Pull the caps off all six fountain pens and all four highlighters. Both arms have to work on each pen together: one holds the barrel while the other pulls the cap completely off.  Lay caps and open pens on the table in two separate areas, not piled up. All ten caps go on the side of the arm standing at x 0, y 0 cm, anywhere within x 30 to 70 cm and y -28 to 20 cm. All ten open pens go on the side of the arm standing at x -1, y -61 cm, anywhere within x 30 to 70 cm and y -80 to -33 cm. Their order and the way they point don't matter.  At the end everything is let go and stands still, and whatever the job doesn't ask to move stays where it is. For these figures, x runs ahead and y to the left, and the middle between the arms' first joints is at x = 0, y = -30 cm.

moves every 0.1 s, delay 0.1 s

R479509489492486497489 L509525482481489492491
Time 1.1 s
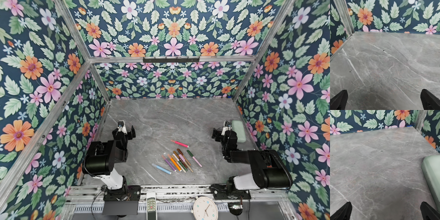C551 R597703372515543589598503482094 L429699377488528595599502512093

R459518478484472493489 L518549464461478485491
R442513472482462491480 L537537463457476481482
R434508469483457490485 L544519467459475482487
R433504469485456490478 L547512467459475483481
R435500471486457490485 L550511463458475483488
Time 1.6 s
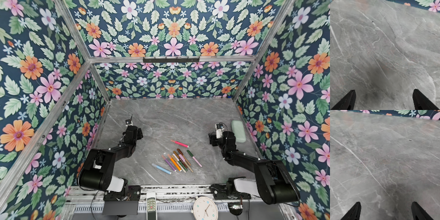C551 R581705365489555583599495516066 L446704374486560579596489525070

R435496472487457491478 L548512461457475484481
R436495471487456491485 L546516459455475486487
R437494471487456491491 L546517457454476486487
R437494470487456491500 L550512458454477485494
R436495476490459492500 L553508459455478484500
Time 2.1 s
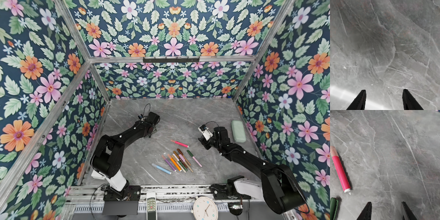C551 R556702357457568559575491565041 L473704371492590543585483550045

R436493482493461493500 L555506461455479484500
R453506486494471495500 L553506464458481485500
R470518488495480496500 L551505469461483487500
R489526487494489497500 L539504473469487490500
R496524488495493498500 L530503478475490493500
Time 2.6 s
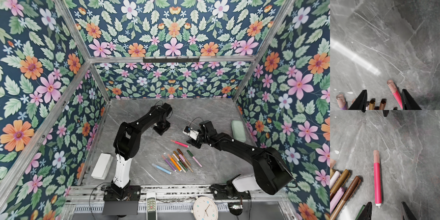C551 R537703353444576534545493589040 L497705369511599503569490571043

R498514491497495500500 L514501478481493498500
R497508492498496501500 L504500480486496501500
R497503495499497501500 L497500481489498502500
R497503495499497501500 L495500482491498503500
R497503495499497501500 L495500484492499503500
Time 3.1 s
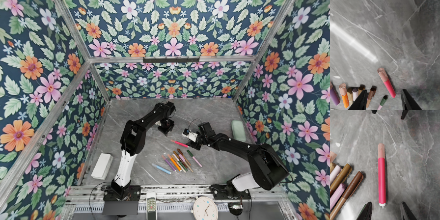C551 R537707352445578530542495591040 L504706368518598492564494576043

R497503495499497501500 L495501485493499503500
R498503495 L495501487494499503500
R498502496 L497501491496500502500
R499501497 L498501494497500502500
L499501497
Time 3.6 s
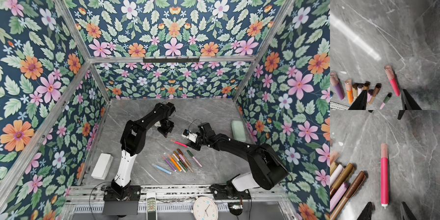C551 R536708351443577528540495592040 L503706364516598487564500577043

hold
hold
hold
hold
R493510505
R486520510
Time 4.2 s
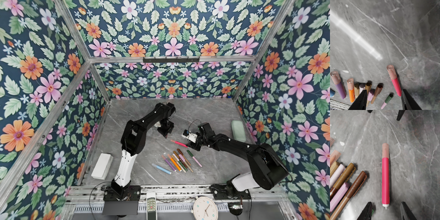C551 R536708350443577528539496592040 L503706364515598486564501577043

R485523510
R487517510500502499500
R493508512501503500500
R497506512500504499500
R500508512499504498500
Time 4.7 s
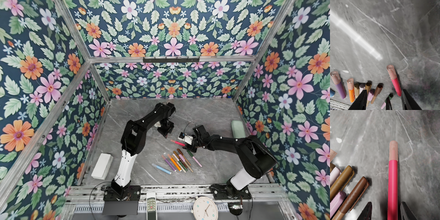C551 R531717350443579523536499593040 L503706364515598486564501577043

R500508511498504498500
R499508512499504498500
R500509512498504498500
R500507511499504498500
R500506511499504498500
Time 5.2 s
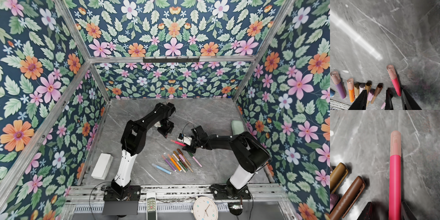C551 R531722350445581520536502593040 L503706364515598486564501577043

R503507507498504497500
R504509505497504496500
R505509504497504496500
R506508503497504496500
R507509501497504496460
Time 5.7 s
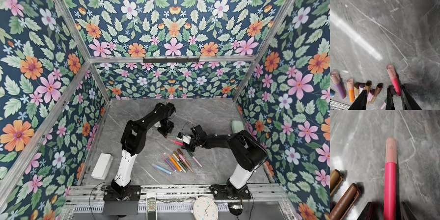C551 R529722353444580520536502593040 L503706364515598486564501577043

R507508501497504496460
R508509500496504495483
R508509500497503495487
R508509499497503495487
R508508497497502496487
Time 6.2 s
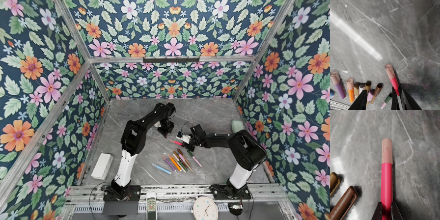C551 R529722353444580521537502593014 L503706364515598486564501577043

R510501493495503495490
R513495490492505493490
R512478499495513495490
R511462509500521497490
R502463495503524500490
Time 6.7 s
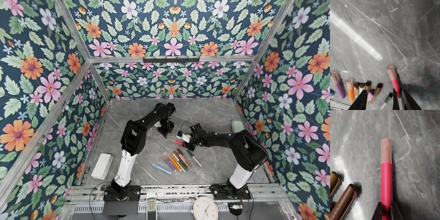C551 R531721353449584520544505590014 L503706364515598486564501577043

R488465481507523504490
R480475471507516505490 L509507497501499499500
R482484473506511506490 L517514495502498498500
R486484493506508507490 L522520487
R489481505507506508490 L521524480499499501500
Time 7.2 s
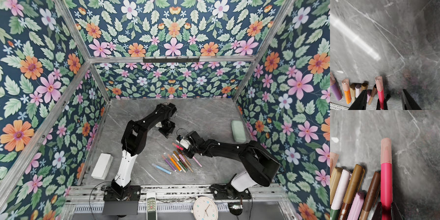C551 R530718341460587528560501580014 L506708363516598488564499577043

R488478512508504509490 L516520481
R488477512508502510490 L511516485499499501500
R486477510507500510490 L503512491
R486477509507499510490 L499508495
R487480508507499509490 L497505498
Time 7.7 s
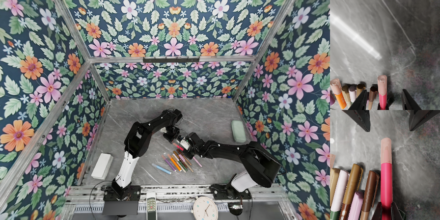C551 R530717341461587532564501577014 L512713357516598487565500576043

R490486506505499506490 L496505497
R494493503502499504490 L496505496
R497498500 L496505496
R498500499 L496504497
L497502498
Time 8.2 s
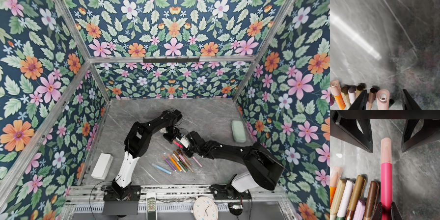C551 R528713344456582537564500577014 L512714357516598487564500577043

hold
hold
hold
hold
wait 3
L500499500500500500460
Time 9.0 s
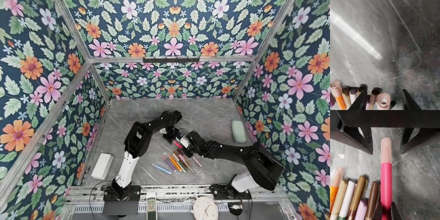C551 R527713343455582536564501577014 L512715356515598486564501577043

L500499500500500500460
L500499500500500500479
L501499500500500500487
L501499501500500500487
L500499501500500500487
L495499504500502500490
L489499507500503500490
L480499514500504500490
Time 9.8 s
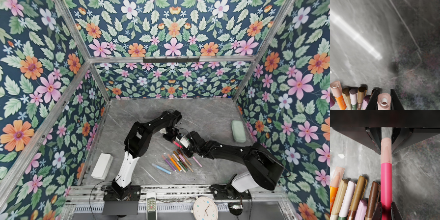C551 R527713343455582536564501577014 L512715356515598486564501577014

L471499520500504500490
L460499529500504501490
R502503497 L449500536500503503490
R505505495498499496490 L440504545502502505490
R508509491496499494490 L432510551504501508490
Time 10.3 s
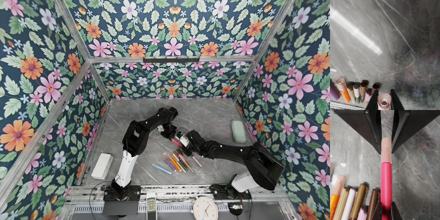C551 R526711345452579539565501576014 L506712361521596483565500576014

R515507507497500495490 L446508539503502505490
R519503526499502498490 L466503523501506503490
R527499548500507500490 L475500512500507501490
R529495563502512501490 L472501511499506501490
R528491569503514502490 L464503510499504501490
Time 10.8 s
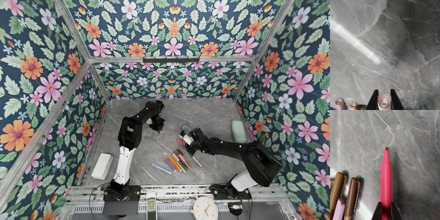C551 R536716351460585536569502572014 L488714376517598487563499577014

R528490569503514502490 L461503512499503502490
R530492568503515502490 L463504512500503501490
R532493568502515502490 L466504512500503501490
R531495566502514502490 L469507512500503501490
R530495565501512501490 L471509513
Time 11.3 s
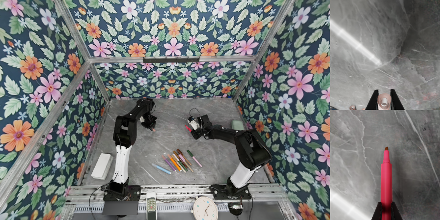C551 R550715377470584544583501555014 L474714381518598487563499578014

R529493568503509502490 L477514510500502501490
R530491572505507502490 L482517507
R528498566506504502490 L489518503
R525505557506503502490 L493521500499502502490
R513515533503500501490 L495521498499502502490
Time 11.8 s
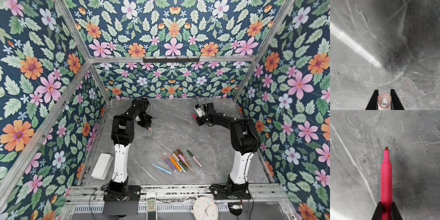C551 R564715403475583550590501543014 L467717384518598488562498578014

R504519518 L496519500
R498514509502499501490 L496517499499502501490
R497508509503499502490 L496516497498502501490
R497502508503499502514 L496512497498502501515
R497499508503500502514 L496508498498502501515
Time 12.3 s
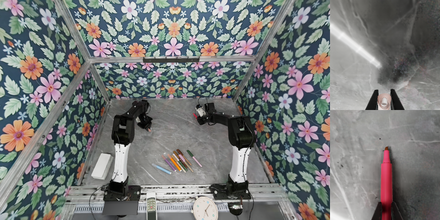C551 R567722406476584549590501543014 L466721383517598487563499578015

R497499507503500501512 L497506499499502501513
R498499507 L497506500
R498499507 L497506499
R499499507 L497506500
R498499507 L497506500
R499499507 L497506500
R499499507 L497505500
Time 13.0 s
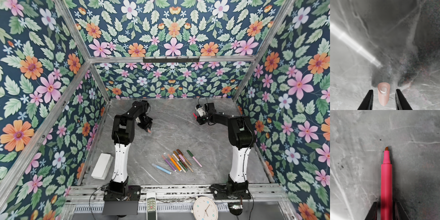C551 R566722407475583549590501543026 L466721383517598487563500577027

R499500505 L497503500
R499500504 L498500501
R499499503 L498499501
R500498502
R499498501
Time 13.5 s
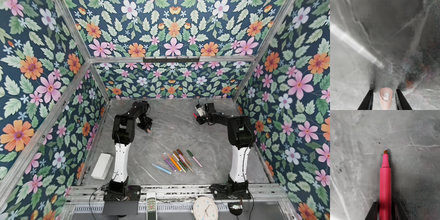C551 R566722408475582551590501543026 L466723383516598486564501577027

R499498501
R499498501
R500498501
R500498501
R500498501
R500498501
R500498501
R497480499 L504482500500497500500
R495461497501499501500 L508464499500494500500
R482456478502496501500 L529460487500494500500
R470452458503492502500 L550463474500495500500
R458464439503489502500 L568470460499497500506
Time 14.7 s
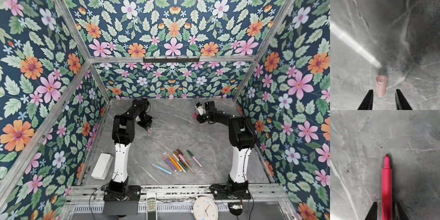C551 R564716406474582551590501544026 L468717384516598487561500579027

R454481428500487502500 L576475454499499500506
R457495427499488502500 L569481456499498499505
R460498431500489502500 L560484461500497499500
R460494434502489502505 L547486471501497498500
R460489437504490502505 L537486479502498498500
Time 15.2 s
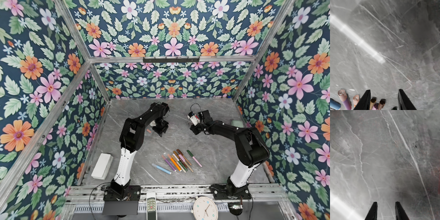C551 R546711378464582544580503560027 L496712367513598484566504575034

R460488439504490502500 L522486488502497497500
R463491439504491502500 L512487494502497497500
R465494440504492501500 L506487498502497497500
R466496439504493501500 L505487498502498497500
R466495441504493501500 L505487498502498497500
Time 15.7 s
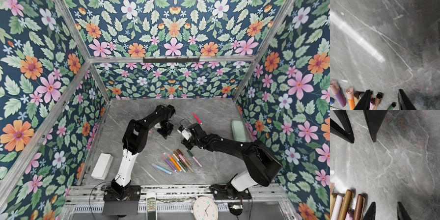C551 R527708351453580537566504575030 L502712364512598484565504576034

R466494442504493501500 L505487498502499497500
R465494443504493502500 L504488498502499497500
R464494443505493503500 L502492498
R463495445505493504500 L501498497
R461494448505493506500 L501503498
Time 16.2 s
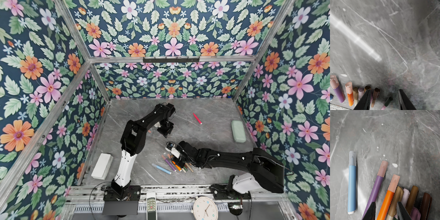C551 R508706323444578528549505587030 L503708364515598487564500577034

R475509465504496503500 L501504498
R487524480503500500500 L501503499
R499527496502503498500 L500503499
R507526502502505497500 L500502499
R507515504503504499500 L500502499
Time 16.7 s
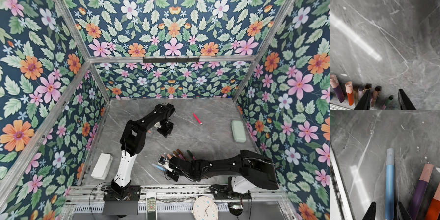C551 R499712309441578522541505591030 L503708364515598487563500577034

R505507504503503500500 L500502499
R504503503503502500500
R505503503503502499500
R505504503503502499500
R505504503503502499500
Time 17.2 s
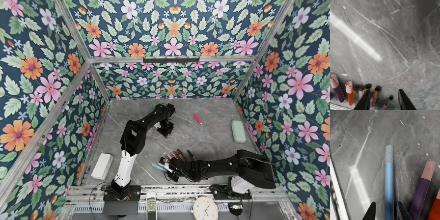C551 R499714309441577523542504591030 L503708364515598487564500577034

R505504502502502499500
R504503501
R502501501
hold
hold
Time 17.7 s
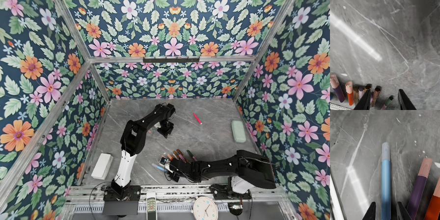C551 R501715309442577526544502590030 L503708364515598487564500577034

hold
hold
R497511501499500497500
R493521502498500494500
R493525502498500493500
R492517503499500495500
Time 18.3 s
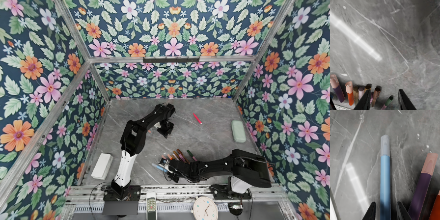C551 R501720309447581525544501590030 L503708364515598487564500577034

R491505503
R496507502499500498500
R498508501499500497500
R500509500499500495500
R502510500499499495500
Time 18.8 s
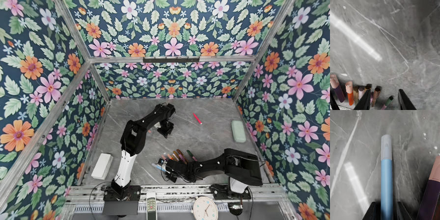C551 R498722310447581525544501590030 L503708364515598487564500577034

R505510499499499495500
R506510499499499495470
R506510499499499495470
R507510499499500494487
R507510499498500494487
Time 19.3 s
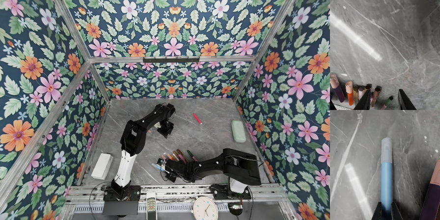C551 R497722310446580525544501590014 L503708364515598487564500577034

R507509499498500494487
R515504496497499491490
R523500494496499487490
R519481494497498490490
R513464495498497494490
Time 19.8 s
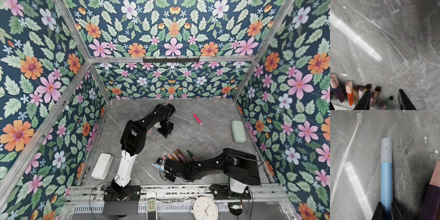C551 R498721310449582525544501590014 L503708364515598487564500577034

R516457511500500500490
R513451529501503507490
R522464544502506508490
R530480550502507507490
R536494548502506505490
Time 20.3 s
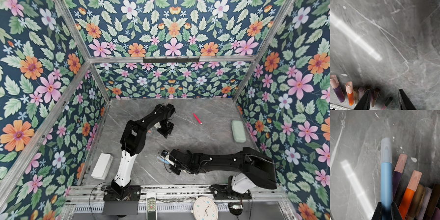C551 R507711320453584528551499586014 L503708364515598487564501577034

R538500546501506504490
R530495543503505506490
R522489541504504508490
R514487533505502509490 L509505497500499499500
R509487528505501508490 L517510493501498499500
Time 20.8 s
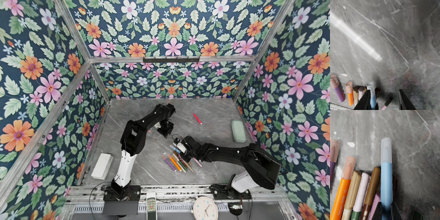C551 R526716337462586533564499577014 L503708364515598487564501577034

R500487517505498508490 L522514488
R494487510504497507490 L524515485
R491488505504496507490 L519512488501499499500
R491488504503497506490 L515508492
R492488504504497506490 L509502499
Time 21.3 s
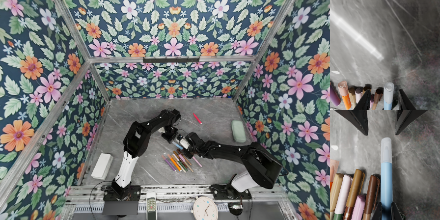C551 R529716342460585534565500576014 L510714356514598485565502576034

R493488505504498506490 L505500502
R494489505503498505490 L503498504
R495490504503499504490 L502497504
R496491503502499503490 L501498503
R497494501 L501498503
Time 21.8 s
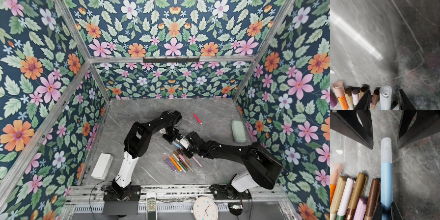C551 R528714343457583535563501577014 L511715356515598486565501576034

R499497501 L501498503
L501497502
L500497502
L500497502
L500497501
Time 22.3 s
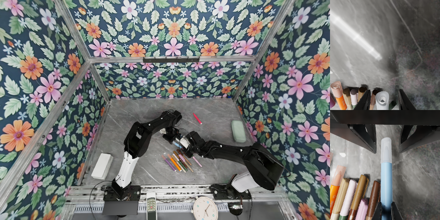C551 R527713343455582535563501578014 L511715356515598486564501577034

L501497501
L501498501
L501498501
L501498501
L501498501
L501498501
L501498501
L502498498500500500496
L504499495
L504499495
L503499496
L502499496
L501499497
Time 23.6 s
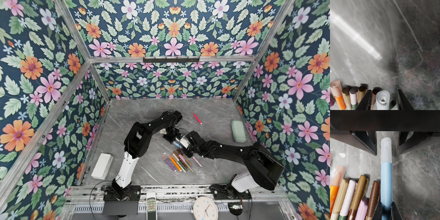C551 R527713343455582535563501578014 L512715356515598486563501577031

L501499497
L501499497
L501499497
L500499498
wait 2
L500498500
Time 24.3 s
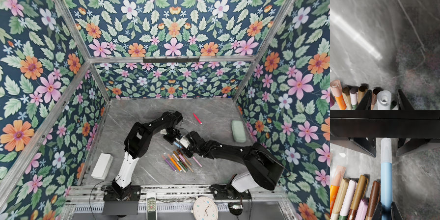C551 R527713343455582535563501578014 L512715355515598486563501577031

L500498500
hold
hold
hold
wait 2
L500500500500500500469
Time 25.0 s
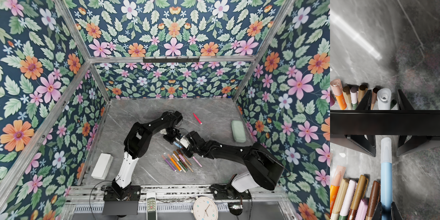C551 R527713343455582535563501578014 L512715355515598487563501577031

L500500500500500500469
L500500500500500500487
L500500500500501500487
L500500500500501500487
L494500503500502500490
L488500507499504500490
L479500513499504500490
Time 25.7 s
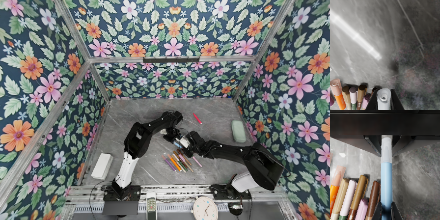C551 R527713343455582535563501578014 L512715355515598487563501578014

L470500519499505501490
L460500527499504501490
R502504497 L449501534500504503490
R505508494498500497490 L441504542501503505490
R510514489496500495490 L434508548502502507490
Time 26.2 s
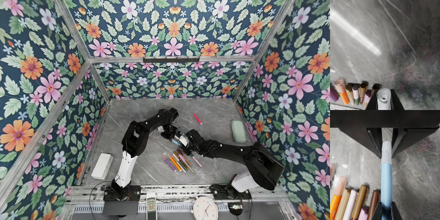C551 R524709347451577540564501577014 L509712359522596483564498576014

R521521497493501492490 L430513546503502509490
R527521511493502492490 L446512530501503506490
R530513537496508496490 L459512512499506505490
R527504554498512499490 L464513505498506503490
R523496563500514502490 L458512504497504503490
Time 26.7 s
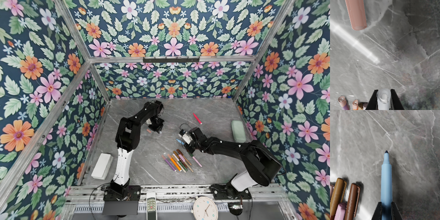C551 R534715352461584538569500572014 L487712374519598489564497577014

R521494565501514503490 L451512504497502503490
R522496562501514502490 L451508505498502503490
R523499561500515502490 L454506504499503503490
R523499560499513501490 L458504504500502502490
R523499560499513501490 L460504505
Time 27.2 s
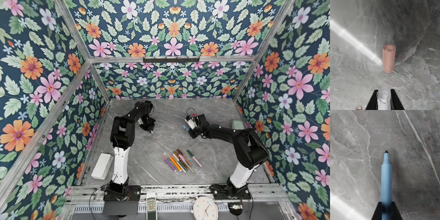C551 R545714378469584546583500555014 L471715376518598487564499577014

R523497564501510502490 L465508505501501502490
R523497566503508502490 L470512505
R520505558503505502490 L480516502500501502490
R516512549503503502490 L487518501
R506520526 L492518502
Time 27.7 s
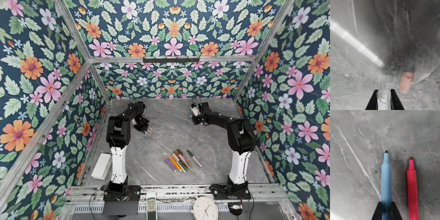C551 R556714404476582552590499543014 L461718377518598487563499577014

R499523511500499502490 L493518501
R495518503500498502490 L493517501
R494514501500498502490 L492517498498500502490
R495511500499498502514 L492513499498500502515
R496508499499498502514 L493508501498500502515
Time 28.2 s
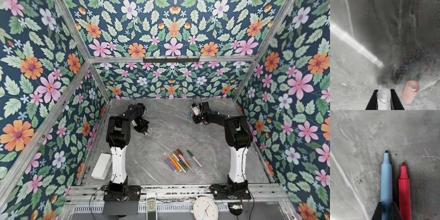C551 R558720409477582552591499542014 L461721376518598487564498577015

R496507499499499502512 L493508501498500502513
R496505499 L493508501
R496505500 L493508501
R496505500 L493508501
R496505500 L493508501
R496505500 L493507501
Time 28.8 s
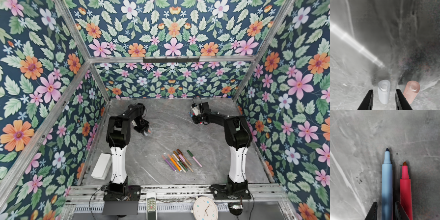C551 R558720408476583551590499543026 L461721376518598487564498577028

R496504500 L495507500
R497503500 L497505499
R498501501 L499503499
R498500501
hold
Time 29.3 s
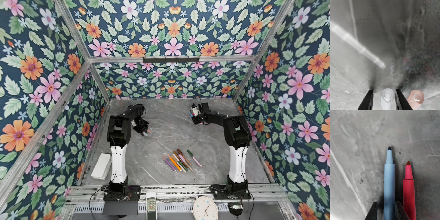C551 R557721408475583551590501543026 L459723377516598486564501577028

hold
hold
hold
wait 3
R499482500501499500500 L502484498499497500500
R499463499502499501500 L504469496498495500500
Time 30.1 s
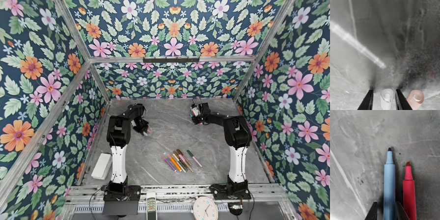C551 R557722408475582551590501543026 L459723377516598485564501577028

R497456478503498502500 L523463492499495500500
R495447459506497503500 L543462488501495500500
R494452439507496503500 L560468480501497500500
R491463432507495503500 L571470478502498499500
R489476431506495503500 L570474478503497499507
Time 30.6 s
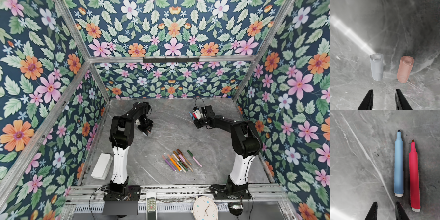C551 R558713392473582550589502545026 L471716373514598483563504577028

R491484432505496503500 L567477479503496498507
R493484433505497503500 L560478483503496498500
R495484434505497503500 L557478486504496497500
R498485433504499502500 L546480490503497497500
R501489432503500500500 L536486490502497497500
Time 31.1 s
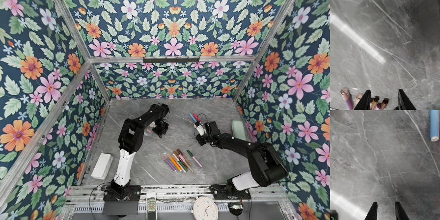C551 R555711360467581548586504551026 L495711365513598485566503575034

R504493431502502499500 L521491493500497497500
R507497430501503498500 L511495495499497498500
R499493438505500502500 L506496497499497498500
R491489445509497505500 L505497497
R494503461506498503500 L505497497
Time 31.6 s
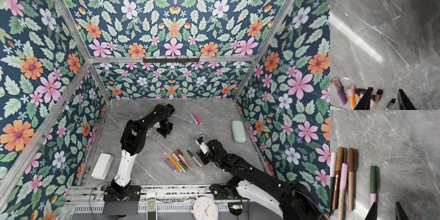C551 R551707331459576551581505558026 L501709364514598487565501576034

R501519475502500500500 L505497497
R511529490498505495500 L505497498
R512525497499505495500 L504497498
R505508504502504498500 L503498499
R501497508505503501500 L502498499
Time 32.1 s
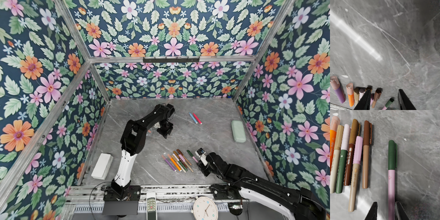C551 R551716320458577547579505561026 L502709364515598486563502577034

R499492508505503501500 L501498500
R500492507505502501500
R500493506504502501500
R500493506504502501500
R500494506504502500500
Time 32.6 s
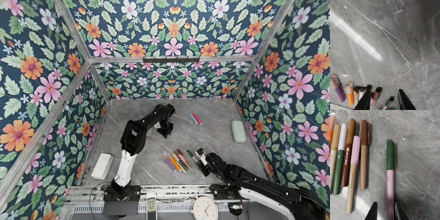C551 R552716321459577549580504560026 L502709363515598486563502577034

R500496504
R499496503
R499497502
R499498501
R499498500
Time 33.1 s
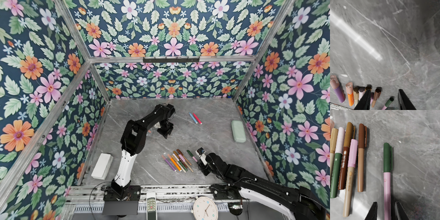C551 R552715322460576552581502559026 L503709363515598486563501577034

hold
hold
hold
hold
hold
hold
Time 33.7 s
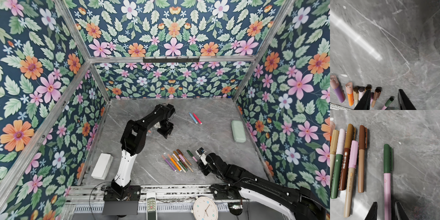C551 R552715322460575552581502559026 L503709363515598486563501577034

hold
hold
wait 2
R498506504498499499500
R496512507497499497500
R496516506496498496500
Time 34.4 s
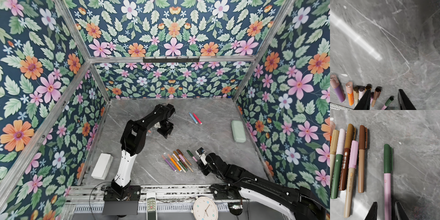C551 R552716322460576551581502559026 L503708363516598486563501577034

R496516504496498496500
R495509504498498499500
R495505504499498500500
R496504503
R497504502499498500500
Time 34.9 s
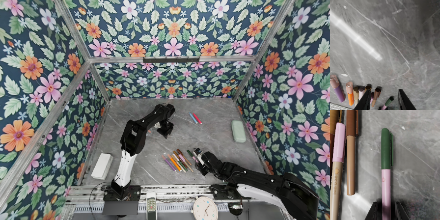C551 R552722322466582546581500559026 L503708363516598486563501577034

R499504500
R500504499
R501504498499498499474
R502504498499498499474
R502504498499499499490
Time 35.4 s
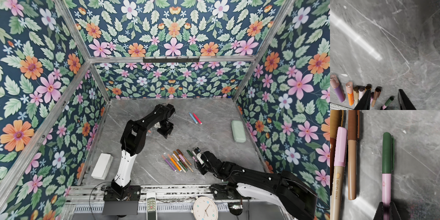C551 R551722323466582546581501559010 L503708363516598486563501577034

R502504498499499499492
R502504498499499499492
R502504498499499499492
R509503491495498496492
R515503484492498492492
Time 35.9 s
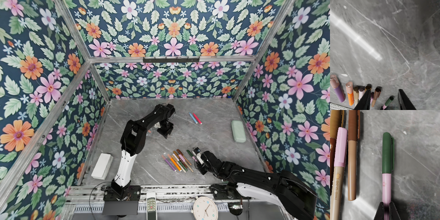C551 R551722323465582546580500560010 L503708363516598486563501577034

R503478492497495497492
R488454503503493503492
R470450521505490506492
R460459532505488505492
R458488535500487500492
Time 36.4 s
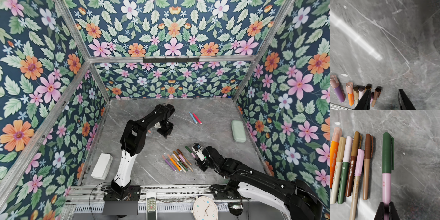C551 R546709327460579546576501565010 L503708363516598486563501577034

R456505534499486498492
R456505534500487500492
R456497536503489503492
R462492532504492505492 L509505496501499500500
R469493525504494504492 L517510493502498499500
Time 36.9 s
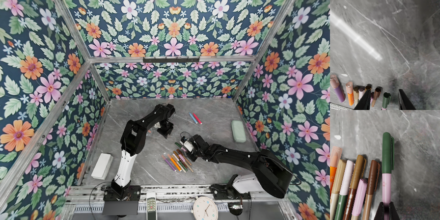C551 R533714339460585535566501575010 L503709363516598486563501577034

R480493515503496504492 L523513487501499499500
R488493508502498503492 L525513484
R493493504502499503492 L520509487501499499500
R494493504502500503492 L515508490501499500500
R494493504502500503492 L509503497
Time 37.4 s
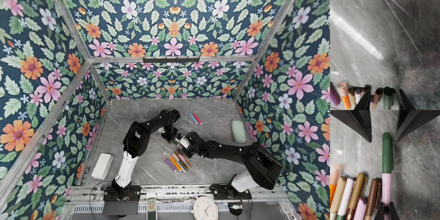C551 R528714343457584535564501577010 L510714356515598485565502576034

R494494503 L505500501
R495494503 L502500502
R496495502 L501500502
R497496501
R498497500
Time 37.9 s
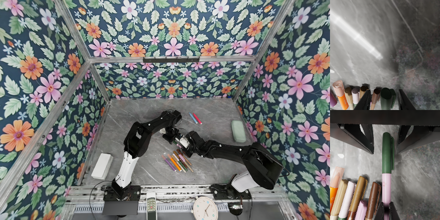C551 R527713344456582536564501577010 L511715356515598486564501576034

R499498500
hold
hold
hold
hold
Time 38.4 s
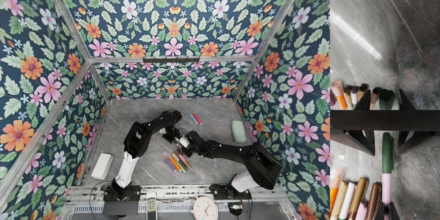C551 R527713344456582536563501577010 L511715356515598486564501577034

L500499500500500500466
L500500500500500500466
L500500500500500500486
L500500500500500500488
L500499500500500500488
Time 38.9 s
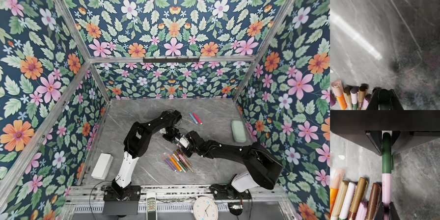C551 R527713344456582536564501577010 L511715356515598486564501577013

L500500500500500500488
L494500503500502500490
L488500507500503500490
L479499513499504500490
L471500520499504501490
L460500528499503501490
R503504497 L450502534499503503490
R506508494498499496492 L444506539499501504490
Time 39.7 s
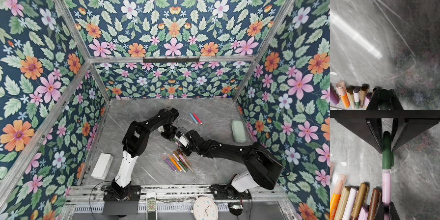C551 R525710345453580538564501577010 L506713361518597486565499576013

R506510495498499496492 L450508535498501504490
R512510512497502496492 L466511523496503503490
R517509531498505497492 L477512513494504503490
R522508553498511498492 L487512513494504502490
R521503568499515499492 L493511517495503502490
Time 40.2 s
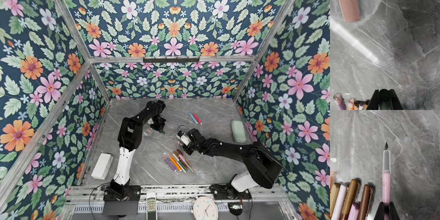C551 R530713349458583538567501574010 L491711375517598488562499579013

R519499573500517501492 L497513522497503501490
R520499574500518501492 L498516523497502501490
R522502571499518500492 L498521519497502501490
R523504570498518500492 L498525515497501501490
R522503573499515500492 L496527506496501502490
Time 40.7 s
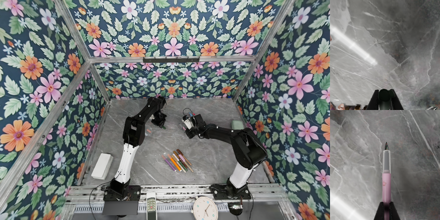C551 R539713378467583546582501557010 L492712385518598490563496578013

R521502575500513501492 L495527501496501502490
R520507570502509501492 L495525500496501502490
R519514562502507501492 L495525500497501501490
R513525536500504500492 L494527499497501501490
R506531516 L494527499497501501490
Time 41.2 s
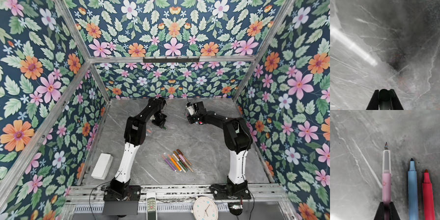C551 R547714406474581553590500544010 L492716386517598490563497578013

R501528503498500500492 L494525498496501502490
R499522502499500500492 L494524498496501502490
R498514502500499500514 L494521498496501502516
R498508503500499500514 L495518498497501502516
R498506503500499501512 L495517498497501501514
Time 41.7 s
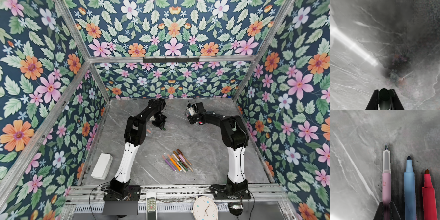C551 R549720408475583551590501543016 L492718386517598489563498578020

R498507503 L495517498496501501500
R497507503 L495516498496501501500
R497506502 L495515499497501501500
R496506502 L495515499497501501500
R497507503 L495515498497501501500
R497507502 L495514499497501501500
R498505503 L497511499
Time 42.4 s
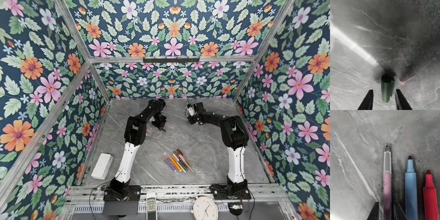C551 R549721407475583550590501543022 L491720386517598488563499578027

R498500504 L499506499
R498496504
R498496504
R499496503
R500498502
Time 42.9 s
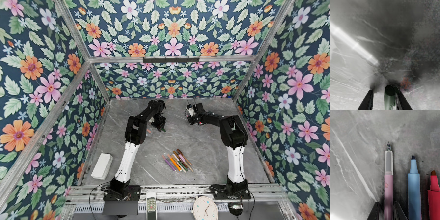C551 R549722408474583550590502544022 L490723385516598486564501577027

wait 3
R499482499501501500500 L503483501501498500500
R498464498502502500500 L506467503502496499500
R490457477502501501500 L516459484502497499505
R482451458504500502500 L524458464502497499505
R475460437503498502500 L529465444499499500506
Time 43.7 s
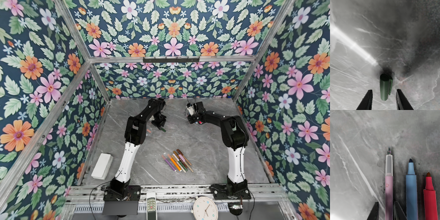C551 R547716406474582551590502544022 L492718384516598487562500578031

R472476427501498502500 L534466444502500499500
R475490427500499502500 L529472459504500498500
R478496429500500502500 L520480470503499498500
R479494432502501502505 L512485487503497498500
R479490435503502502505 L505487496503496498500
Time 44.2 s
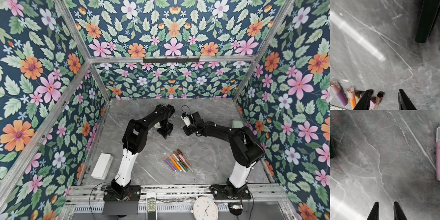C551 R534710376467582547585504553023 L502712363513598483566504575035

R479488436504502503500 L503487501503497498500
R480490437504503503500 L502486501503497498500
R482492436503503503500 L502485501503498498500
R483494437503504502500 L502485501503498498500
R483494438503504503500 L501486501502498498500
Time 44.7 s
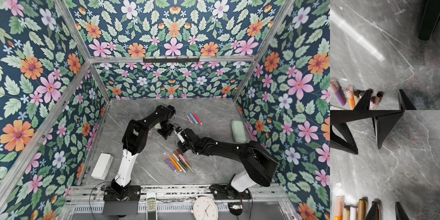C551 R521708347461580545580505560026 L503711363514598484565503576035

R483494438503504503500 L500491501
R480496440503502504500 L500497500
R478497442503500505500
R490511460502501502500
R502525477502504500500
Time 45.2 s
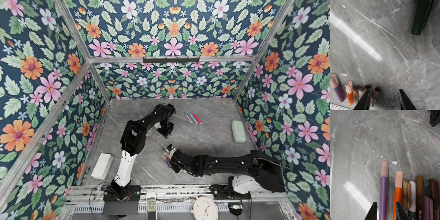C551 R507705319451577542572508569026 L503708363515598487564501577035

R512531495502507497500
R516530502502507495500
R511515504502505498500
R507505504503505500500
R507503504503504500500
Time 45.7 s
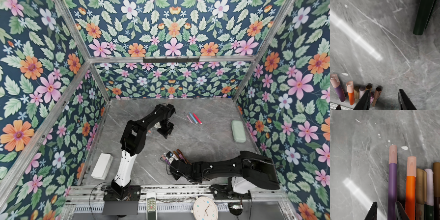C551 R507714314454578542573507568026 L503708363515598486564501577035

R509504504503504499500
R510505503502504498500
R511505503502504498500
R509504502502503498500 L500502500
R506502501 L500502500
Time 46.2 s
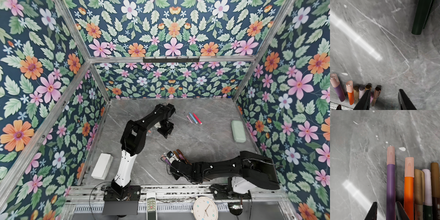C551 R508714315455578544574506567026 L503708363515598486564501577035

R502500501 L500502499
L500502499
L500502499
L500502500
hold
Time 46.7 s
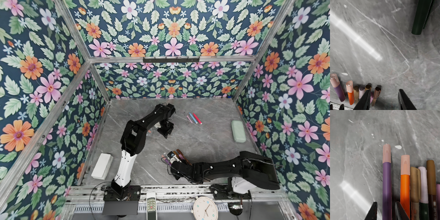C551 R509715316456578545575504566026 L503708363515598486564501577035

R498509502499500497500
R496519504498500494500
R496523504498500493500
R494519503498500494500
R491508503
R491505503499499499500
R495506502
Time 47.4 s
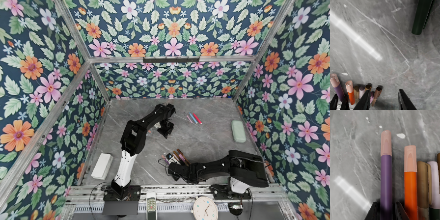C551 R509722315462581544576500565026 L503708363515598486564501577035

R497507501498499497500
R499507501498499496500
R500507500498499496500
R502507500498499496474
R503507500498499496474
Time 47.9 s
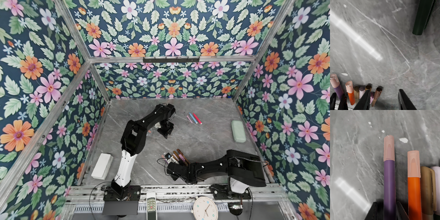C551 R508722316461581544576500565020 L503708363515598486564501577035

R503507500498499496487
R503507499498499496487
R504507499498499496487
R511502497497499492490
R518498494496498489490
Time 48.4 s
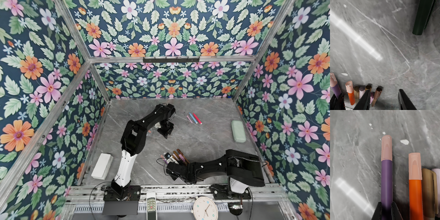C551 R507722316462581544576500565014 L503708363515598486564501577035

R510479493497493493490
R500461491497487497490
R504456509499484503490
R505454530501484508490
R521473546502487508490
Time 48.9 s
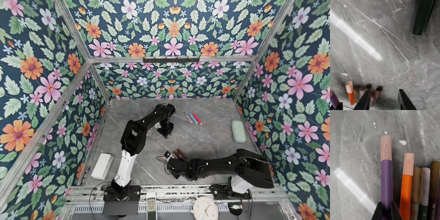C551 R510714318463585538570498572014 L503708363515598486564501577035

R531491548502487505490
R531503541501487503490
R524501538502488504490
R511494532504491507490 L508505496501499499500
R506495525504493506490 L517510493502498499500
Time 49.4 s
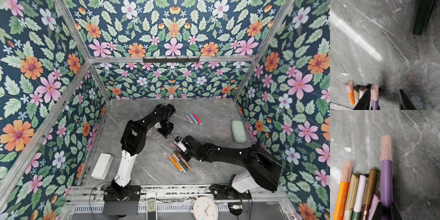C551 R526714339462586535568500574014 L503708363515598486564501577035

R498495513504494506490 L521515486
R493493506504494505490 L523516480500500500500
R490491503504495506490 L519513481
R491491502504497505490 L513510486500500500500
R491491502503498505490 L506506492
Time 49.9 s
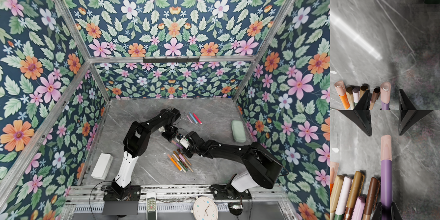C551 R529715343460585534565500576014 L510713358515598486565501576035

R492492502503498505490 L502503496
R493493502503498504490 L501501497
R495494501502499503490 L500501497
R497495501502499502490 L499501496
R498495501 L500501496
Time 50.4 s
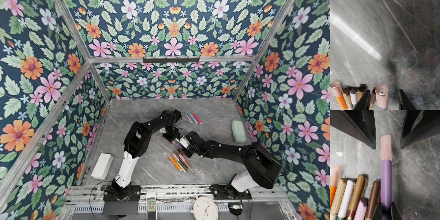C551 R527714343457583535564501577014 L511714357516598487564500577035

R499496500 L500500497
R499497500 L501498499
L501497500
L500497500
L500498500
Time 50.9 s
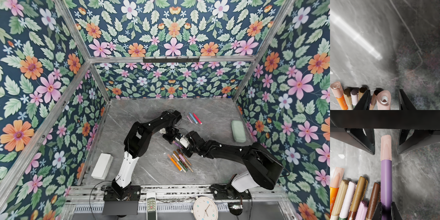C551 R527713344456582536563501577014 L511715356515598486564501577035

L500498500
L500498500
L500497501
L500497501
L500497501501500500465
L500497501501500500465
L500497501500500500486
L499497500500501500487
L500497500500501500487
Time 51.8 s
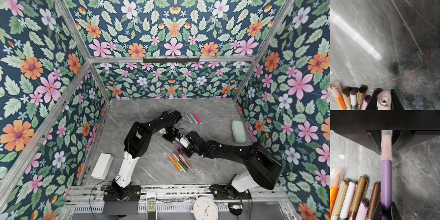C551 R527713344455582536564501577014 L511715356515598486563501578014

L500498500500501500487
L494497503500503500490
L488498507500504500490
L479498514500504500490
L470498519500505500490
L460498527500505501490
R503502498 L449501534500504503490
R505505495497500497490 L439504542501503505490
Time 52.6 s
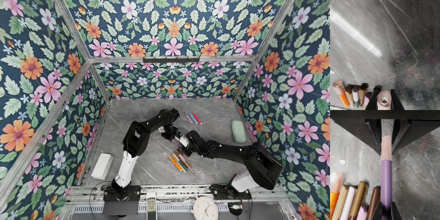C551 R525711346453579539564500577014 L510713359520597484565499576014

R510512489494500495490 L432509546502503507490
R519520500491502492490 L426514546502503508490
R520518521492506493490 L440514532499503506490
R515506553497513498490 L451515519497505504490
R508494574501517502490 L453516515496504503490
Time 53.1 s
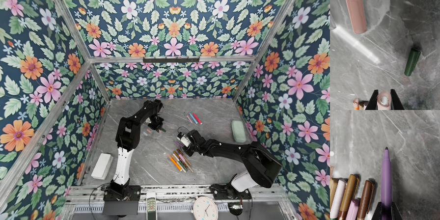C551 R531715347460585535567500575014 L486710376518598489564497577014

R505489583503519504490 L448517515496503503490
R506489584503521504490 L442517517496501503490
R508493581502521503490 L442517518496501503490
R509495579501520502490 L445516518497501502490
R509493582503517503490 L450519520498500502490
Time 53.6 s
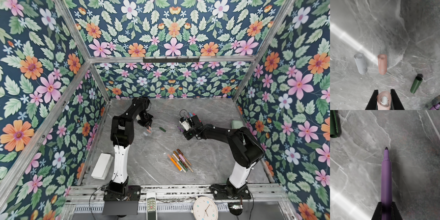C551 R535715376469585542581501558014 L467710383517598488565498576014

R508491585505515504490 L453522521499499502490
R507497579506512504490 L464530516
R507504571506509504490 L473537509497500502490
R504514545504506503490 L485537502496500502490
R502520524502504502490 L491536501497500502490
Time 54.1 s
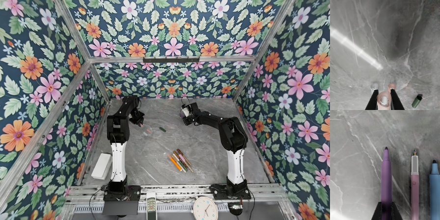C551 R539717404474583549589500546014 L452714389517598490564497577014

R499516512502503502490 L494533497496499502490
R498511511503502502490 L494532495495499502490
R497508510502502502514 L494526497495499502515
R497505509502502502514 L494522499496499501515
R498504509502502502512 L494520499497499501512
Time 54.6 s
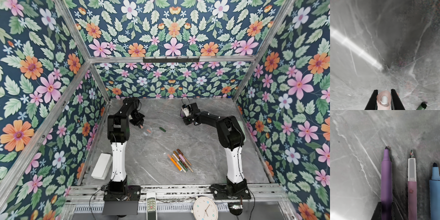C551 R540720406475584549589500545020 L452718389517598488565498576021

R498502509502502502500 L494518500497499502500
R498502509502502502500 L494518500497498502500
R498502509503502502500 L494518500497498502500
R498502509503502502500 L494518500497498502500
R498502509503502502500 L494518500497498502500
R498501509502502502500 L495516500497498501500
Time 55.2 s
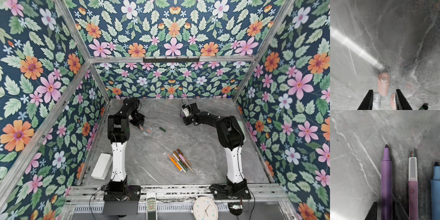C551 R540721406475584549589500545026 L452719388517598487565499576028

R498500508502502502500 L496511501
R498497507502502502500 L497504502
R498495507502501502500 L498499502
R499495505
R499495504
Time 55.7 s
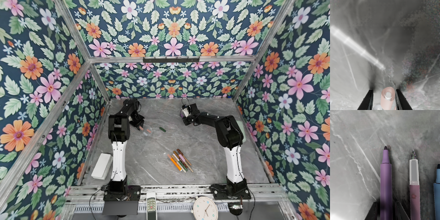C551 R540722407475583550590501544026 L450723388516598485564501577028

R500496503
R500497502
R501498501
hold
hold
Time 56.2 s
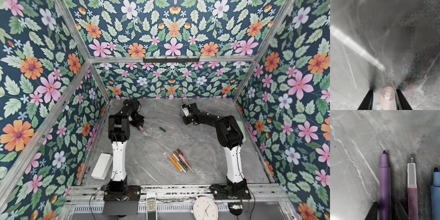C551 R540722408475582551590501544026 L450723389516598486564501577028

hold
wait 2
R498482499501500500500 L502484500500498500500
R497464499502500501500 L504469500500496500500
R497456478503499502500 L523464492501496500500
R496450457504498503500 L542464482501497500500
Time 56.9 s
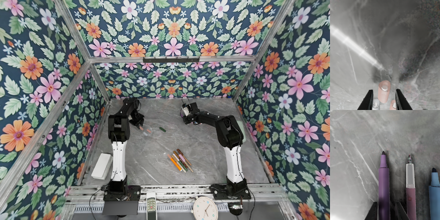C551 R540720408475583550590501543026 L451719390516598487562500579028

R498460435504498503500 L559471469
R495475426503497503500 L570473464500499499500
R494489424502497503500 L570478465501499499505
R497496425501497503500 L566483468502497499505
R499494427501498503500 L564485469502497498506
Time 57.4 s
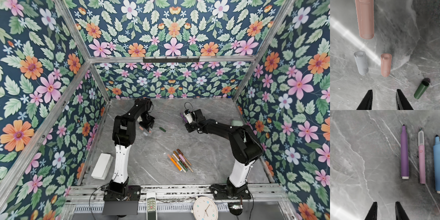C551 R540710382470582550588503547026 L473713378514598484563504578030

R500492429502499503500 L564485468502497498500
R501492429503500502500 L560484471502498497500
R503496428 L555484473502499497500
R507500428 L543485478502499497500
R511502429500504500500 L533485483503500497500
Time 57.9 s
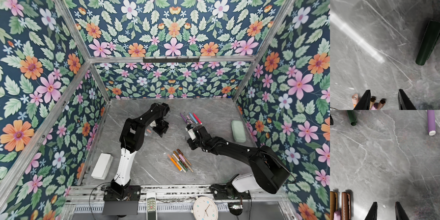C551 R539708352465580549586505552026 L496712367512598484564505577034

R512503430500505500500 L521485491503499497500
R513503431501505500500 L512485496503499497500
R504503433502501503500 L507485498503499497500
R497503437503497505500 L506485499503500496500
R502518456501498502500 L506485499503501496500
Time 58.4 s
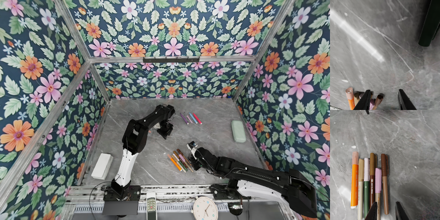C551 R536704322455575550581510558026 L501712364512598484563505577034

R510532474500501497500 L505485499503501496500
R518537492500505493500 L505487498502501497500
R516531498501505494500 L504492498
R509516501502504497500 L502498497
R505507502503503500500 L501502497
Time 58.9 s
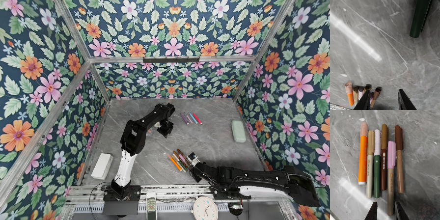C551 R538713312457578546579508560026 L503708364515598487563500577034

R504503502503502500500 L500502498
R505504501 L499502499
R506505501 L499502499
R507505501502501498500 L499502499
R506505501 L499502499
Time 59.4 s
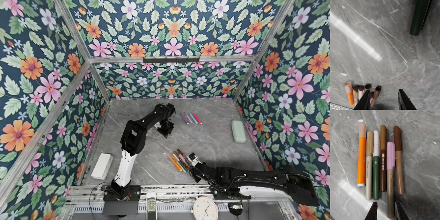C551 R538714312457577548580508559026 L503708364516598487564500577034

R504502501 L499502499
L499502499
L499502499
L499502499
L499502500
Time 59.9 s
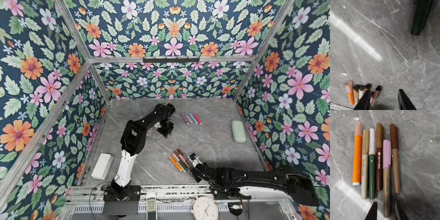C551 R539715313458576549581506559026 L503708364515598486564501577034

L499502500
R498508501499500497500
R496515504498500495500
R497519503498500493500
R498518503498499494500
R496509503499499497500
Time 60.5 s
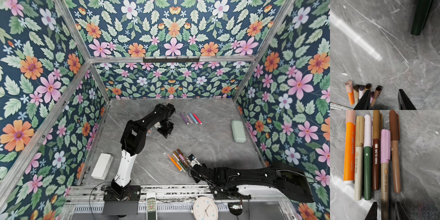C551 R539720312464581547581501559026 L503708364515598486564501577034

R495506503499499498500
R497506502
R498505501498500498500
R500504501
R501504500498500497500
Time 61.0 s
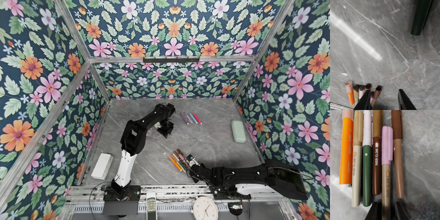C551 R538722313465581547581500559026 L503708364515598486564501577034

R502504499498500497474
R502504499498500497474
R503504499498500497490
R503504499498500497492
R503504499498500497492
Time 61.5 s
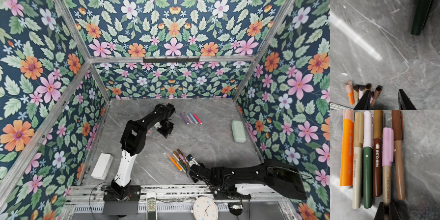C551 R538722313465581548581500559009 L503708364515598486564501577034

R503504499498500497492
R512502495496499493492
R520500491495498488492
R506480491496490493492
R488462491498483500492
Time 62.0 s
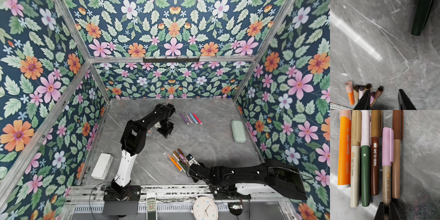C551 R539721313469583546581497559009 L503708364515598486564501577034

R475455514501481506492
R468457536503481509492
R475479551503483504492
R476495553502482503492
R474499548502482504492
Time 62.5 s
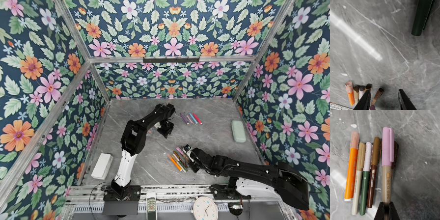C551 R536712325464584540574499568009 L503708364515598486564501577034

R472495547503484506492
R471488539505487508492 L509505496501499499500
R473486534506490508492 L517510493502498499500
R478487521506492507492 L523513487
R483487512505494507492 L527512485502499499500
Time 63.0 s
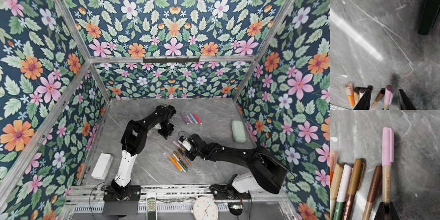C551 R532716339462586534567500575009 L504711361514598485564503577034

R485487507504496506492 L523508488
R487487507504497506492 L518505493502498498500
R488487507504497506492 L511502498502497498500
R488487507504497506492 L507499501502497498500
R489488507504498505492 L506497503502498499500
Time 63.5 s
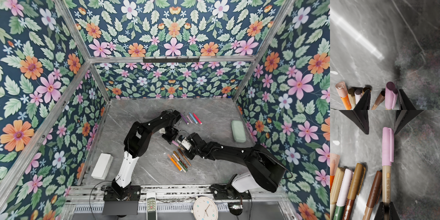C551 R531715340459585534564500577009 L510715356514598484565503576034

R492490505503499504492 L505496503
R496494503502500503492 L505496503
R498497501 L505496502
L505496502
L505496503
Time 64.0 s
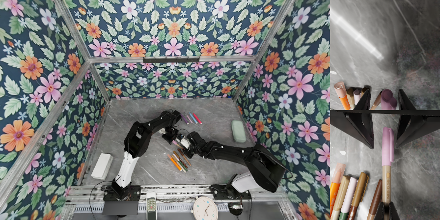C551 R528713342455582535563501578009 L510715356514598485564503577034

L503496503
L502496503
L501497502
L501498501
R502501499 L501498501
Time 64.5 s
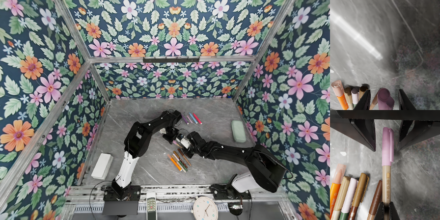C551 R528712342455582536563501578009 L511715356515598486564502577034

R502502499 L501498501
R502502499
R502502499
R502502499
R502502499
R502502499 L499500500500500500466
R502502499 L500500500500500500466
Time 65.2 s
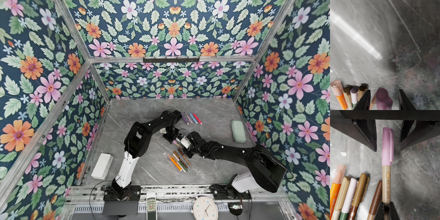C551 R528712342455582536563501577009 L512715356515598486564501577025

R501502499 L500500500500500499485
R500502498 L500500500500500499488
R500502498 L500500500500500500488
R501501498 L499500500500500500488
R501501498 L493500504500501500490
R501502498 L488500507500503500490
R500501498 L479500513500503500490
R500501498 L470500520500504500490
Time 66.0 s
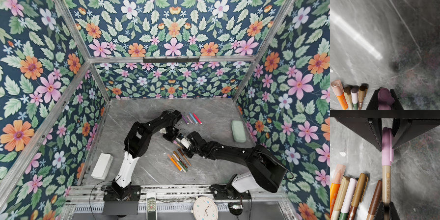C551 R528712343455581536564501577009 L511715356515598486564501577013

R501502498 L459500528499503501490
R503504497498499498492 L449500535500503503490
R505506495497499496492 L444502539500502503490
R505508494497499496492 L453504534499501502490
R515504506498501498492 L467506522498503502490
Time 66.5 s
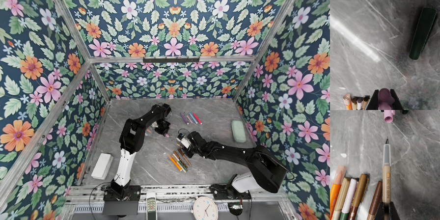C551 R529712342455582536564501577009 L497712370518598488562498578013

R526500518501503501492 L476509512496504503490
R544498531502509502492 L480510508496504503490
R553495537503513502492 L482509510497503502490
R555491541504515503492 L482512511498502502490
R554489543505515503492 L482515512
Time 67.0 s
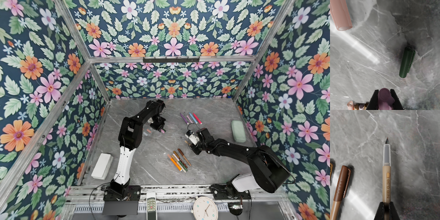C551 R546715350463584538574502568009 L490712377518598489563497577013

R554490542504514502492 L486519507497501502490
R553490543504513502492 L490522503497501502490
R552488550507511502492 L493522499497501502490
R553486555509509502492 L494522499497501502490
R547496550509506501492 L493523496496501503490
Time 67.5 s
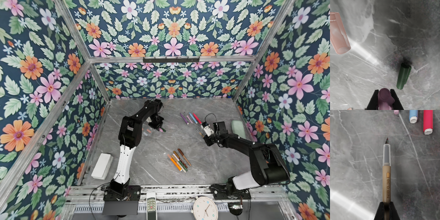C551 R571715364473584546588502548009 L487715380518598490563496577013

R540504546509504501492 L493524495496501503490
R521512531507500501492 L492522495496501503490
R508514521506498501492 L493520496497501502490
R499508516506497501492 L493521495496501503490
R498508510504498501492 L492522493495501503490
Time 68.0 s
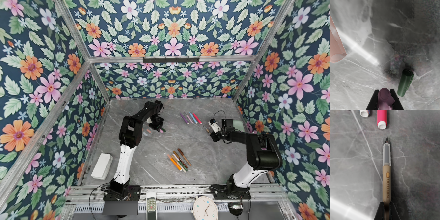C551 R584721372475584549591502542009 L487718380518598489563497577013

R498503507503499501514 L492518494496501503516
R499499506502499501514 L492514495496501503516
R499499505502500500512 L493512495497501502514
R499498506 L493511496497501502500
R499498506 L493512496497501502500
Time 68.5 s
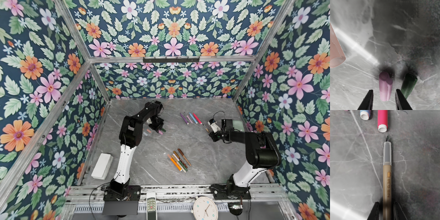C551 R584722373475583550590502543022 L487719380518598489563497577028

R500498506 L493511496497500502500
R500498506 L493511496497500502500
R500498506 L493511495497500502500
R501498506 L493511496497500502500
R501498506 L495509497497501502500
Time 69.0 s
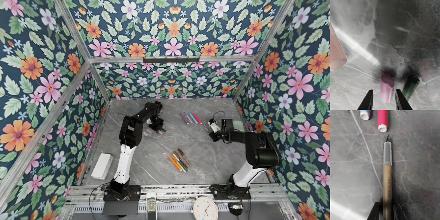C551 R584722374475583550590502543022 L486720380517598488563498577028

R501499505 L497506498
R500499504 L499502499
R500499503 L500498500
R500499502 L500498500
hold
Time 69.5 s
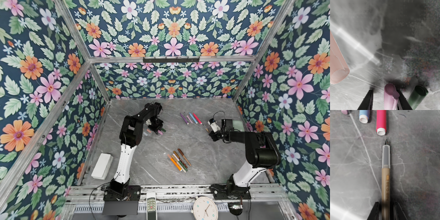C551 R584722375475582551590501543022 L485723379516598486564501577028

hold
hold
hold
hold
hold
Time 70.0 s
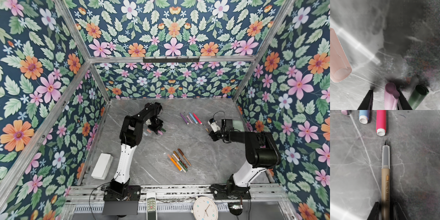C551 R584722375475582551590501543022 L485722379516598485564501577028

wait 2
R500485497498501501500 L502484499500497500500
R500470494497503502500 L503469497500495500500
R486461482499503502500 L519461485501496500500
R472456470502502502500 L534458472501497499500
R460472453501501502500 L543462462502499499507
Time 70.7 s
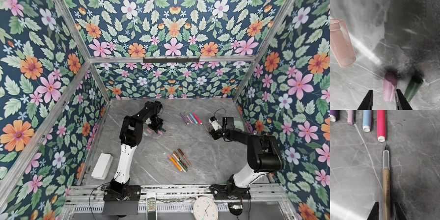C551 R582714374475581553591502541022 L487718378515598485562503578028

R457493440497501502500 L547467457502500499507
R460506436495503502500 L535476463
R463506440496504501500 L525483472501498499500
R464500446499505502500 L513487485501497499500
R465497450501506502500 L506487495502497498500
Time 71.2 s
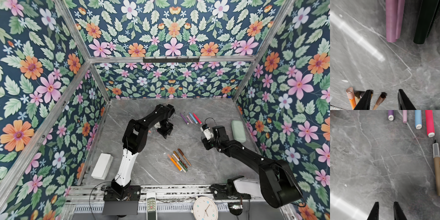C551 R561708353469579552588504547022 L502712364513598483566504575034

R464497452502506503500 L503487499503497497500
R463497453503506503500 L503487499503498497500
R460498455503502504500 L503487499503498497500
R457498457504499506500 L502486499503498497500
R475512470503501503500 L502487500502498498500
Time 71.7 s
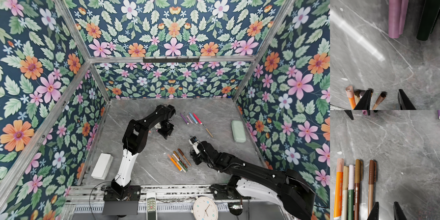C551 R539705331459575551583507556022 L502711363513598484565504576034

R492526483502503500500 L502492500
R507530497501506497500 L501498500
R510525501501506497500
R504509504503504500500
R501501504504503501500
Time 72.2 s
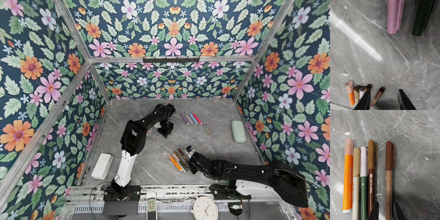C551 R535715323461578549583506556022 L503708363515598486564501577034

R502498504504502501500
R503499503503501500500
R504500502
R504501502
R504500502
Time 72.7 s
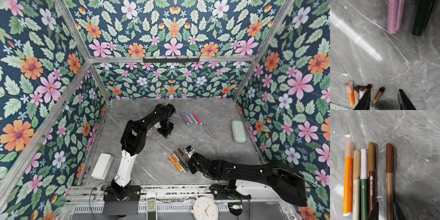C551 R535715323460577550583506555022 L503708363515598486564501577034

R503500501
R501499501
hold
hold
hold
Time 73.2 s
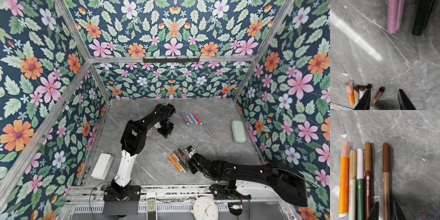C551 R536715324461576552584505555022 L503708363515598486564501577034

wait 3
R498508502498499497500
R497517504497499495500
R497521504496499493500
R496518503496499494500
R494509504497500497500
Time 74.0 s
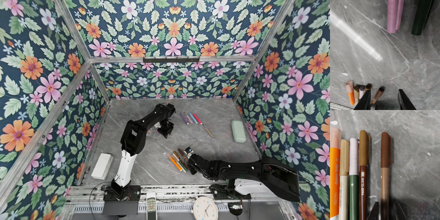C551 R537721323467581549583500556022 L503708363515598486564501577034

R492504505
R494504504498500499500
R497505502497500498500
R499505501497500498500
R500505500497500498500
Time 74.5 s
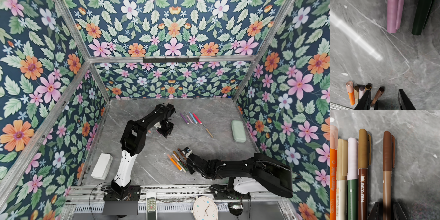C551 R535722324467581549583500556022 L503708363515598486564501577034

R501505500497500498478
R501505500497500498478
R502505500497501498492
R502505499497500498492
R502505497497500498492
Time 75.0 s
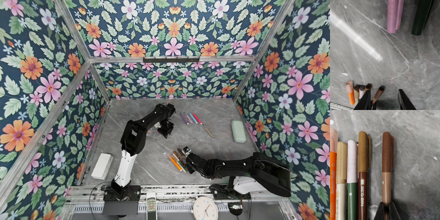C551 R534722325468581549583500556010 L503708363515598486564501577034

R509502492495498494492
R516500487493497490492
R503480489496489495492
R488462492499482501492
R478460515502479505492
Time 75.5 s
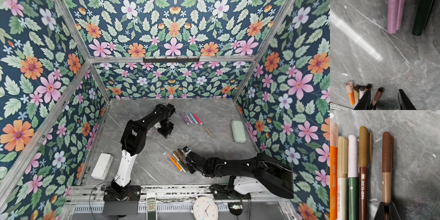C551 R535720324469584544580498559010 L503708363515598486564501577034

R472464537504478506492
R479483546503481503492
R481496542502482502492
R481498532502485503492 L509505496501499499500
R479494528504488505492 L517510493502498498500
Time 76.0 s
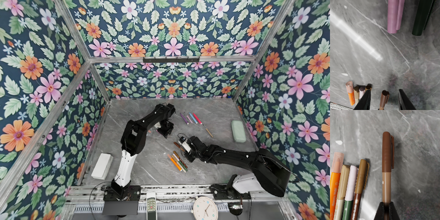C551 R532715338463585536570500571010 L503708363515598486564501577034

R480488519505491506492 L522515487
R483486513506494506492 L524517480500499499500
R487486508505496505492 L520513482500500500500
R489487507505498505492 L516509487
R489487507505498505492 L508506493
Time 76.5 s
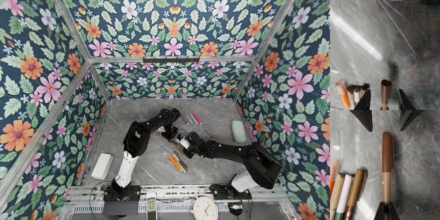C551 R529716342459585533564501577010 L510713358515598486565501576034

R490488507504499505492 L503506496
R491489506504499504492 L500504498
R493490505503499503492 L500503498
R495493503502500502492 L499503497
R498496501 L499503497
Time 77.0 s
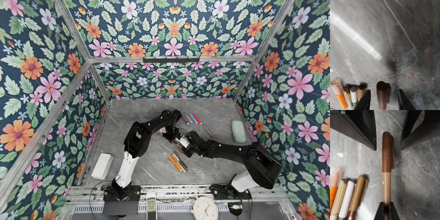C551 R527713344457583535564501577010 L511714357515598486564501577034

R499498500 L499502498
L501499499
L501498500
L501497500
L500497500
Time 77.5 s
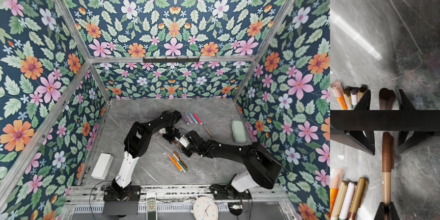C551 R527713344456583535564501577010 L511715356515598486563502577034

L500497500
L500497500
L500497500
L500497500
L500497500500500499466
L500497500500500499466
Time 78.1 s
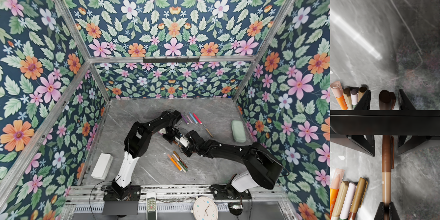C551 R527713344456582536564501577010 L511715356515598486563502577024

L500497500500500500486
L500497500501500500488
L500497500500500500488
L500497500500500500488
L494498504500502500490
L488498507500503500490
L479498514500504500490
L471498520499504500490
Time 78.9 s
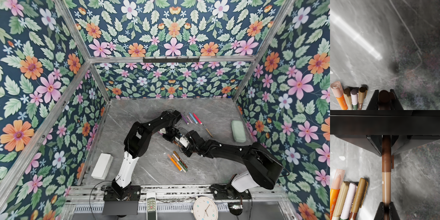C551 R526712344455582536564502577010 L511715356515598486564501577013

R502502498 L460498527499504501490
R504504496 L451500534499503502490
R507508493498498496492 L443503541500501504490
R507510493497499496492 L449506538499501503490
R519510502497501497492 L465510526499503502490
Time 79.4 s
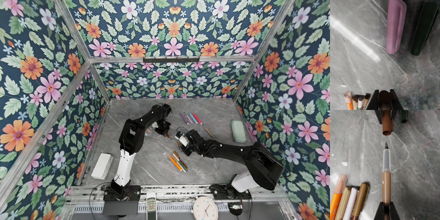C551 R526711345454581537564501577010 L497711369518598489562498578013

R527505514499503499492 L474517517498505502490
R540500528501509501492 L476519507497504502490
R547496535502513502492 L475517505497503502490
R549493538503515503492 L473518502498502502490
R549492539503516504492 L472519499498501502490
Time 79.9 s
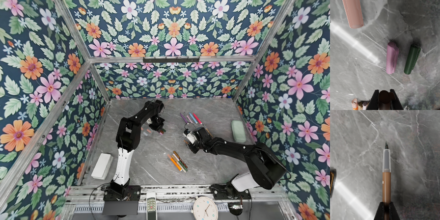C551 R542715352464584540574500567010 L488711374518598489563497577013

R547492538503514504492 L478521498
R546492539503513504492 L484517502
R544490544506510504492 L490514506502502500490
R543488552508508504492 L493513506
R535498546508505503492 L494513506
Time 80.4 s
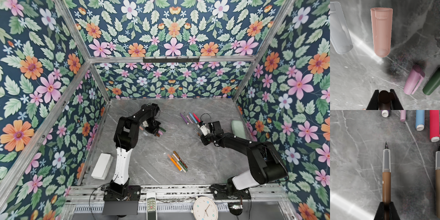C551 R566715365475584547588500547010 L481717372517597485563501577013

R527507540507502503492 L494515504
R511514525506499503492 L495514504
R501514517505497503492 L495513506
R495508514505497503492 L494515503500500502490
R494508508504497503492 L493517500498500502490
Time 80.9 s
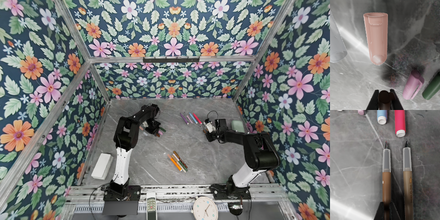C551 R576721373478585549591500541010 L481719372517598487564499577013

R495504506503498503514 L493515500498500502516
R496501504502498503514 L494511502499500502516
R496500504502498503512 L494510502499500502514
R496499504502498503500 L494511502
R496499504502499503500 L494511502
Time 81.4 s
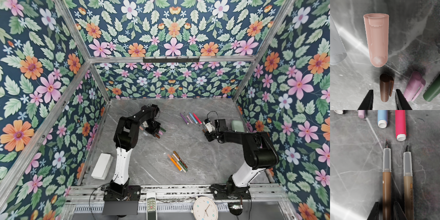C551 R576722374477583550591500542022 L481720372517598487564499577027

R496499504502499503500 L494510502
R497499504502499503500 L494511502
R497499504502499503500 L494510502
R497499504502499502500 L494510502
R498500504 L495510501
R499500503 L497509500
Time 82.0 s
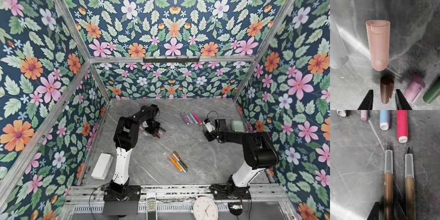C551 R575722374475583550590501543022 L480720373516598487563500577027

R500500502 L500506499
L501502499
hold
hold
hold
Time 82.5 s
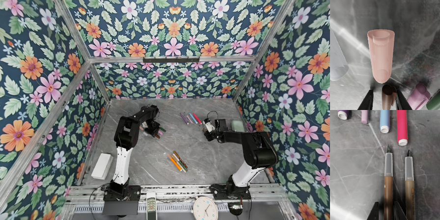C551 R575722375474582551590501543022 L480722373516598486563501577027

hold
R500486496498502500500 L502484497499498500500
R500472493496503500500 L504467494497495501500
R486462481498502501500 L523459488498496500505
R472453475503501502500 L543455484501496500505
R460465462503500502500 L556463475501499499506
R456484449500500502500 L559467473501500499500
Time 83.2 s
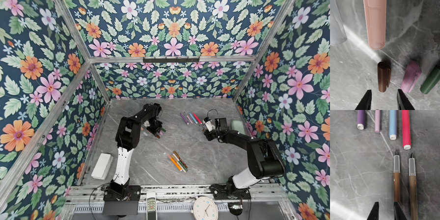C551 R569711370472580552590502544022 L486716370514598484563503578032

R458498444497501501500 L546472480502499498500
R461499446498503501500 L534475487502498498500
R461493452501504501500 L518480493502496498500
R461490455502504502500 L508482497501496498500
R461490456503504502500 L503485499501496498500
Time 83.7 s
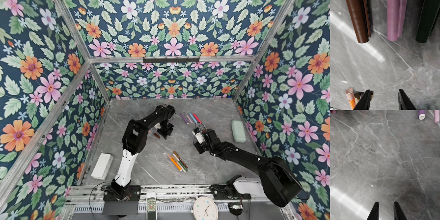C551 R548709347464580548584505553022 L502712364513598485566503575035

R462492456503505503500 L503484499501497498500
R461491456503504503500 L503484499501497497500
R459489458504504504500 L503485499501498497500
R456489460504501506500 L503485500502498498500
R452489463505500507500 L503487501502499498500
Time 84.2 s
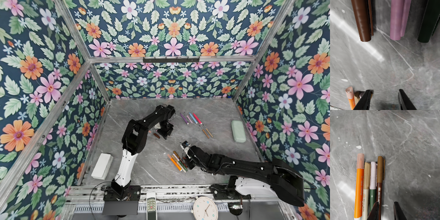C551 R528708324457578545578507562022 L502711363513598485564503577035

R464499478505502506500 L503491501
R476506491505504505500 L502496500
R490509503504506503500
R498510506504506501500 L500502499
R500503506504505501500 L500502499
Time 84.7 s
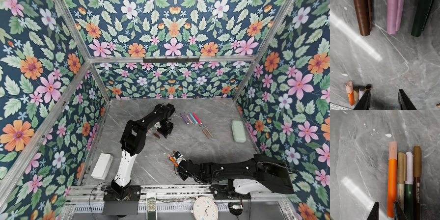C551 R518714314456579542575507566022 L503708364515598487563501577035

R499498505504504502500
R498493505504503503500
R498493505504503502500
R500494504504503501500
R499494504504503501500
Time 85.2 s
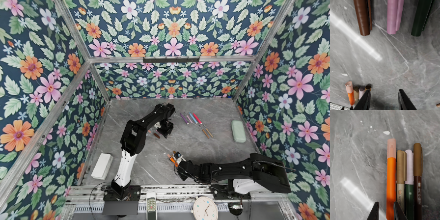C551 R518716314456579543576507565022 L503708364515598486563501577035

R499494504503503501500
R499495503502502502500
R499496503
R498496501
R499497500
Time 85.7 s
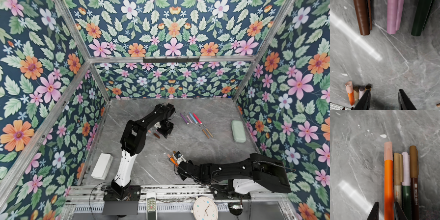C551 R519715315457577546578505563022 L503708364515598486563501577035

R499497500
hold
hold
hold
hold
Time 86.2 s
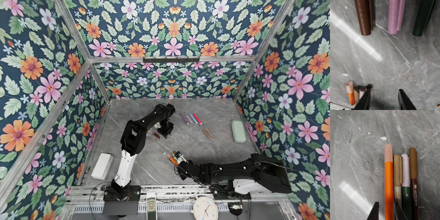C551 R518714315456577547578506563022 L502708363515598486563501577035

R498508501499499497500
R496515503499499494500
R497519503498500493500
R496518503498500493500
R495512502498499495500
R493510501499499496500
R495511500499499496500
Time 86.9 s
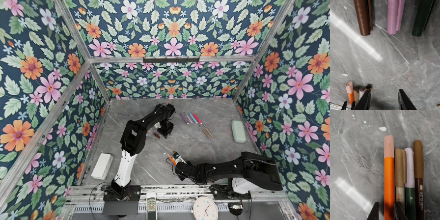C551 R518720315462580545578502563022 L503708364515598486564501577035

R496510499499499496500
R496508500499500497500
R496507501499500497500
R497507500499499497500
R499508500499499496500
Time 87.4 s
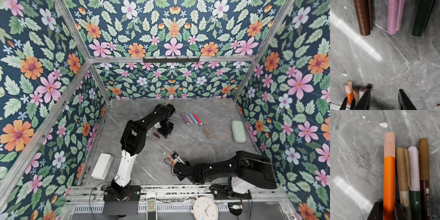C551 R517722316464582545578500563022 L503708364515598486564501577035

R501508499499499496478
R501508499499499496478
R502508499498499496487
R503508499498499496487
R503508498498500496487
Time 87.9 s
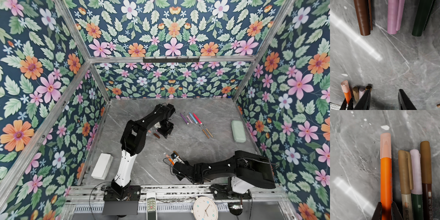C551 R516722316463581545578500563014 L503708364515598486564501577035

R512504494497498491490
R521499491496496487490
R508475493497488493490
R495453494498480500490
R498454521500479505490
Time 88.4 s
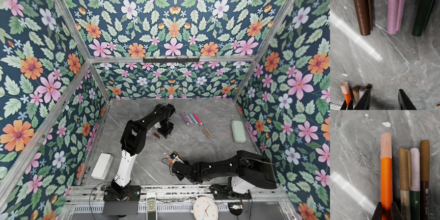C551 R517720315466584542574497567014 L503708364515598486564501577035

R506464549502481508490
R523489562502487504490
R526502559501487502490
R517504543501488503490 L509505496501499499500
R510504533501490503490 L517510493502498499500
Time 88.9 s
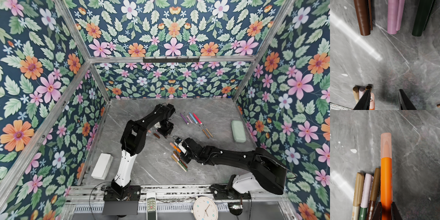C551 R527713337461584538569499572014 L503708363515598486564501577035

R498496519502492505490 L522513487
R489489511504493506490 L524512486501498499500
R485484507504494507490 L519508489501498499500
R486484507504496507490 L514505493501498499500
R488486507504497506490 L508503497
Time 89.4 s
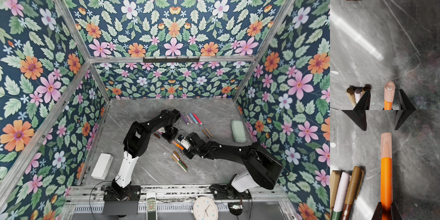C551 R530716341461586534565500576014 L510714357514598485565502576035

R489487506504497506490 L504501500
R491488505503498505490 L502499502
R493490504503499504490 L501499502
R496493503502500503490 L500499502
R498495502
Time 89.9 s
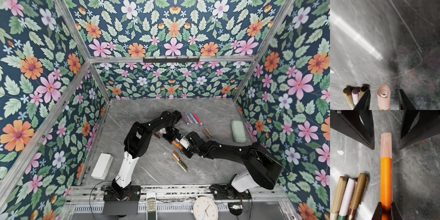C551 R528714343456583535563501577014 L511715356515598486565501576035

R500496501
R501497500
hold
hold
R502502499
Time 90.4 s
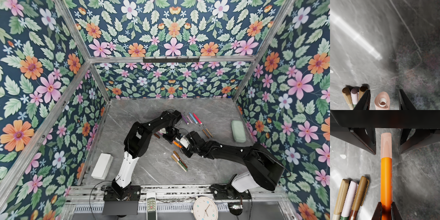C551 R527712343455582536563501577014 L511715356515598486564501577035

R502503499
R502502499
R501502499
R501502499
R501502499
R501502499
R501502499 L501499500500500500465
R501502499 L500499500500500500465
R501502499 L501499500500500500486
R501502499 L500499500500500500487
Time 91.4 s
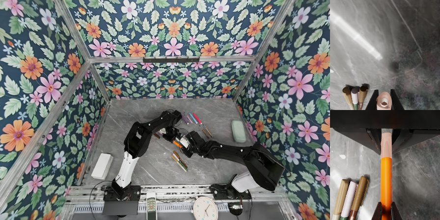C551 R527712343455582536563501577014 L511715356515598486564501577014

R501502499 L500499500500500500487
R501502499 L500499501500500500487
R501502499 L495499504500502500490
R501502499 L489499507500504500490
R501502499 L480499513500504500490
R501502499 L471499520500504500490
R502503498 L460499528500504501490
R504504497498499497490 L450500535500503503490
R506507494497499496490 L440503544502504505490
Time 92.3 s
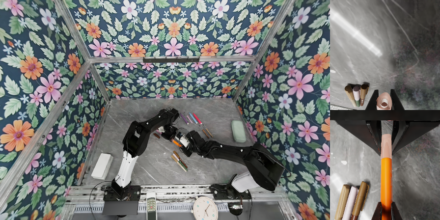C551 R525710345452579539564501577014 L510713358521596483565500576014

R510512490495499494490 L432510551504504507490
R524514499494502494490 L429513544503504507490
R531507515497506497490 L440513526501507505490
R542500535500514500490 L441513512498508504490
R546496544502518501490 L436513508497507504490
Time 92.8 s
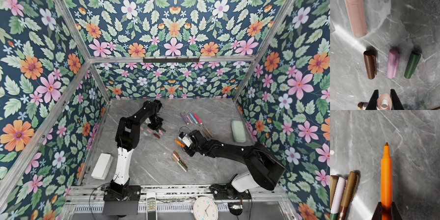C551 R534714346459584537568501573014 L485711376519598489563496578014

R548495547503520502490 L428512506496506504490
R548494549503520502490 L425512503496505504490
R544491554505517503490 L428512505497504503490
R541486560508515504490 L433513508499504503490
R534493556509510504490 L445520507498503503490
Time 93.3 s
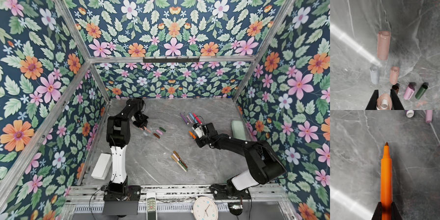C551 R557716362473585545586501550014 L458712382519598490562496578014

R529502549509506503490 L455528506498503503490
R514510533507502503490 L474534502496503502490
R503512523506499503490 L487535498496504502490
R495505517507498503490 L495531495496504502490
R495507511504499502490 L496528492495503502490
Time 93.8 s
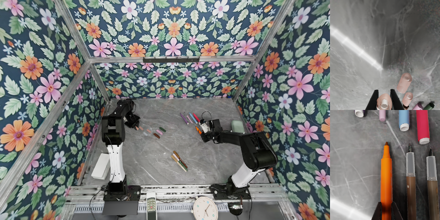C551 R567721372476584548591501542014 L445717384518598490562497579014

R496502507503499501514 L497521494496502502515
R497499506503499501514 L497516496496502502515
R498499504502500501512 L497514496496502502513
R498498505 L497514496496502502500
R498498505 L497514496496502502500
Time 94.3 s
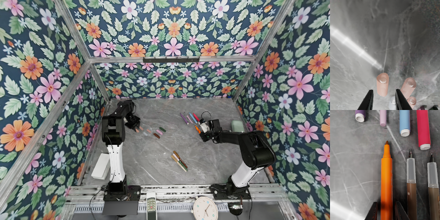C551 R567722373475583550590501543026 L445719383518598490562497578027

R498498505 L497514496496502502500
R497498505 L496514496496502502500
R497498505 L496514496496502502500
R498498505 L497512497497502502500
R499498506 L498506498
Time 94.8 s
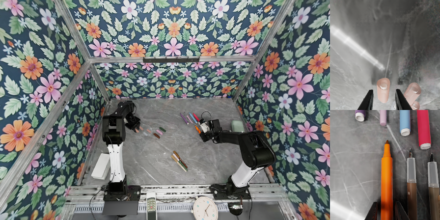C551 R567722373475583549590501543026 L444721383517598487563499578027

R498498505
R498498504
R498498503
R499498502
hold
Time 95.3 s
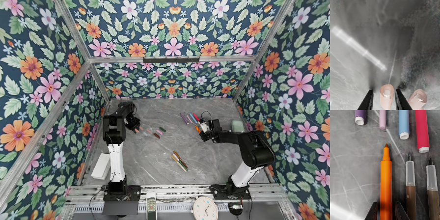C551 R567722375475582551590501543026 L444723382516598486564501577027

hold
hold
R500484497499502501500 L503482500500497500500
R500468493498503501500 L506466500500495500500
R488459476500502502500 L527462494500494500500
R474454464503500503500 L548463487501495499500
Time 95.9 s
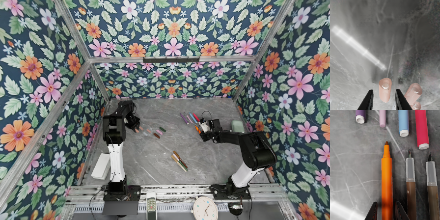C551 R566719373475583550591502542026 L444719383516598486562501578027

R465470446502499502495 L566470477500496499500
R466491433498500501495 L574477472500497499500
R471503431497502499495 L572484471499495499505
R473502435499503499500 L569488473499493499505
R472495441502504501500 L568489476500493498505
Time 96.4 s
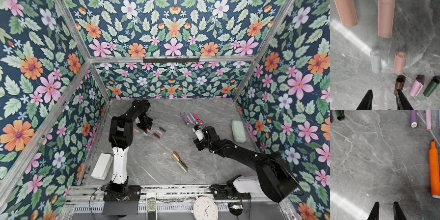C551 R548708351465579550586506550021 L469712374513598484565503576031

R471492445504504503500 L568488476501494498500
R465491448505501505500 L564487478502495497500
R461492449506497506500 L559486480502496497500
R476508464504499503500 L548486487503496496500
R492521479503502500500 L539486494503497496500
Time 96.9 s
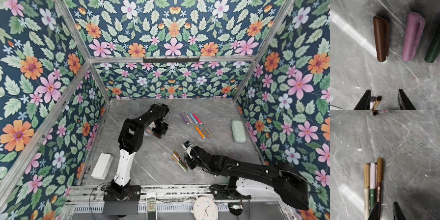C551 R529706324454575547578509562021 L495711364512598483566505575034

R506526497502506497500 L523490498502496496500
R509522503503506496500 L512493500501496497500
R504507506504505499500 L504498499499496498500
R502499507505504501500 L504498499499497498500
R501496506505503501500 L503498499500497498500
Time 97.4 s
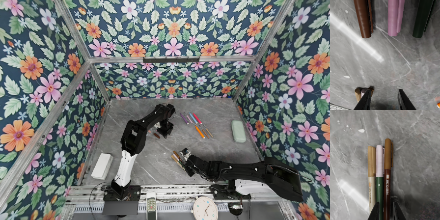C551 R529715320458578546579507561021 L502709363513598486565502576034

R503497505504503500500 L503498499500498498500
R504498505504503499500 L503498499
R504498505504502499500 L502498499
R504499504503502499500 L501498499
R502499502
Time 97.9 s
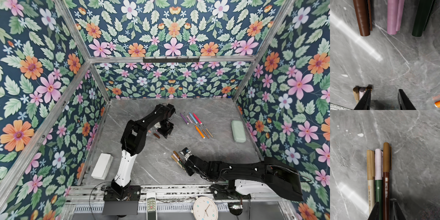C551 R529715321458577548580507560021 L503708364515598486564501577034

R501498502
hold
L500498500
L500497500
L500497501
R498505502499500498500 L500497501
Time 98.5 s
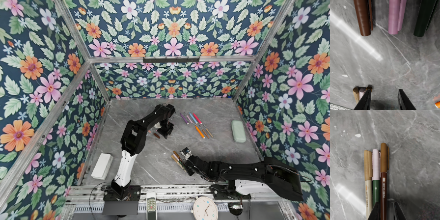C551 R530715321459576550581505559021 L503709363515598486564501577034

R496512504498500496500
R496516503497499494500
R495515503497499495500
R494508504498499497500
R495507505498499497500
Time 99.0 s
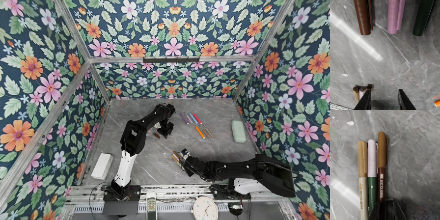C551 R530720321464580548581502559021 L503708363515598486564501577034

R498508504498499497500
R497507504498499497500
R496505503
R496505502
R497506500498499498500
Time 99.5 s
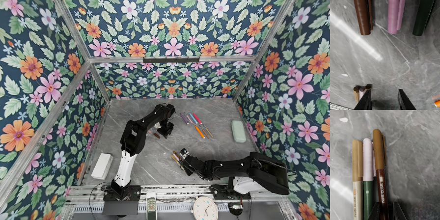C551 R530722322466581547581500558021 L503708363515598486564501577034

R498507499497499497500
R500507499497499496480
R501507498497499496480
R502508498497499496492
R502507498497499496492
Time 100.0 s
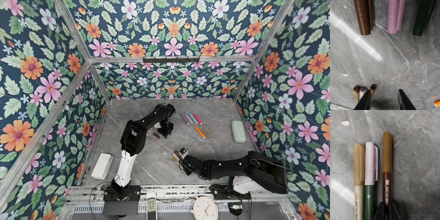C551 R529722323466581548581500558010 L503708363515598486564501577034

R503507497497499496492
R510503493495497493492
R517499488493496489492
R504479489495488493492
R488461492498481500492
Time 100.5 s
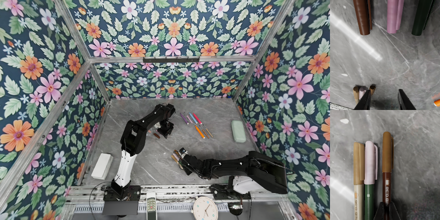C551 R530722322468583546580498560010 L503708363515598486564501577034

R482460517500479505492
R483467540502480506492
R493488548501483502492
R493501544500483501492
R489503532500485502492 L509505496500499499500
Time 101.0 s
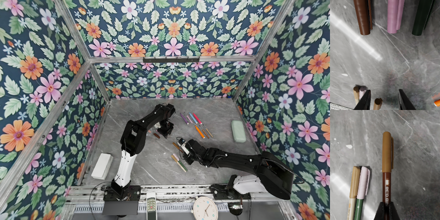C551 R530712335462583540572499569010 L503708363515598486564501577034

R486498528501488504492 L517510493501497499500
R484491517503491505492 L522515487501498499500
R485489511503493506492 L524520480500499500500
R487490505503495505492 L519518481499500500500
R489491504502496505492 L514514486
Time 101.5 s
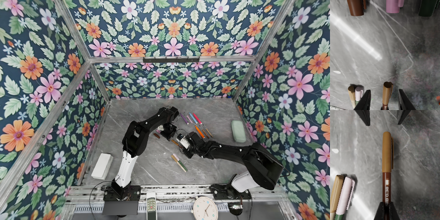C551 R529715342460584536566500575010 L508712359515598486564501577034

R490492504502497504492 L508509493
R491492504502497504492 L503507496
R492492504501498504492 L502504497
R494494503501499503492 L501504497
R497497502 L501504497
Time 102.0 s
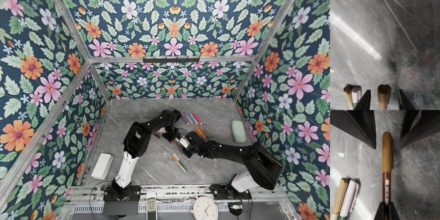C551 R527713343456583536564501577010 L511714357515598487564500577034

L501504497
L501503497
L501502497
L501501498
hold
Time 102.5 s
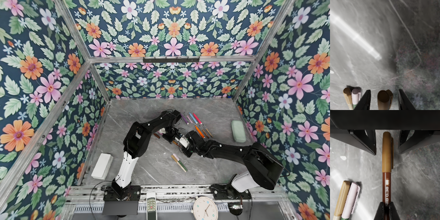C551 R526712344455582536563501577010 L511715356515598487563501577034

hold
hold
hold
L500499500500501501466
L500499500500501501466
L500499500500500501486
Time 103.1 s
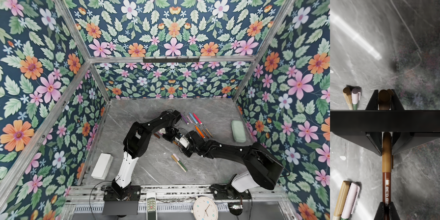C551 R526712344455582536563501577010 L511715356516598487563500577013

L500499501500501501488
L500500501500501501488
L500499500500501501488
L495500503499502500490
R501502499 L490501506499503500490
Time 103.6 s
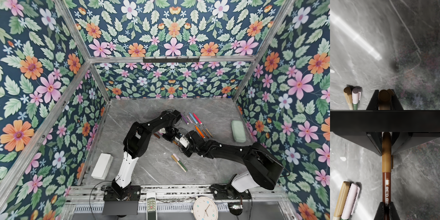C551 R526712344455581536563501577010 L511714356515598487563501577013

R502502499 L481501513499504500490
R502502498 L473502519498504500490
R503503497 L462503527498504500490
R505506495498499497492 L453506533498503501490
R508510492496499496492 L444511541500502503490
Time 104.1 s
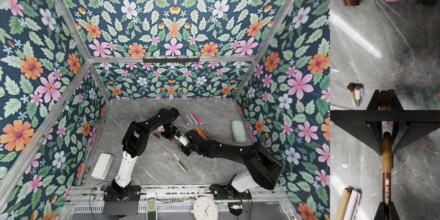C551 R524710346453579539564501577010 L507711360518597486565499576013

R508511491496499496492 L446513542500501503490
R516508504497504497492 L458512529500503502490
R521500521500508500492 L464514518500504502490
R530494540503515503492 L462516503498504502490
R535492549504520503492 L458516495497503502490
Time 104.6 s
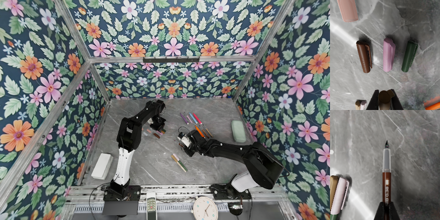C551 R533715346461585536568501573010 L490711375518598490564496577013

R536490552505521504492 L455516491498502502490
R534487556506521504492 L458508494501501501490
R531482563509519505492 L467506499504501500490
R529479567511518506492 L474510500504500500490
R524490557511513505492 L481518499
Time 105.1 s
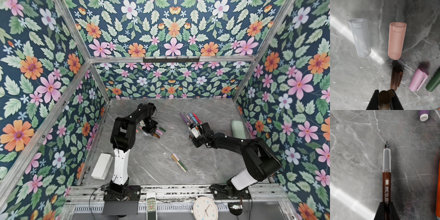C551 R551717362472586543585501552010 L476715371517597486563500577013

R518501547510509504492 L487522499501500502490
R506507532508504503492 L491519502
R498506524508501503492 L493516504
R494501518508500503492 L492518500500501502490
R496503512505500502492 L491520495498501502490
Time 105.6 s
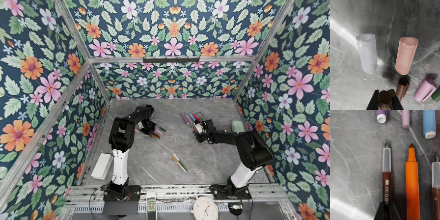C551 R559722372476585547590501543010 L474719371517598488563499577013

R497499509504500502514 L491516496498501502516
R497496507504500502514 L492512498498500502516
R498496506503500502512 L492510499498500502514
R497496506503500502500 L492510499
R496496506503500502500 L492510499
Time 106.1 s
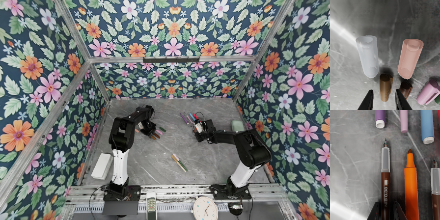C551 R558723373476584549590501543022 L473720370517598487564499577027

R496496506503500502500 L492510499
R496495506503500502500 L492510499
R497496506503500502500 L493510499
R497496505503500502500 L494509498
R497496505503500502500 L497508498
R497496505503500501500 L499504499
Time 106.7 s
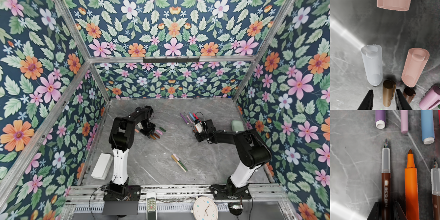C551 R558723373476584549590501543022 L472721370516598486564500577027

R498496505 L500502499
R498497503
R499498502
R499498502
hold
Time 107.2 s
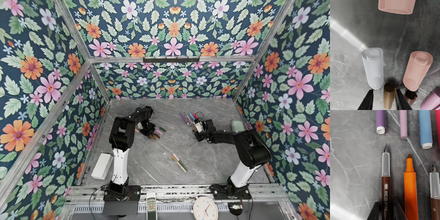C551 R558722374475582551590501543022 L472722370516598486564501577027

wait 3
R501483497499502500500 L501485496499498500500
R501467493498503501500 L501471493497495501500
R492459475500502502500 L520462492498495500500
R480454461503501503500 L539454495501495500500
R472469441502499503500 L557459492503498499506
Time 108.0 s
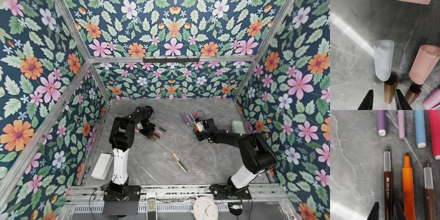C551 R556714371474582552591502542022 L473719368515597483562505579027

R474490428498499502500 L567465486503499499506
R479501426497501501500 L561472485502499498505
R481501430498503501500 L554476488502497498500
R478495436501504502500 L541480493501497498500
R477492439503504504500 L533486495500497498500
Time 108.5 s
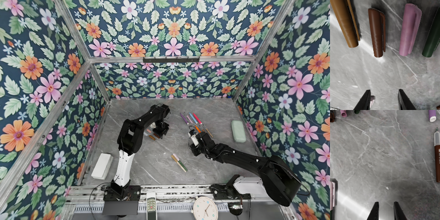C551 R541708343465579550586505551022 L496710364514598486566501575034

R471491441504500506500 L519492497499497499500
R467492443505497508500 L511496496498497499500
R480507460503499504500 L506495496
R494521476502502501500 L506494498
R506526495501506498500 L506494498
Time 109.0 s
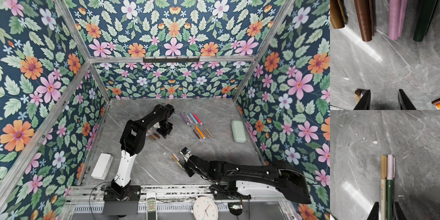C551 R526708317453576546577509563022 L501709364514598487564501576034

R509523501501506497500 L506494498
R503508504502504500500 L506495498
R500499505503503502500 L505496499
R499496505504502502500 L503498499
R501497504503502501500
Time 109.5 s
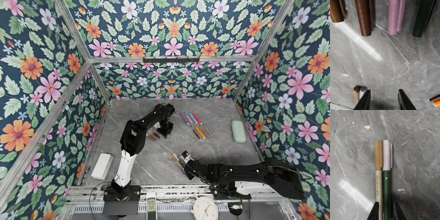C551 R528715315458578546579507560022 L502708363516598486563501577034

R502498504503502500500
R503499503503502500500
R503500502502502500500
R502500501
R500498501
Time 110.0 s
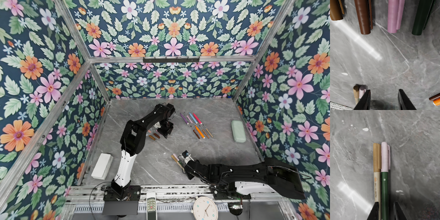C551 R529715316458577548580506559022 L503708363516598486563501577034

R499498501
hold
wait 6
R498505503500498498500
R498511505499497496500
R498516504498497494500
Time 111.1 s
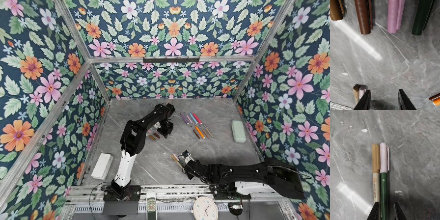C551 R529715317459577549581506559022 L503708363516598486563501577034

R498518502497497493500
R497514501497497494500
R497510502498497496500
R499509502498498496500
R502510502497498496500
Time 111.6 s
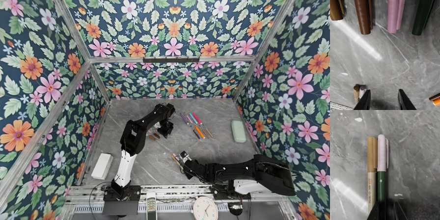C551 R529720318463580548580501560022 L503708363516598486563501577034

R501510501497498496500
R500509501497498497500
R498508499498498497500
R499507499498498497500
R500507499497498496478
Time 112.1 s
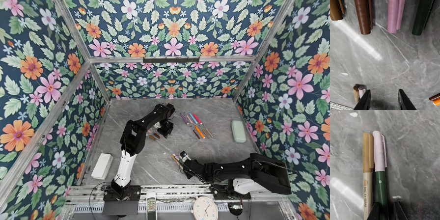C551 R529722318465581547580500559022 L503708363516598486563501577034

R502507498497498496478
R502507498497498496491
R503507498497498496492
R503507497497498496492
R511504493495497492492
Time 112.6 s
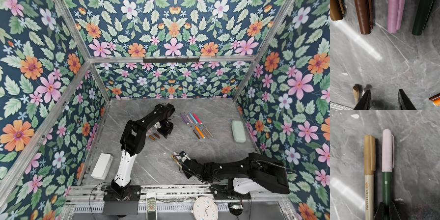C551 R528722319465581547580500560010 L503708363516598486563501577034

R520500488494495487492
R505477491496488493492
R487454495500480502492
R480454524502480507492
R484467548503482507492
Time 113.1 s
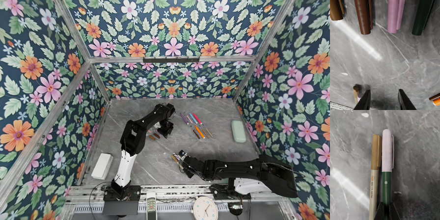C551 R528715318463583541573499568010 L503708363516598486563501577034

R496492558502486501492
R497505554501486500492
R491503541501487502492 L508505496501499500500
R486497535502490504492 L517510493502498499500
R485490522504492506492 L522514486501499500500
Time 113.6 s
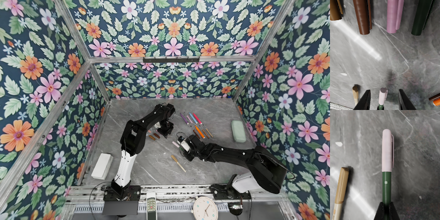C551 R530715339462585535568500573010 L503709363516598486563500578034

R486489512504494505492 L524513482
R489490505503496505492 L520510485501500500500
R491491504503497504492 L514509488
R492491504503498504492 L508503496
R492491505503498504492 L503501499
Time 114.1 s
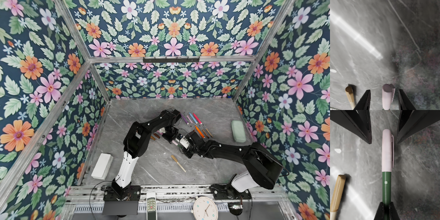C551 R528715342459584534564501577010 L511714356515598485565501576034

R493492505503499504492 L502498501
R494493504502500503492 L501498501
R497496502 L500497500
R499497501 L500497500
L500497500
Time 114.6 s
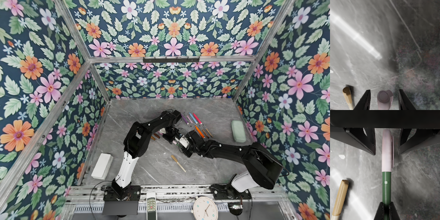C551 R526713344456582535563501577010 L511715356516598486564501577034

L500497500
L500497500
L500497500
L500497500
L501497500
L501497500
L501497500
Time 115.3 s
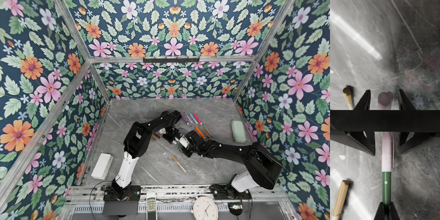C551 R526713344456582536563501577010 L511715356515598486563501577034

L500497501
L500497501
L500497501
L500497501500500500466
L500498501500500500466
L500497501500500500486
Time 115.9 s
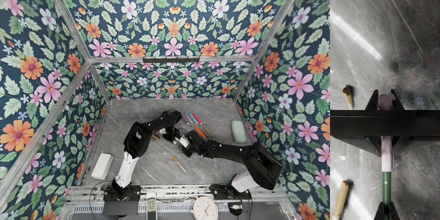C551 R526712344455582536563501577010 L511715356515598486563501577014

L500498501500500500488
L500498501500500500488
L500498501500500500488
L494498504500502500490
L489498507499503500490
L480498513499504500490
R501502499 L471499520499504500490
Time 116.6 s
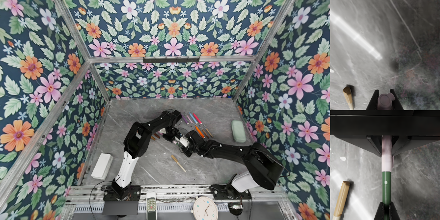C551 R526712344455581536564501577010 L511714356515598486564501577013

R502504498 L461501527498503500490
R505507495498499497492 L451504533499502502490
R506509494497499496492 L445507537499502503490
R507510494497499496492 L452510531497503503490
R515507511499506498492 L459513526496505502490
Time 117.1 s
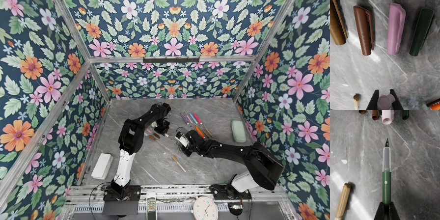C551 R526711344455582536564501577010 L496710369517598489562498578013

R522503529501513500492 L461518522494506502490
R533501549501522501492 L458519524494505502490
R538499559502528501492 L455518529495504502490
R533492568505527503492 L458520533497502501490
R527486573508525505492 L462523535499502501490
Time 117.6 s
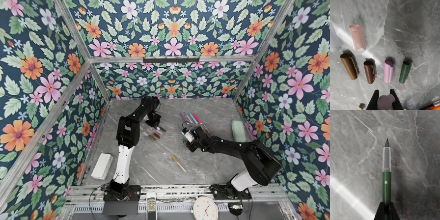C551 R539715355466585541578501562010 L481709383517598489563497578013

R523495565508519505492 L472532524497502501490
R521506556507514504492 L480539514496502501490
R512514536505508503492 L489540501494503501490
R503515524505504502492 L494537497495502501490
R496508517505502502492 L496533496495502501490
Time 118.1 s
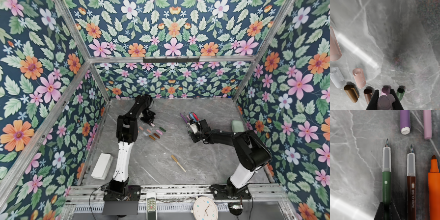C551 R550721371476585546589501545010 L472715391517598490563497578013

R496505513505501502492 L496533494495502501490
R497499511505501502514 L496527496496501501516
R497496510504501502514 L497523497496501501516
R497496509504501502512 L497520498496501501514
R497496508504501502500 L497520498497501501500
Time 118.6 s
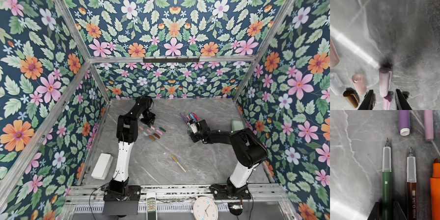C551 R549722372475584548590501544022 L471717391517598489563498578027

R497496508504501502500 L497520498497501501500
R497496508504501502500 L497520498497501501500
R497496508504501502500 L497520498496501501500
R497496508504501502500 L497520498496501501500
R497497508503501502500 L497518498497501501500
R498498506 L497512500
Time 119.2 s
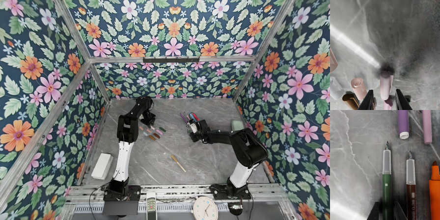C551 R549722373474583549590501544022 L471720390516598487563500577027

R499500503 L498504501
R499500502 L498501500
hold
L499501498
hold
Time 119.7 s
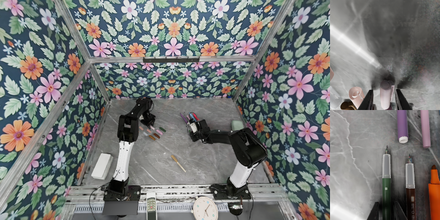C551 R549722374474582551590501544022 L471722391516598487564500577027

hold
hold
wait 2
R500483497499501500500 L504482502501497499500
R500467493 L508464503502495499500
R493459474500500502500 L527458488502495499500
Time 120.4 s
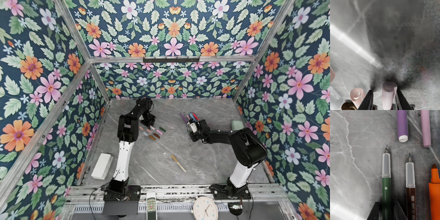C551 R549721374474583550590502543022 L471722390516598486564501577027

R485455456503498503500 L545459471502496499500
R478470435502496503500 L560467451500497499506
R480492422499496501500 L569470446501499498506
R485503421497498500505 L565474453503498497505
R487503425498500500505 L558478460504498497500
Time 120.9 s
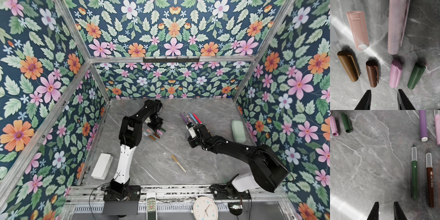C551 R539708355466579551586504550023 L487713375513598483564505576033

R485497431501500502500 L545482470503497497500
R483494434503500504500 L536483477503498497500
R478494436503497506500 L522484488503497497500
R473495438504494507500 L513484495503497496500
R485510455502496504500 L507484500503497496500
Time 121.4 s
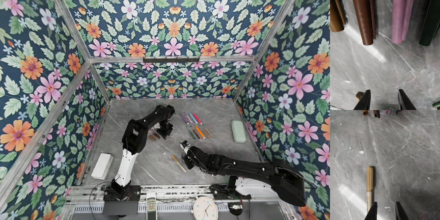C551 R526705324455576547579508561026 L501712363512598483566505575034

R498525472501499500500 L507484500503498496500
R509529492501504497500 L507484500502498496500
R510526499501504496500 L506484499502498496500
R505512502502503499500 L505486500502498497500
R502503503503502501500 L504490499
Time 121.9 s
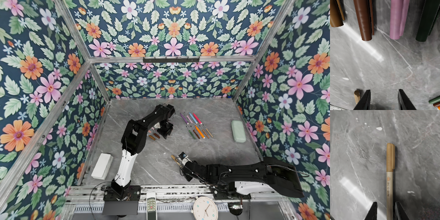C551 R525714313456578544576507565026 L502710364514598486564502577034

R502500503503502501500 L502497499
R504501502 L502501499
R505502501 L501502499
R505503501 L501502499
R504502501 L501502499
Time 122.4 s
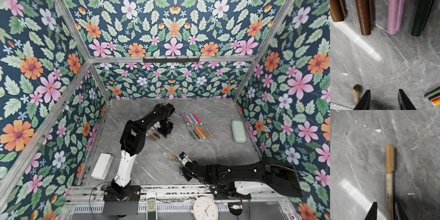C551 R525714314455577546577507564026 L502707364516598487563500578034

R502500501 L501502499
L500502500
L500502500
L499502500
L499502500
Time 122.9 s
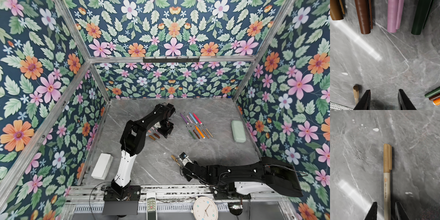C551 R525715314456577547577506563026 L503707363516598487563500577034

hold
R499508502499499497500
R497517504498499494500
R497522503497499492500
R497520502497499492500
R493509503498499496500
R490503504
R494504503499499498500
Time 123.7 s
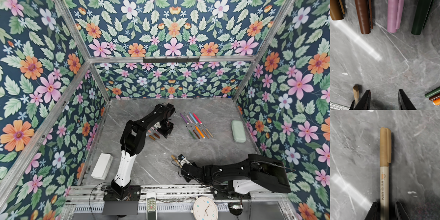C551 R526722314463582545578500563026 L503707363516598487563500577034

R496505502498499497500
R498505501498499497500
R500505500498499497500
R502505500498498497474
R502505500498499497474
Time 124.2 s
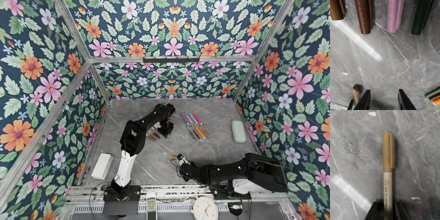C551 R524722314463581545578500563019 L503707363516598487563500577034

R502505500498499497490
R502505499498499497492
R502505499498498497492
R502505499498498497492
R511503494496497492492
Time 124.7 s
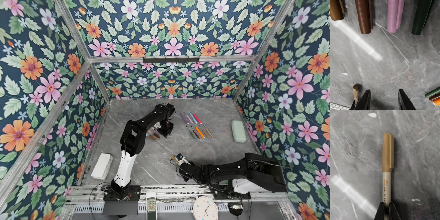C551 R524722315463581545577500563009 L503708363515598487563501577034

R519500489495495487492
R505476491496488493492
R489453494499480501492
R487454524501481506492
R489464552503483508492
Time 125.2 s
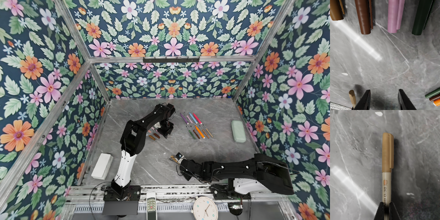C551 R524716315462584539570499571009 L503708363515598487563501577034

R502488566502488503492
R503500563502488502492
R495499548503489504492 L509505497501499499500
R489492540504491506492 L517510493
R485486525506493507492 L522515487
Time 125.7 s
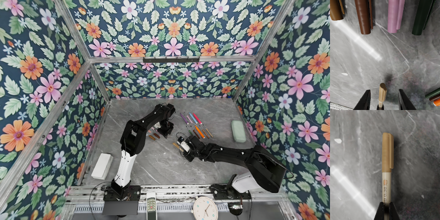C551 R531716339463586534568501573009 L503708363515598487563501578034

R483484515506494507492 L525516483
R485485508506495506492 L521514484501500499500
R488486507505497505492 L517510489501499499500
R489486507505498505492 L511504497
R489486508504499505492 L507501501
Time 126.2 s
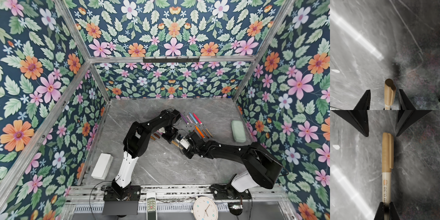C551 R529716342459585533564501577009 L510714356514598485565502576034

R490487507504499505492 L504501501
R492489505503500504492 L503501501
R496494502502500502492 L503501500
R498496500 L503501500
R499497500 L502500500
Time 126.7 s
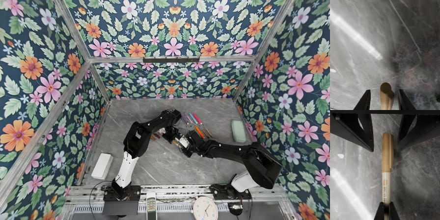C551 R527713344456583535563501577009 L511714356515598486564501577034

R500497501 L502499500
R500497501 L502499500
R500498501
hold
hold
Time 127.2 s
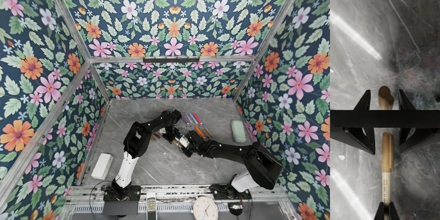C551 R527713344456582536563501577009 L511714356515598487563501577034

hold
hold
L500499500500501500466
L500499500500501500466
L500499500500501500486
L500499500500500500488
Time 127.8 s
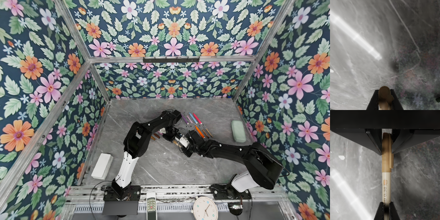C551 R527713344456582536563501577009 L511714356515598487563501577013

L500499500500500500488
L500499500500500500488
L494499503500502500490
L488499506500503500490
L479499513499503500490
L471499519499504501490
L460499527499503501490
R503504497 L450501533499503503490
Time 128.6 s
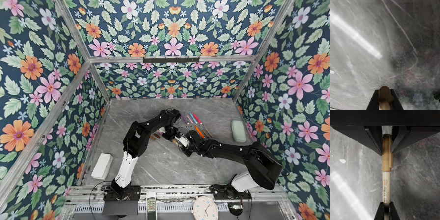C551 R525711345454581537564501577009 L510713358518597485565499576013

R507509493497499497492 L443505541501503504490
R508510492497499497492 L444505543502504503490
R514508508497507498492 L445503529502506502490
R518504526499514499492 L442501519503506501490
R523500549500524500492 L432501504501506502490
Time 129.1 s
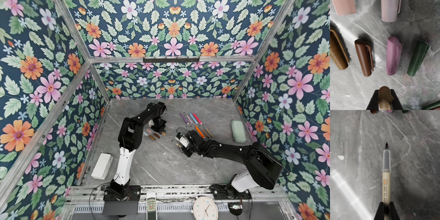C551 R528713345457583536565501576010 L490714373518597486564499577013

R525499562501530501492 L423499496501505502490
R519495570503529503492 L423491498505503501490
R515492571505526504492 L426486504509502500490
R512502559505519504492 L437494505509501501490
R511512548504514503492 L447506503507501501490
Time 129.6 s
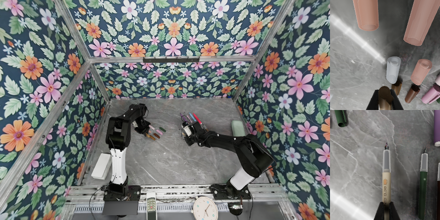C551 R537714366471583547585500552010 L461717371518597483563502578013

R507520529502508503492 L468515500504502502490
R502520519502505502492 L483517500503503502490
R497512513503503503492 L493512502503503502490
R497509510503503503492 L495511500501502502490
R498506507502503502514 L495506501501501502516
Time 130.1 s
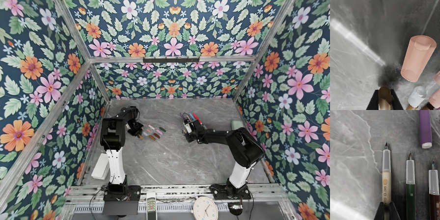C551 R540721372475584549589500546010 L451721370518597485562500578013

R499502507502502502514 L495502501501501502516
R499502505501502501512 L495502501501501502514
R499502505 L495501501
R499502505 L495502501
R499502505 L495502501
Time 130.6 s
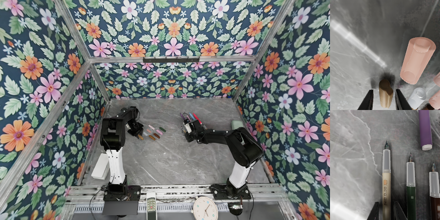C551 R540721373474583549589500546022 L451722370518597486563500578027

R499502505 L495502501
R499502505 L495502501
R499501505 L496501500
R499499505 L497501500
R499497504 L498501499
R499497504
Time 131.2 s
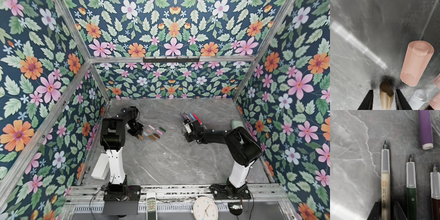C551 R540722373475583550590501544022 L450722370516598486563500577027

R499498503
R500498502
R500498502
R500498502
R500498501
hold
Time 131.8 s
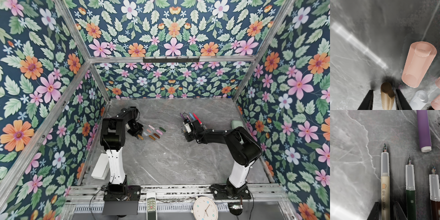C551 R540722374474582551590501544022 L450722370516598486564500577027

hold
hold
R503492494497500499500 L499481494498501500500
R506484489494500497500 L498462487495502500500
R508467484496500498513 L492448483497501500522
R509450482499500500513 L487437483502500500522
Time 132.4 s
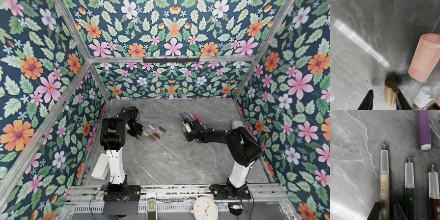C551 R540721373476584548590500544025 L450719368516597482564504576032

R510449479501500501524 L485444483504499500522
R510458477501500501518 L486456485503499500512
R509474478499500500518 L491476488500499500506
R508485480498500500509 L495489492
R506495483497500499505 L497493496
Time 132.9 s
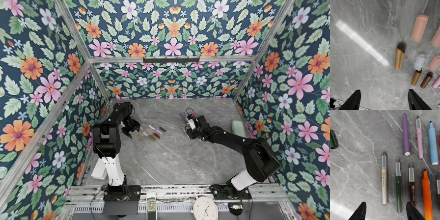C551 R543702369474581553590501544057 L446704363516598486564500577060

R504501485497500499500 L498493497
R503504487497499499500 L498493498
R503504489 L498493499
R503503489 L498493499
R502503489 L498493501
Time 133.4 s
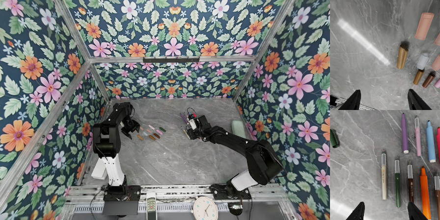C551 R544701368474581552590501543060 L446704362516597484564502577060

R502502491 L499494502
R501500495 L500496502
R500500498 L500498502
L500499502
hold
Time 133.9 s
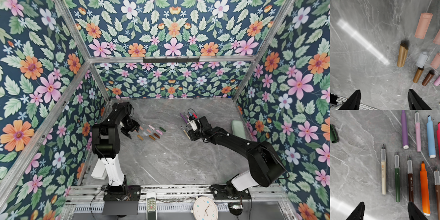C551 R545701366475582551590501543060 L445702362516598485563501577060

hold
hold
hold
hold
hold
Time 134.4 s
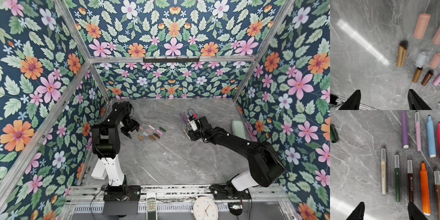C551 R545701366475582551590501543060 L445702363516598486563501577060

hold
hold
hold
hold
hold
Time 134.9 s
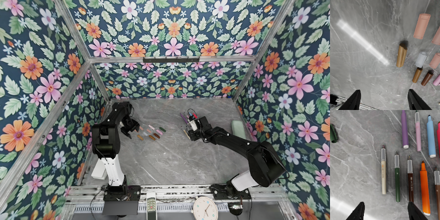C551 R545701366475582551590501543060 L445702363516598486563501577060

hold
hold
hold
hold
hold
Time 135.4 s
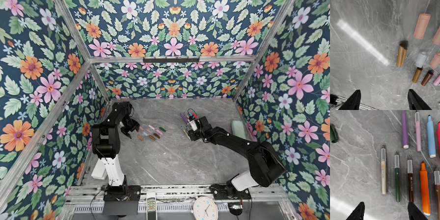C551 R545701366475582551590501543060 L445702363516598486563501577060

done
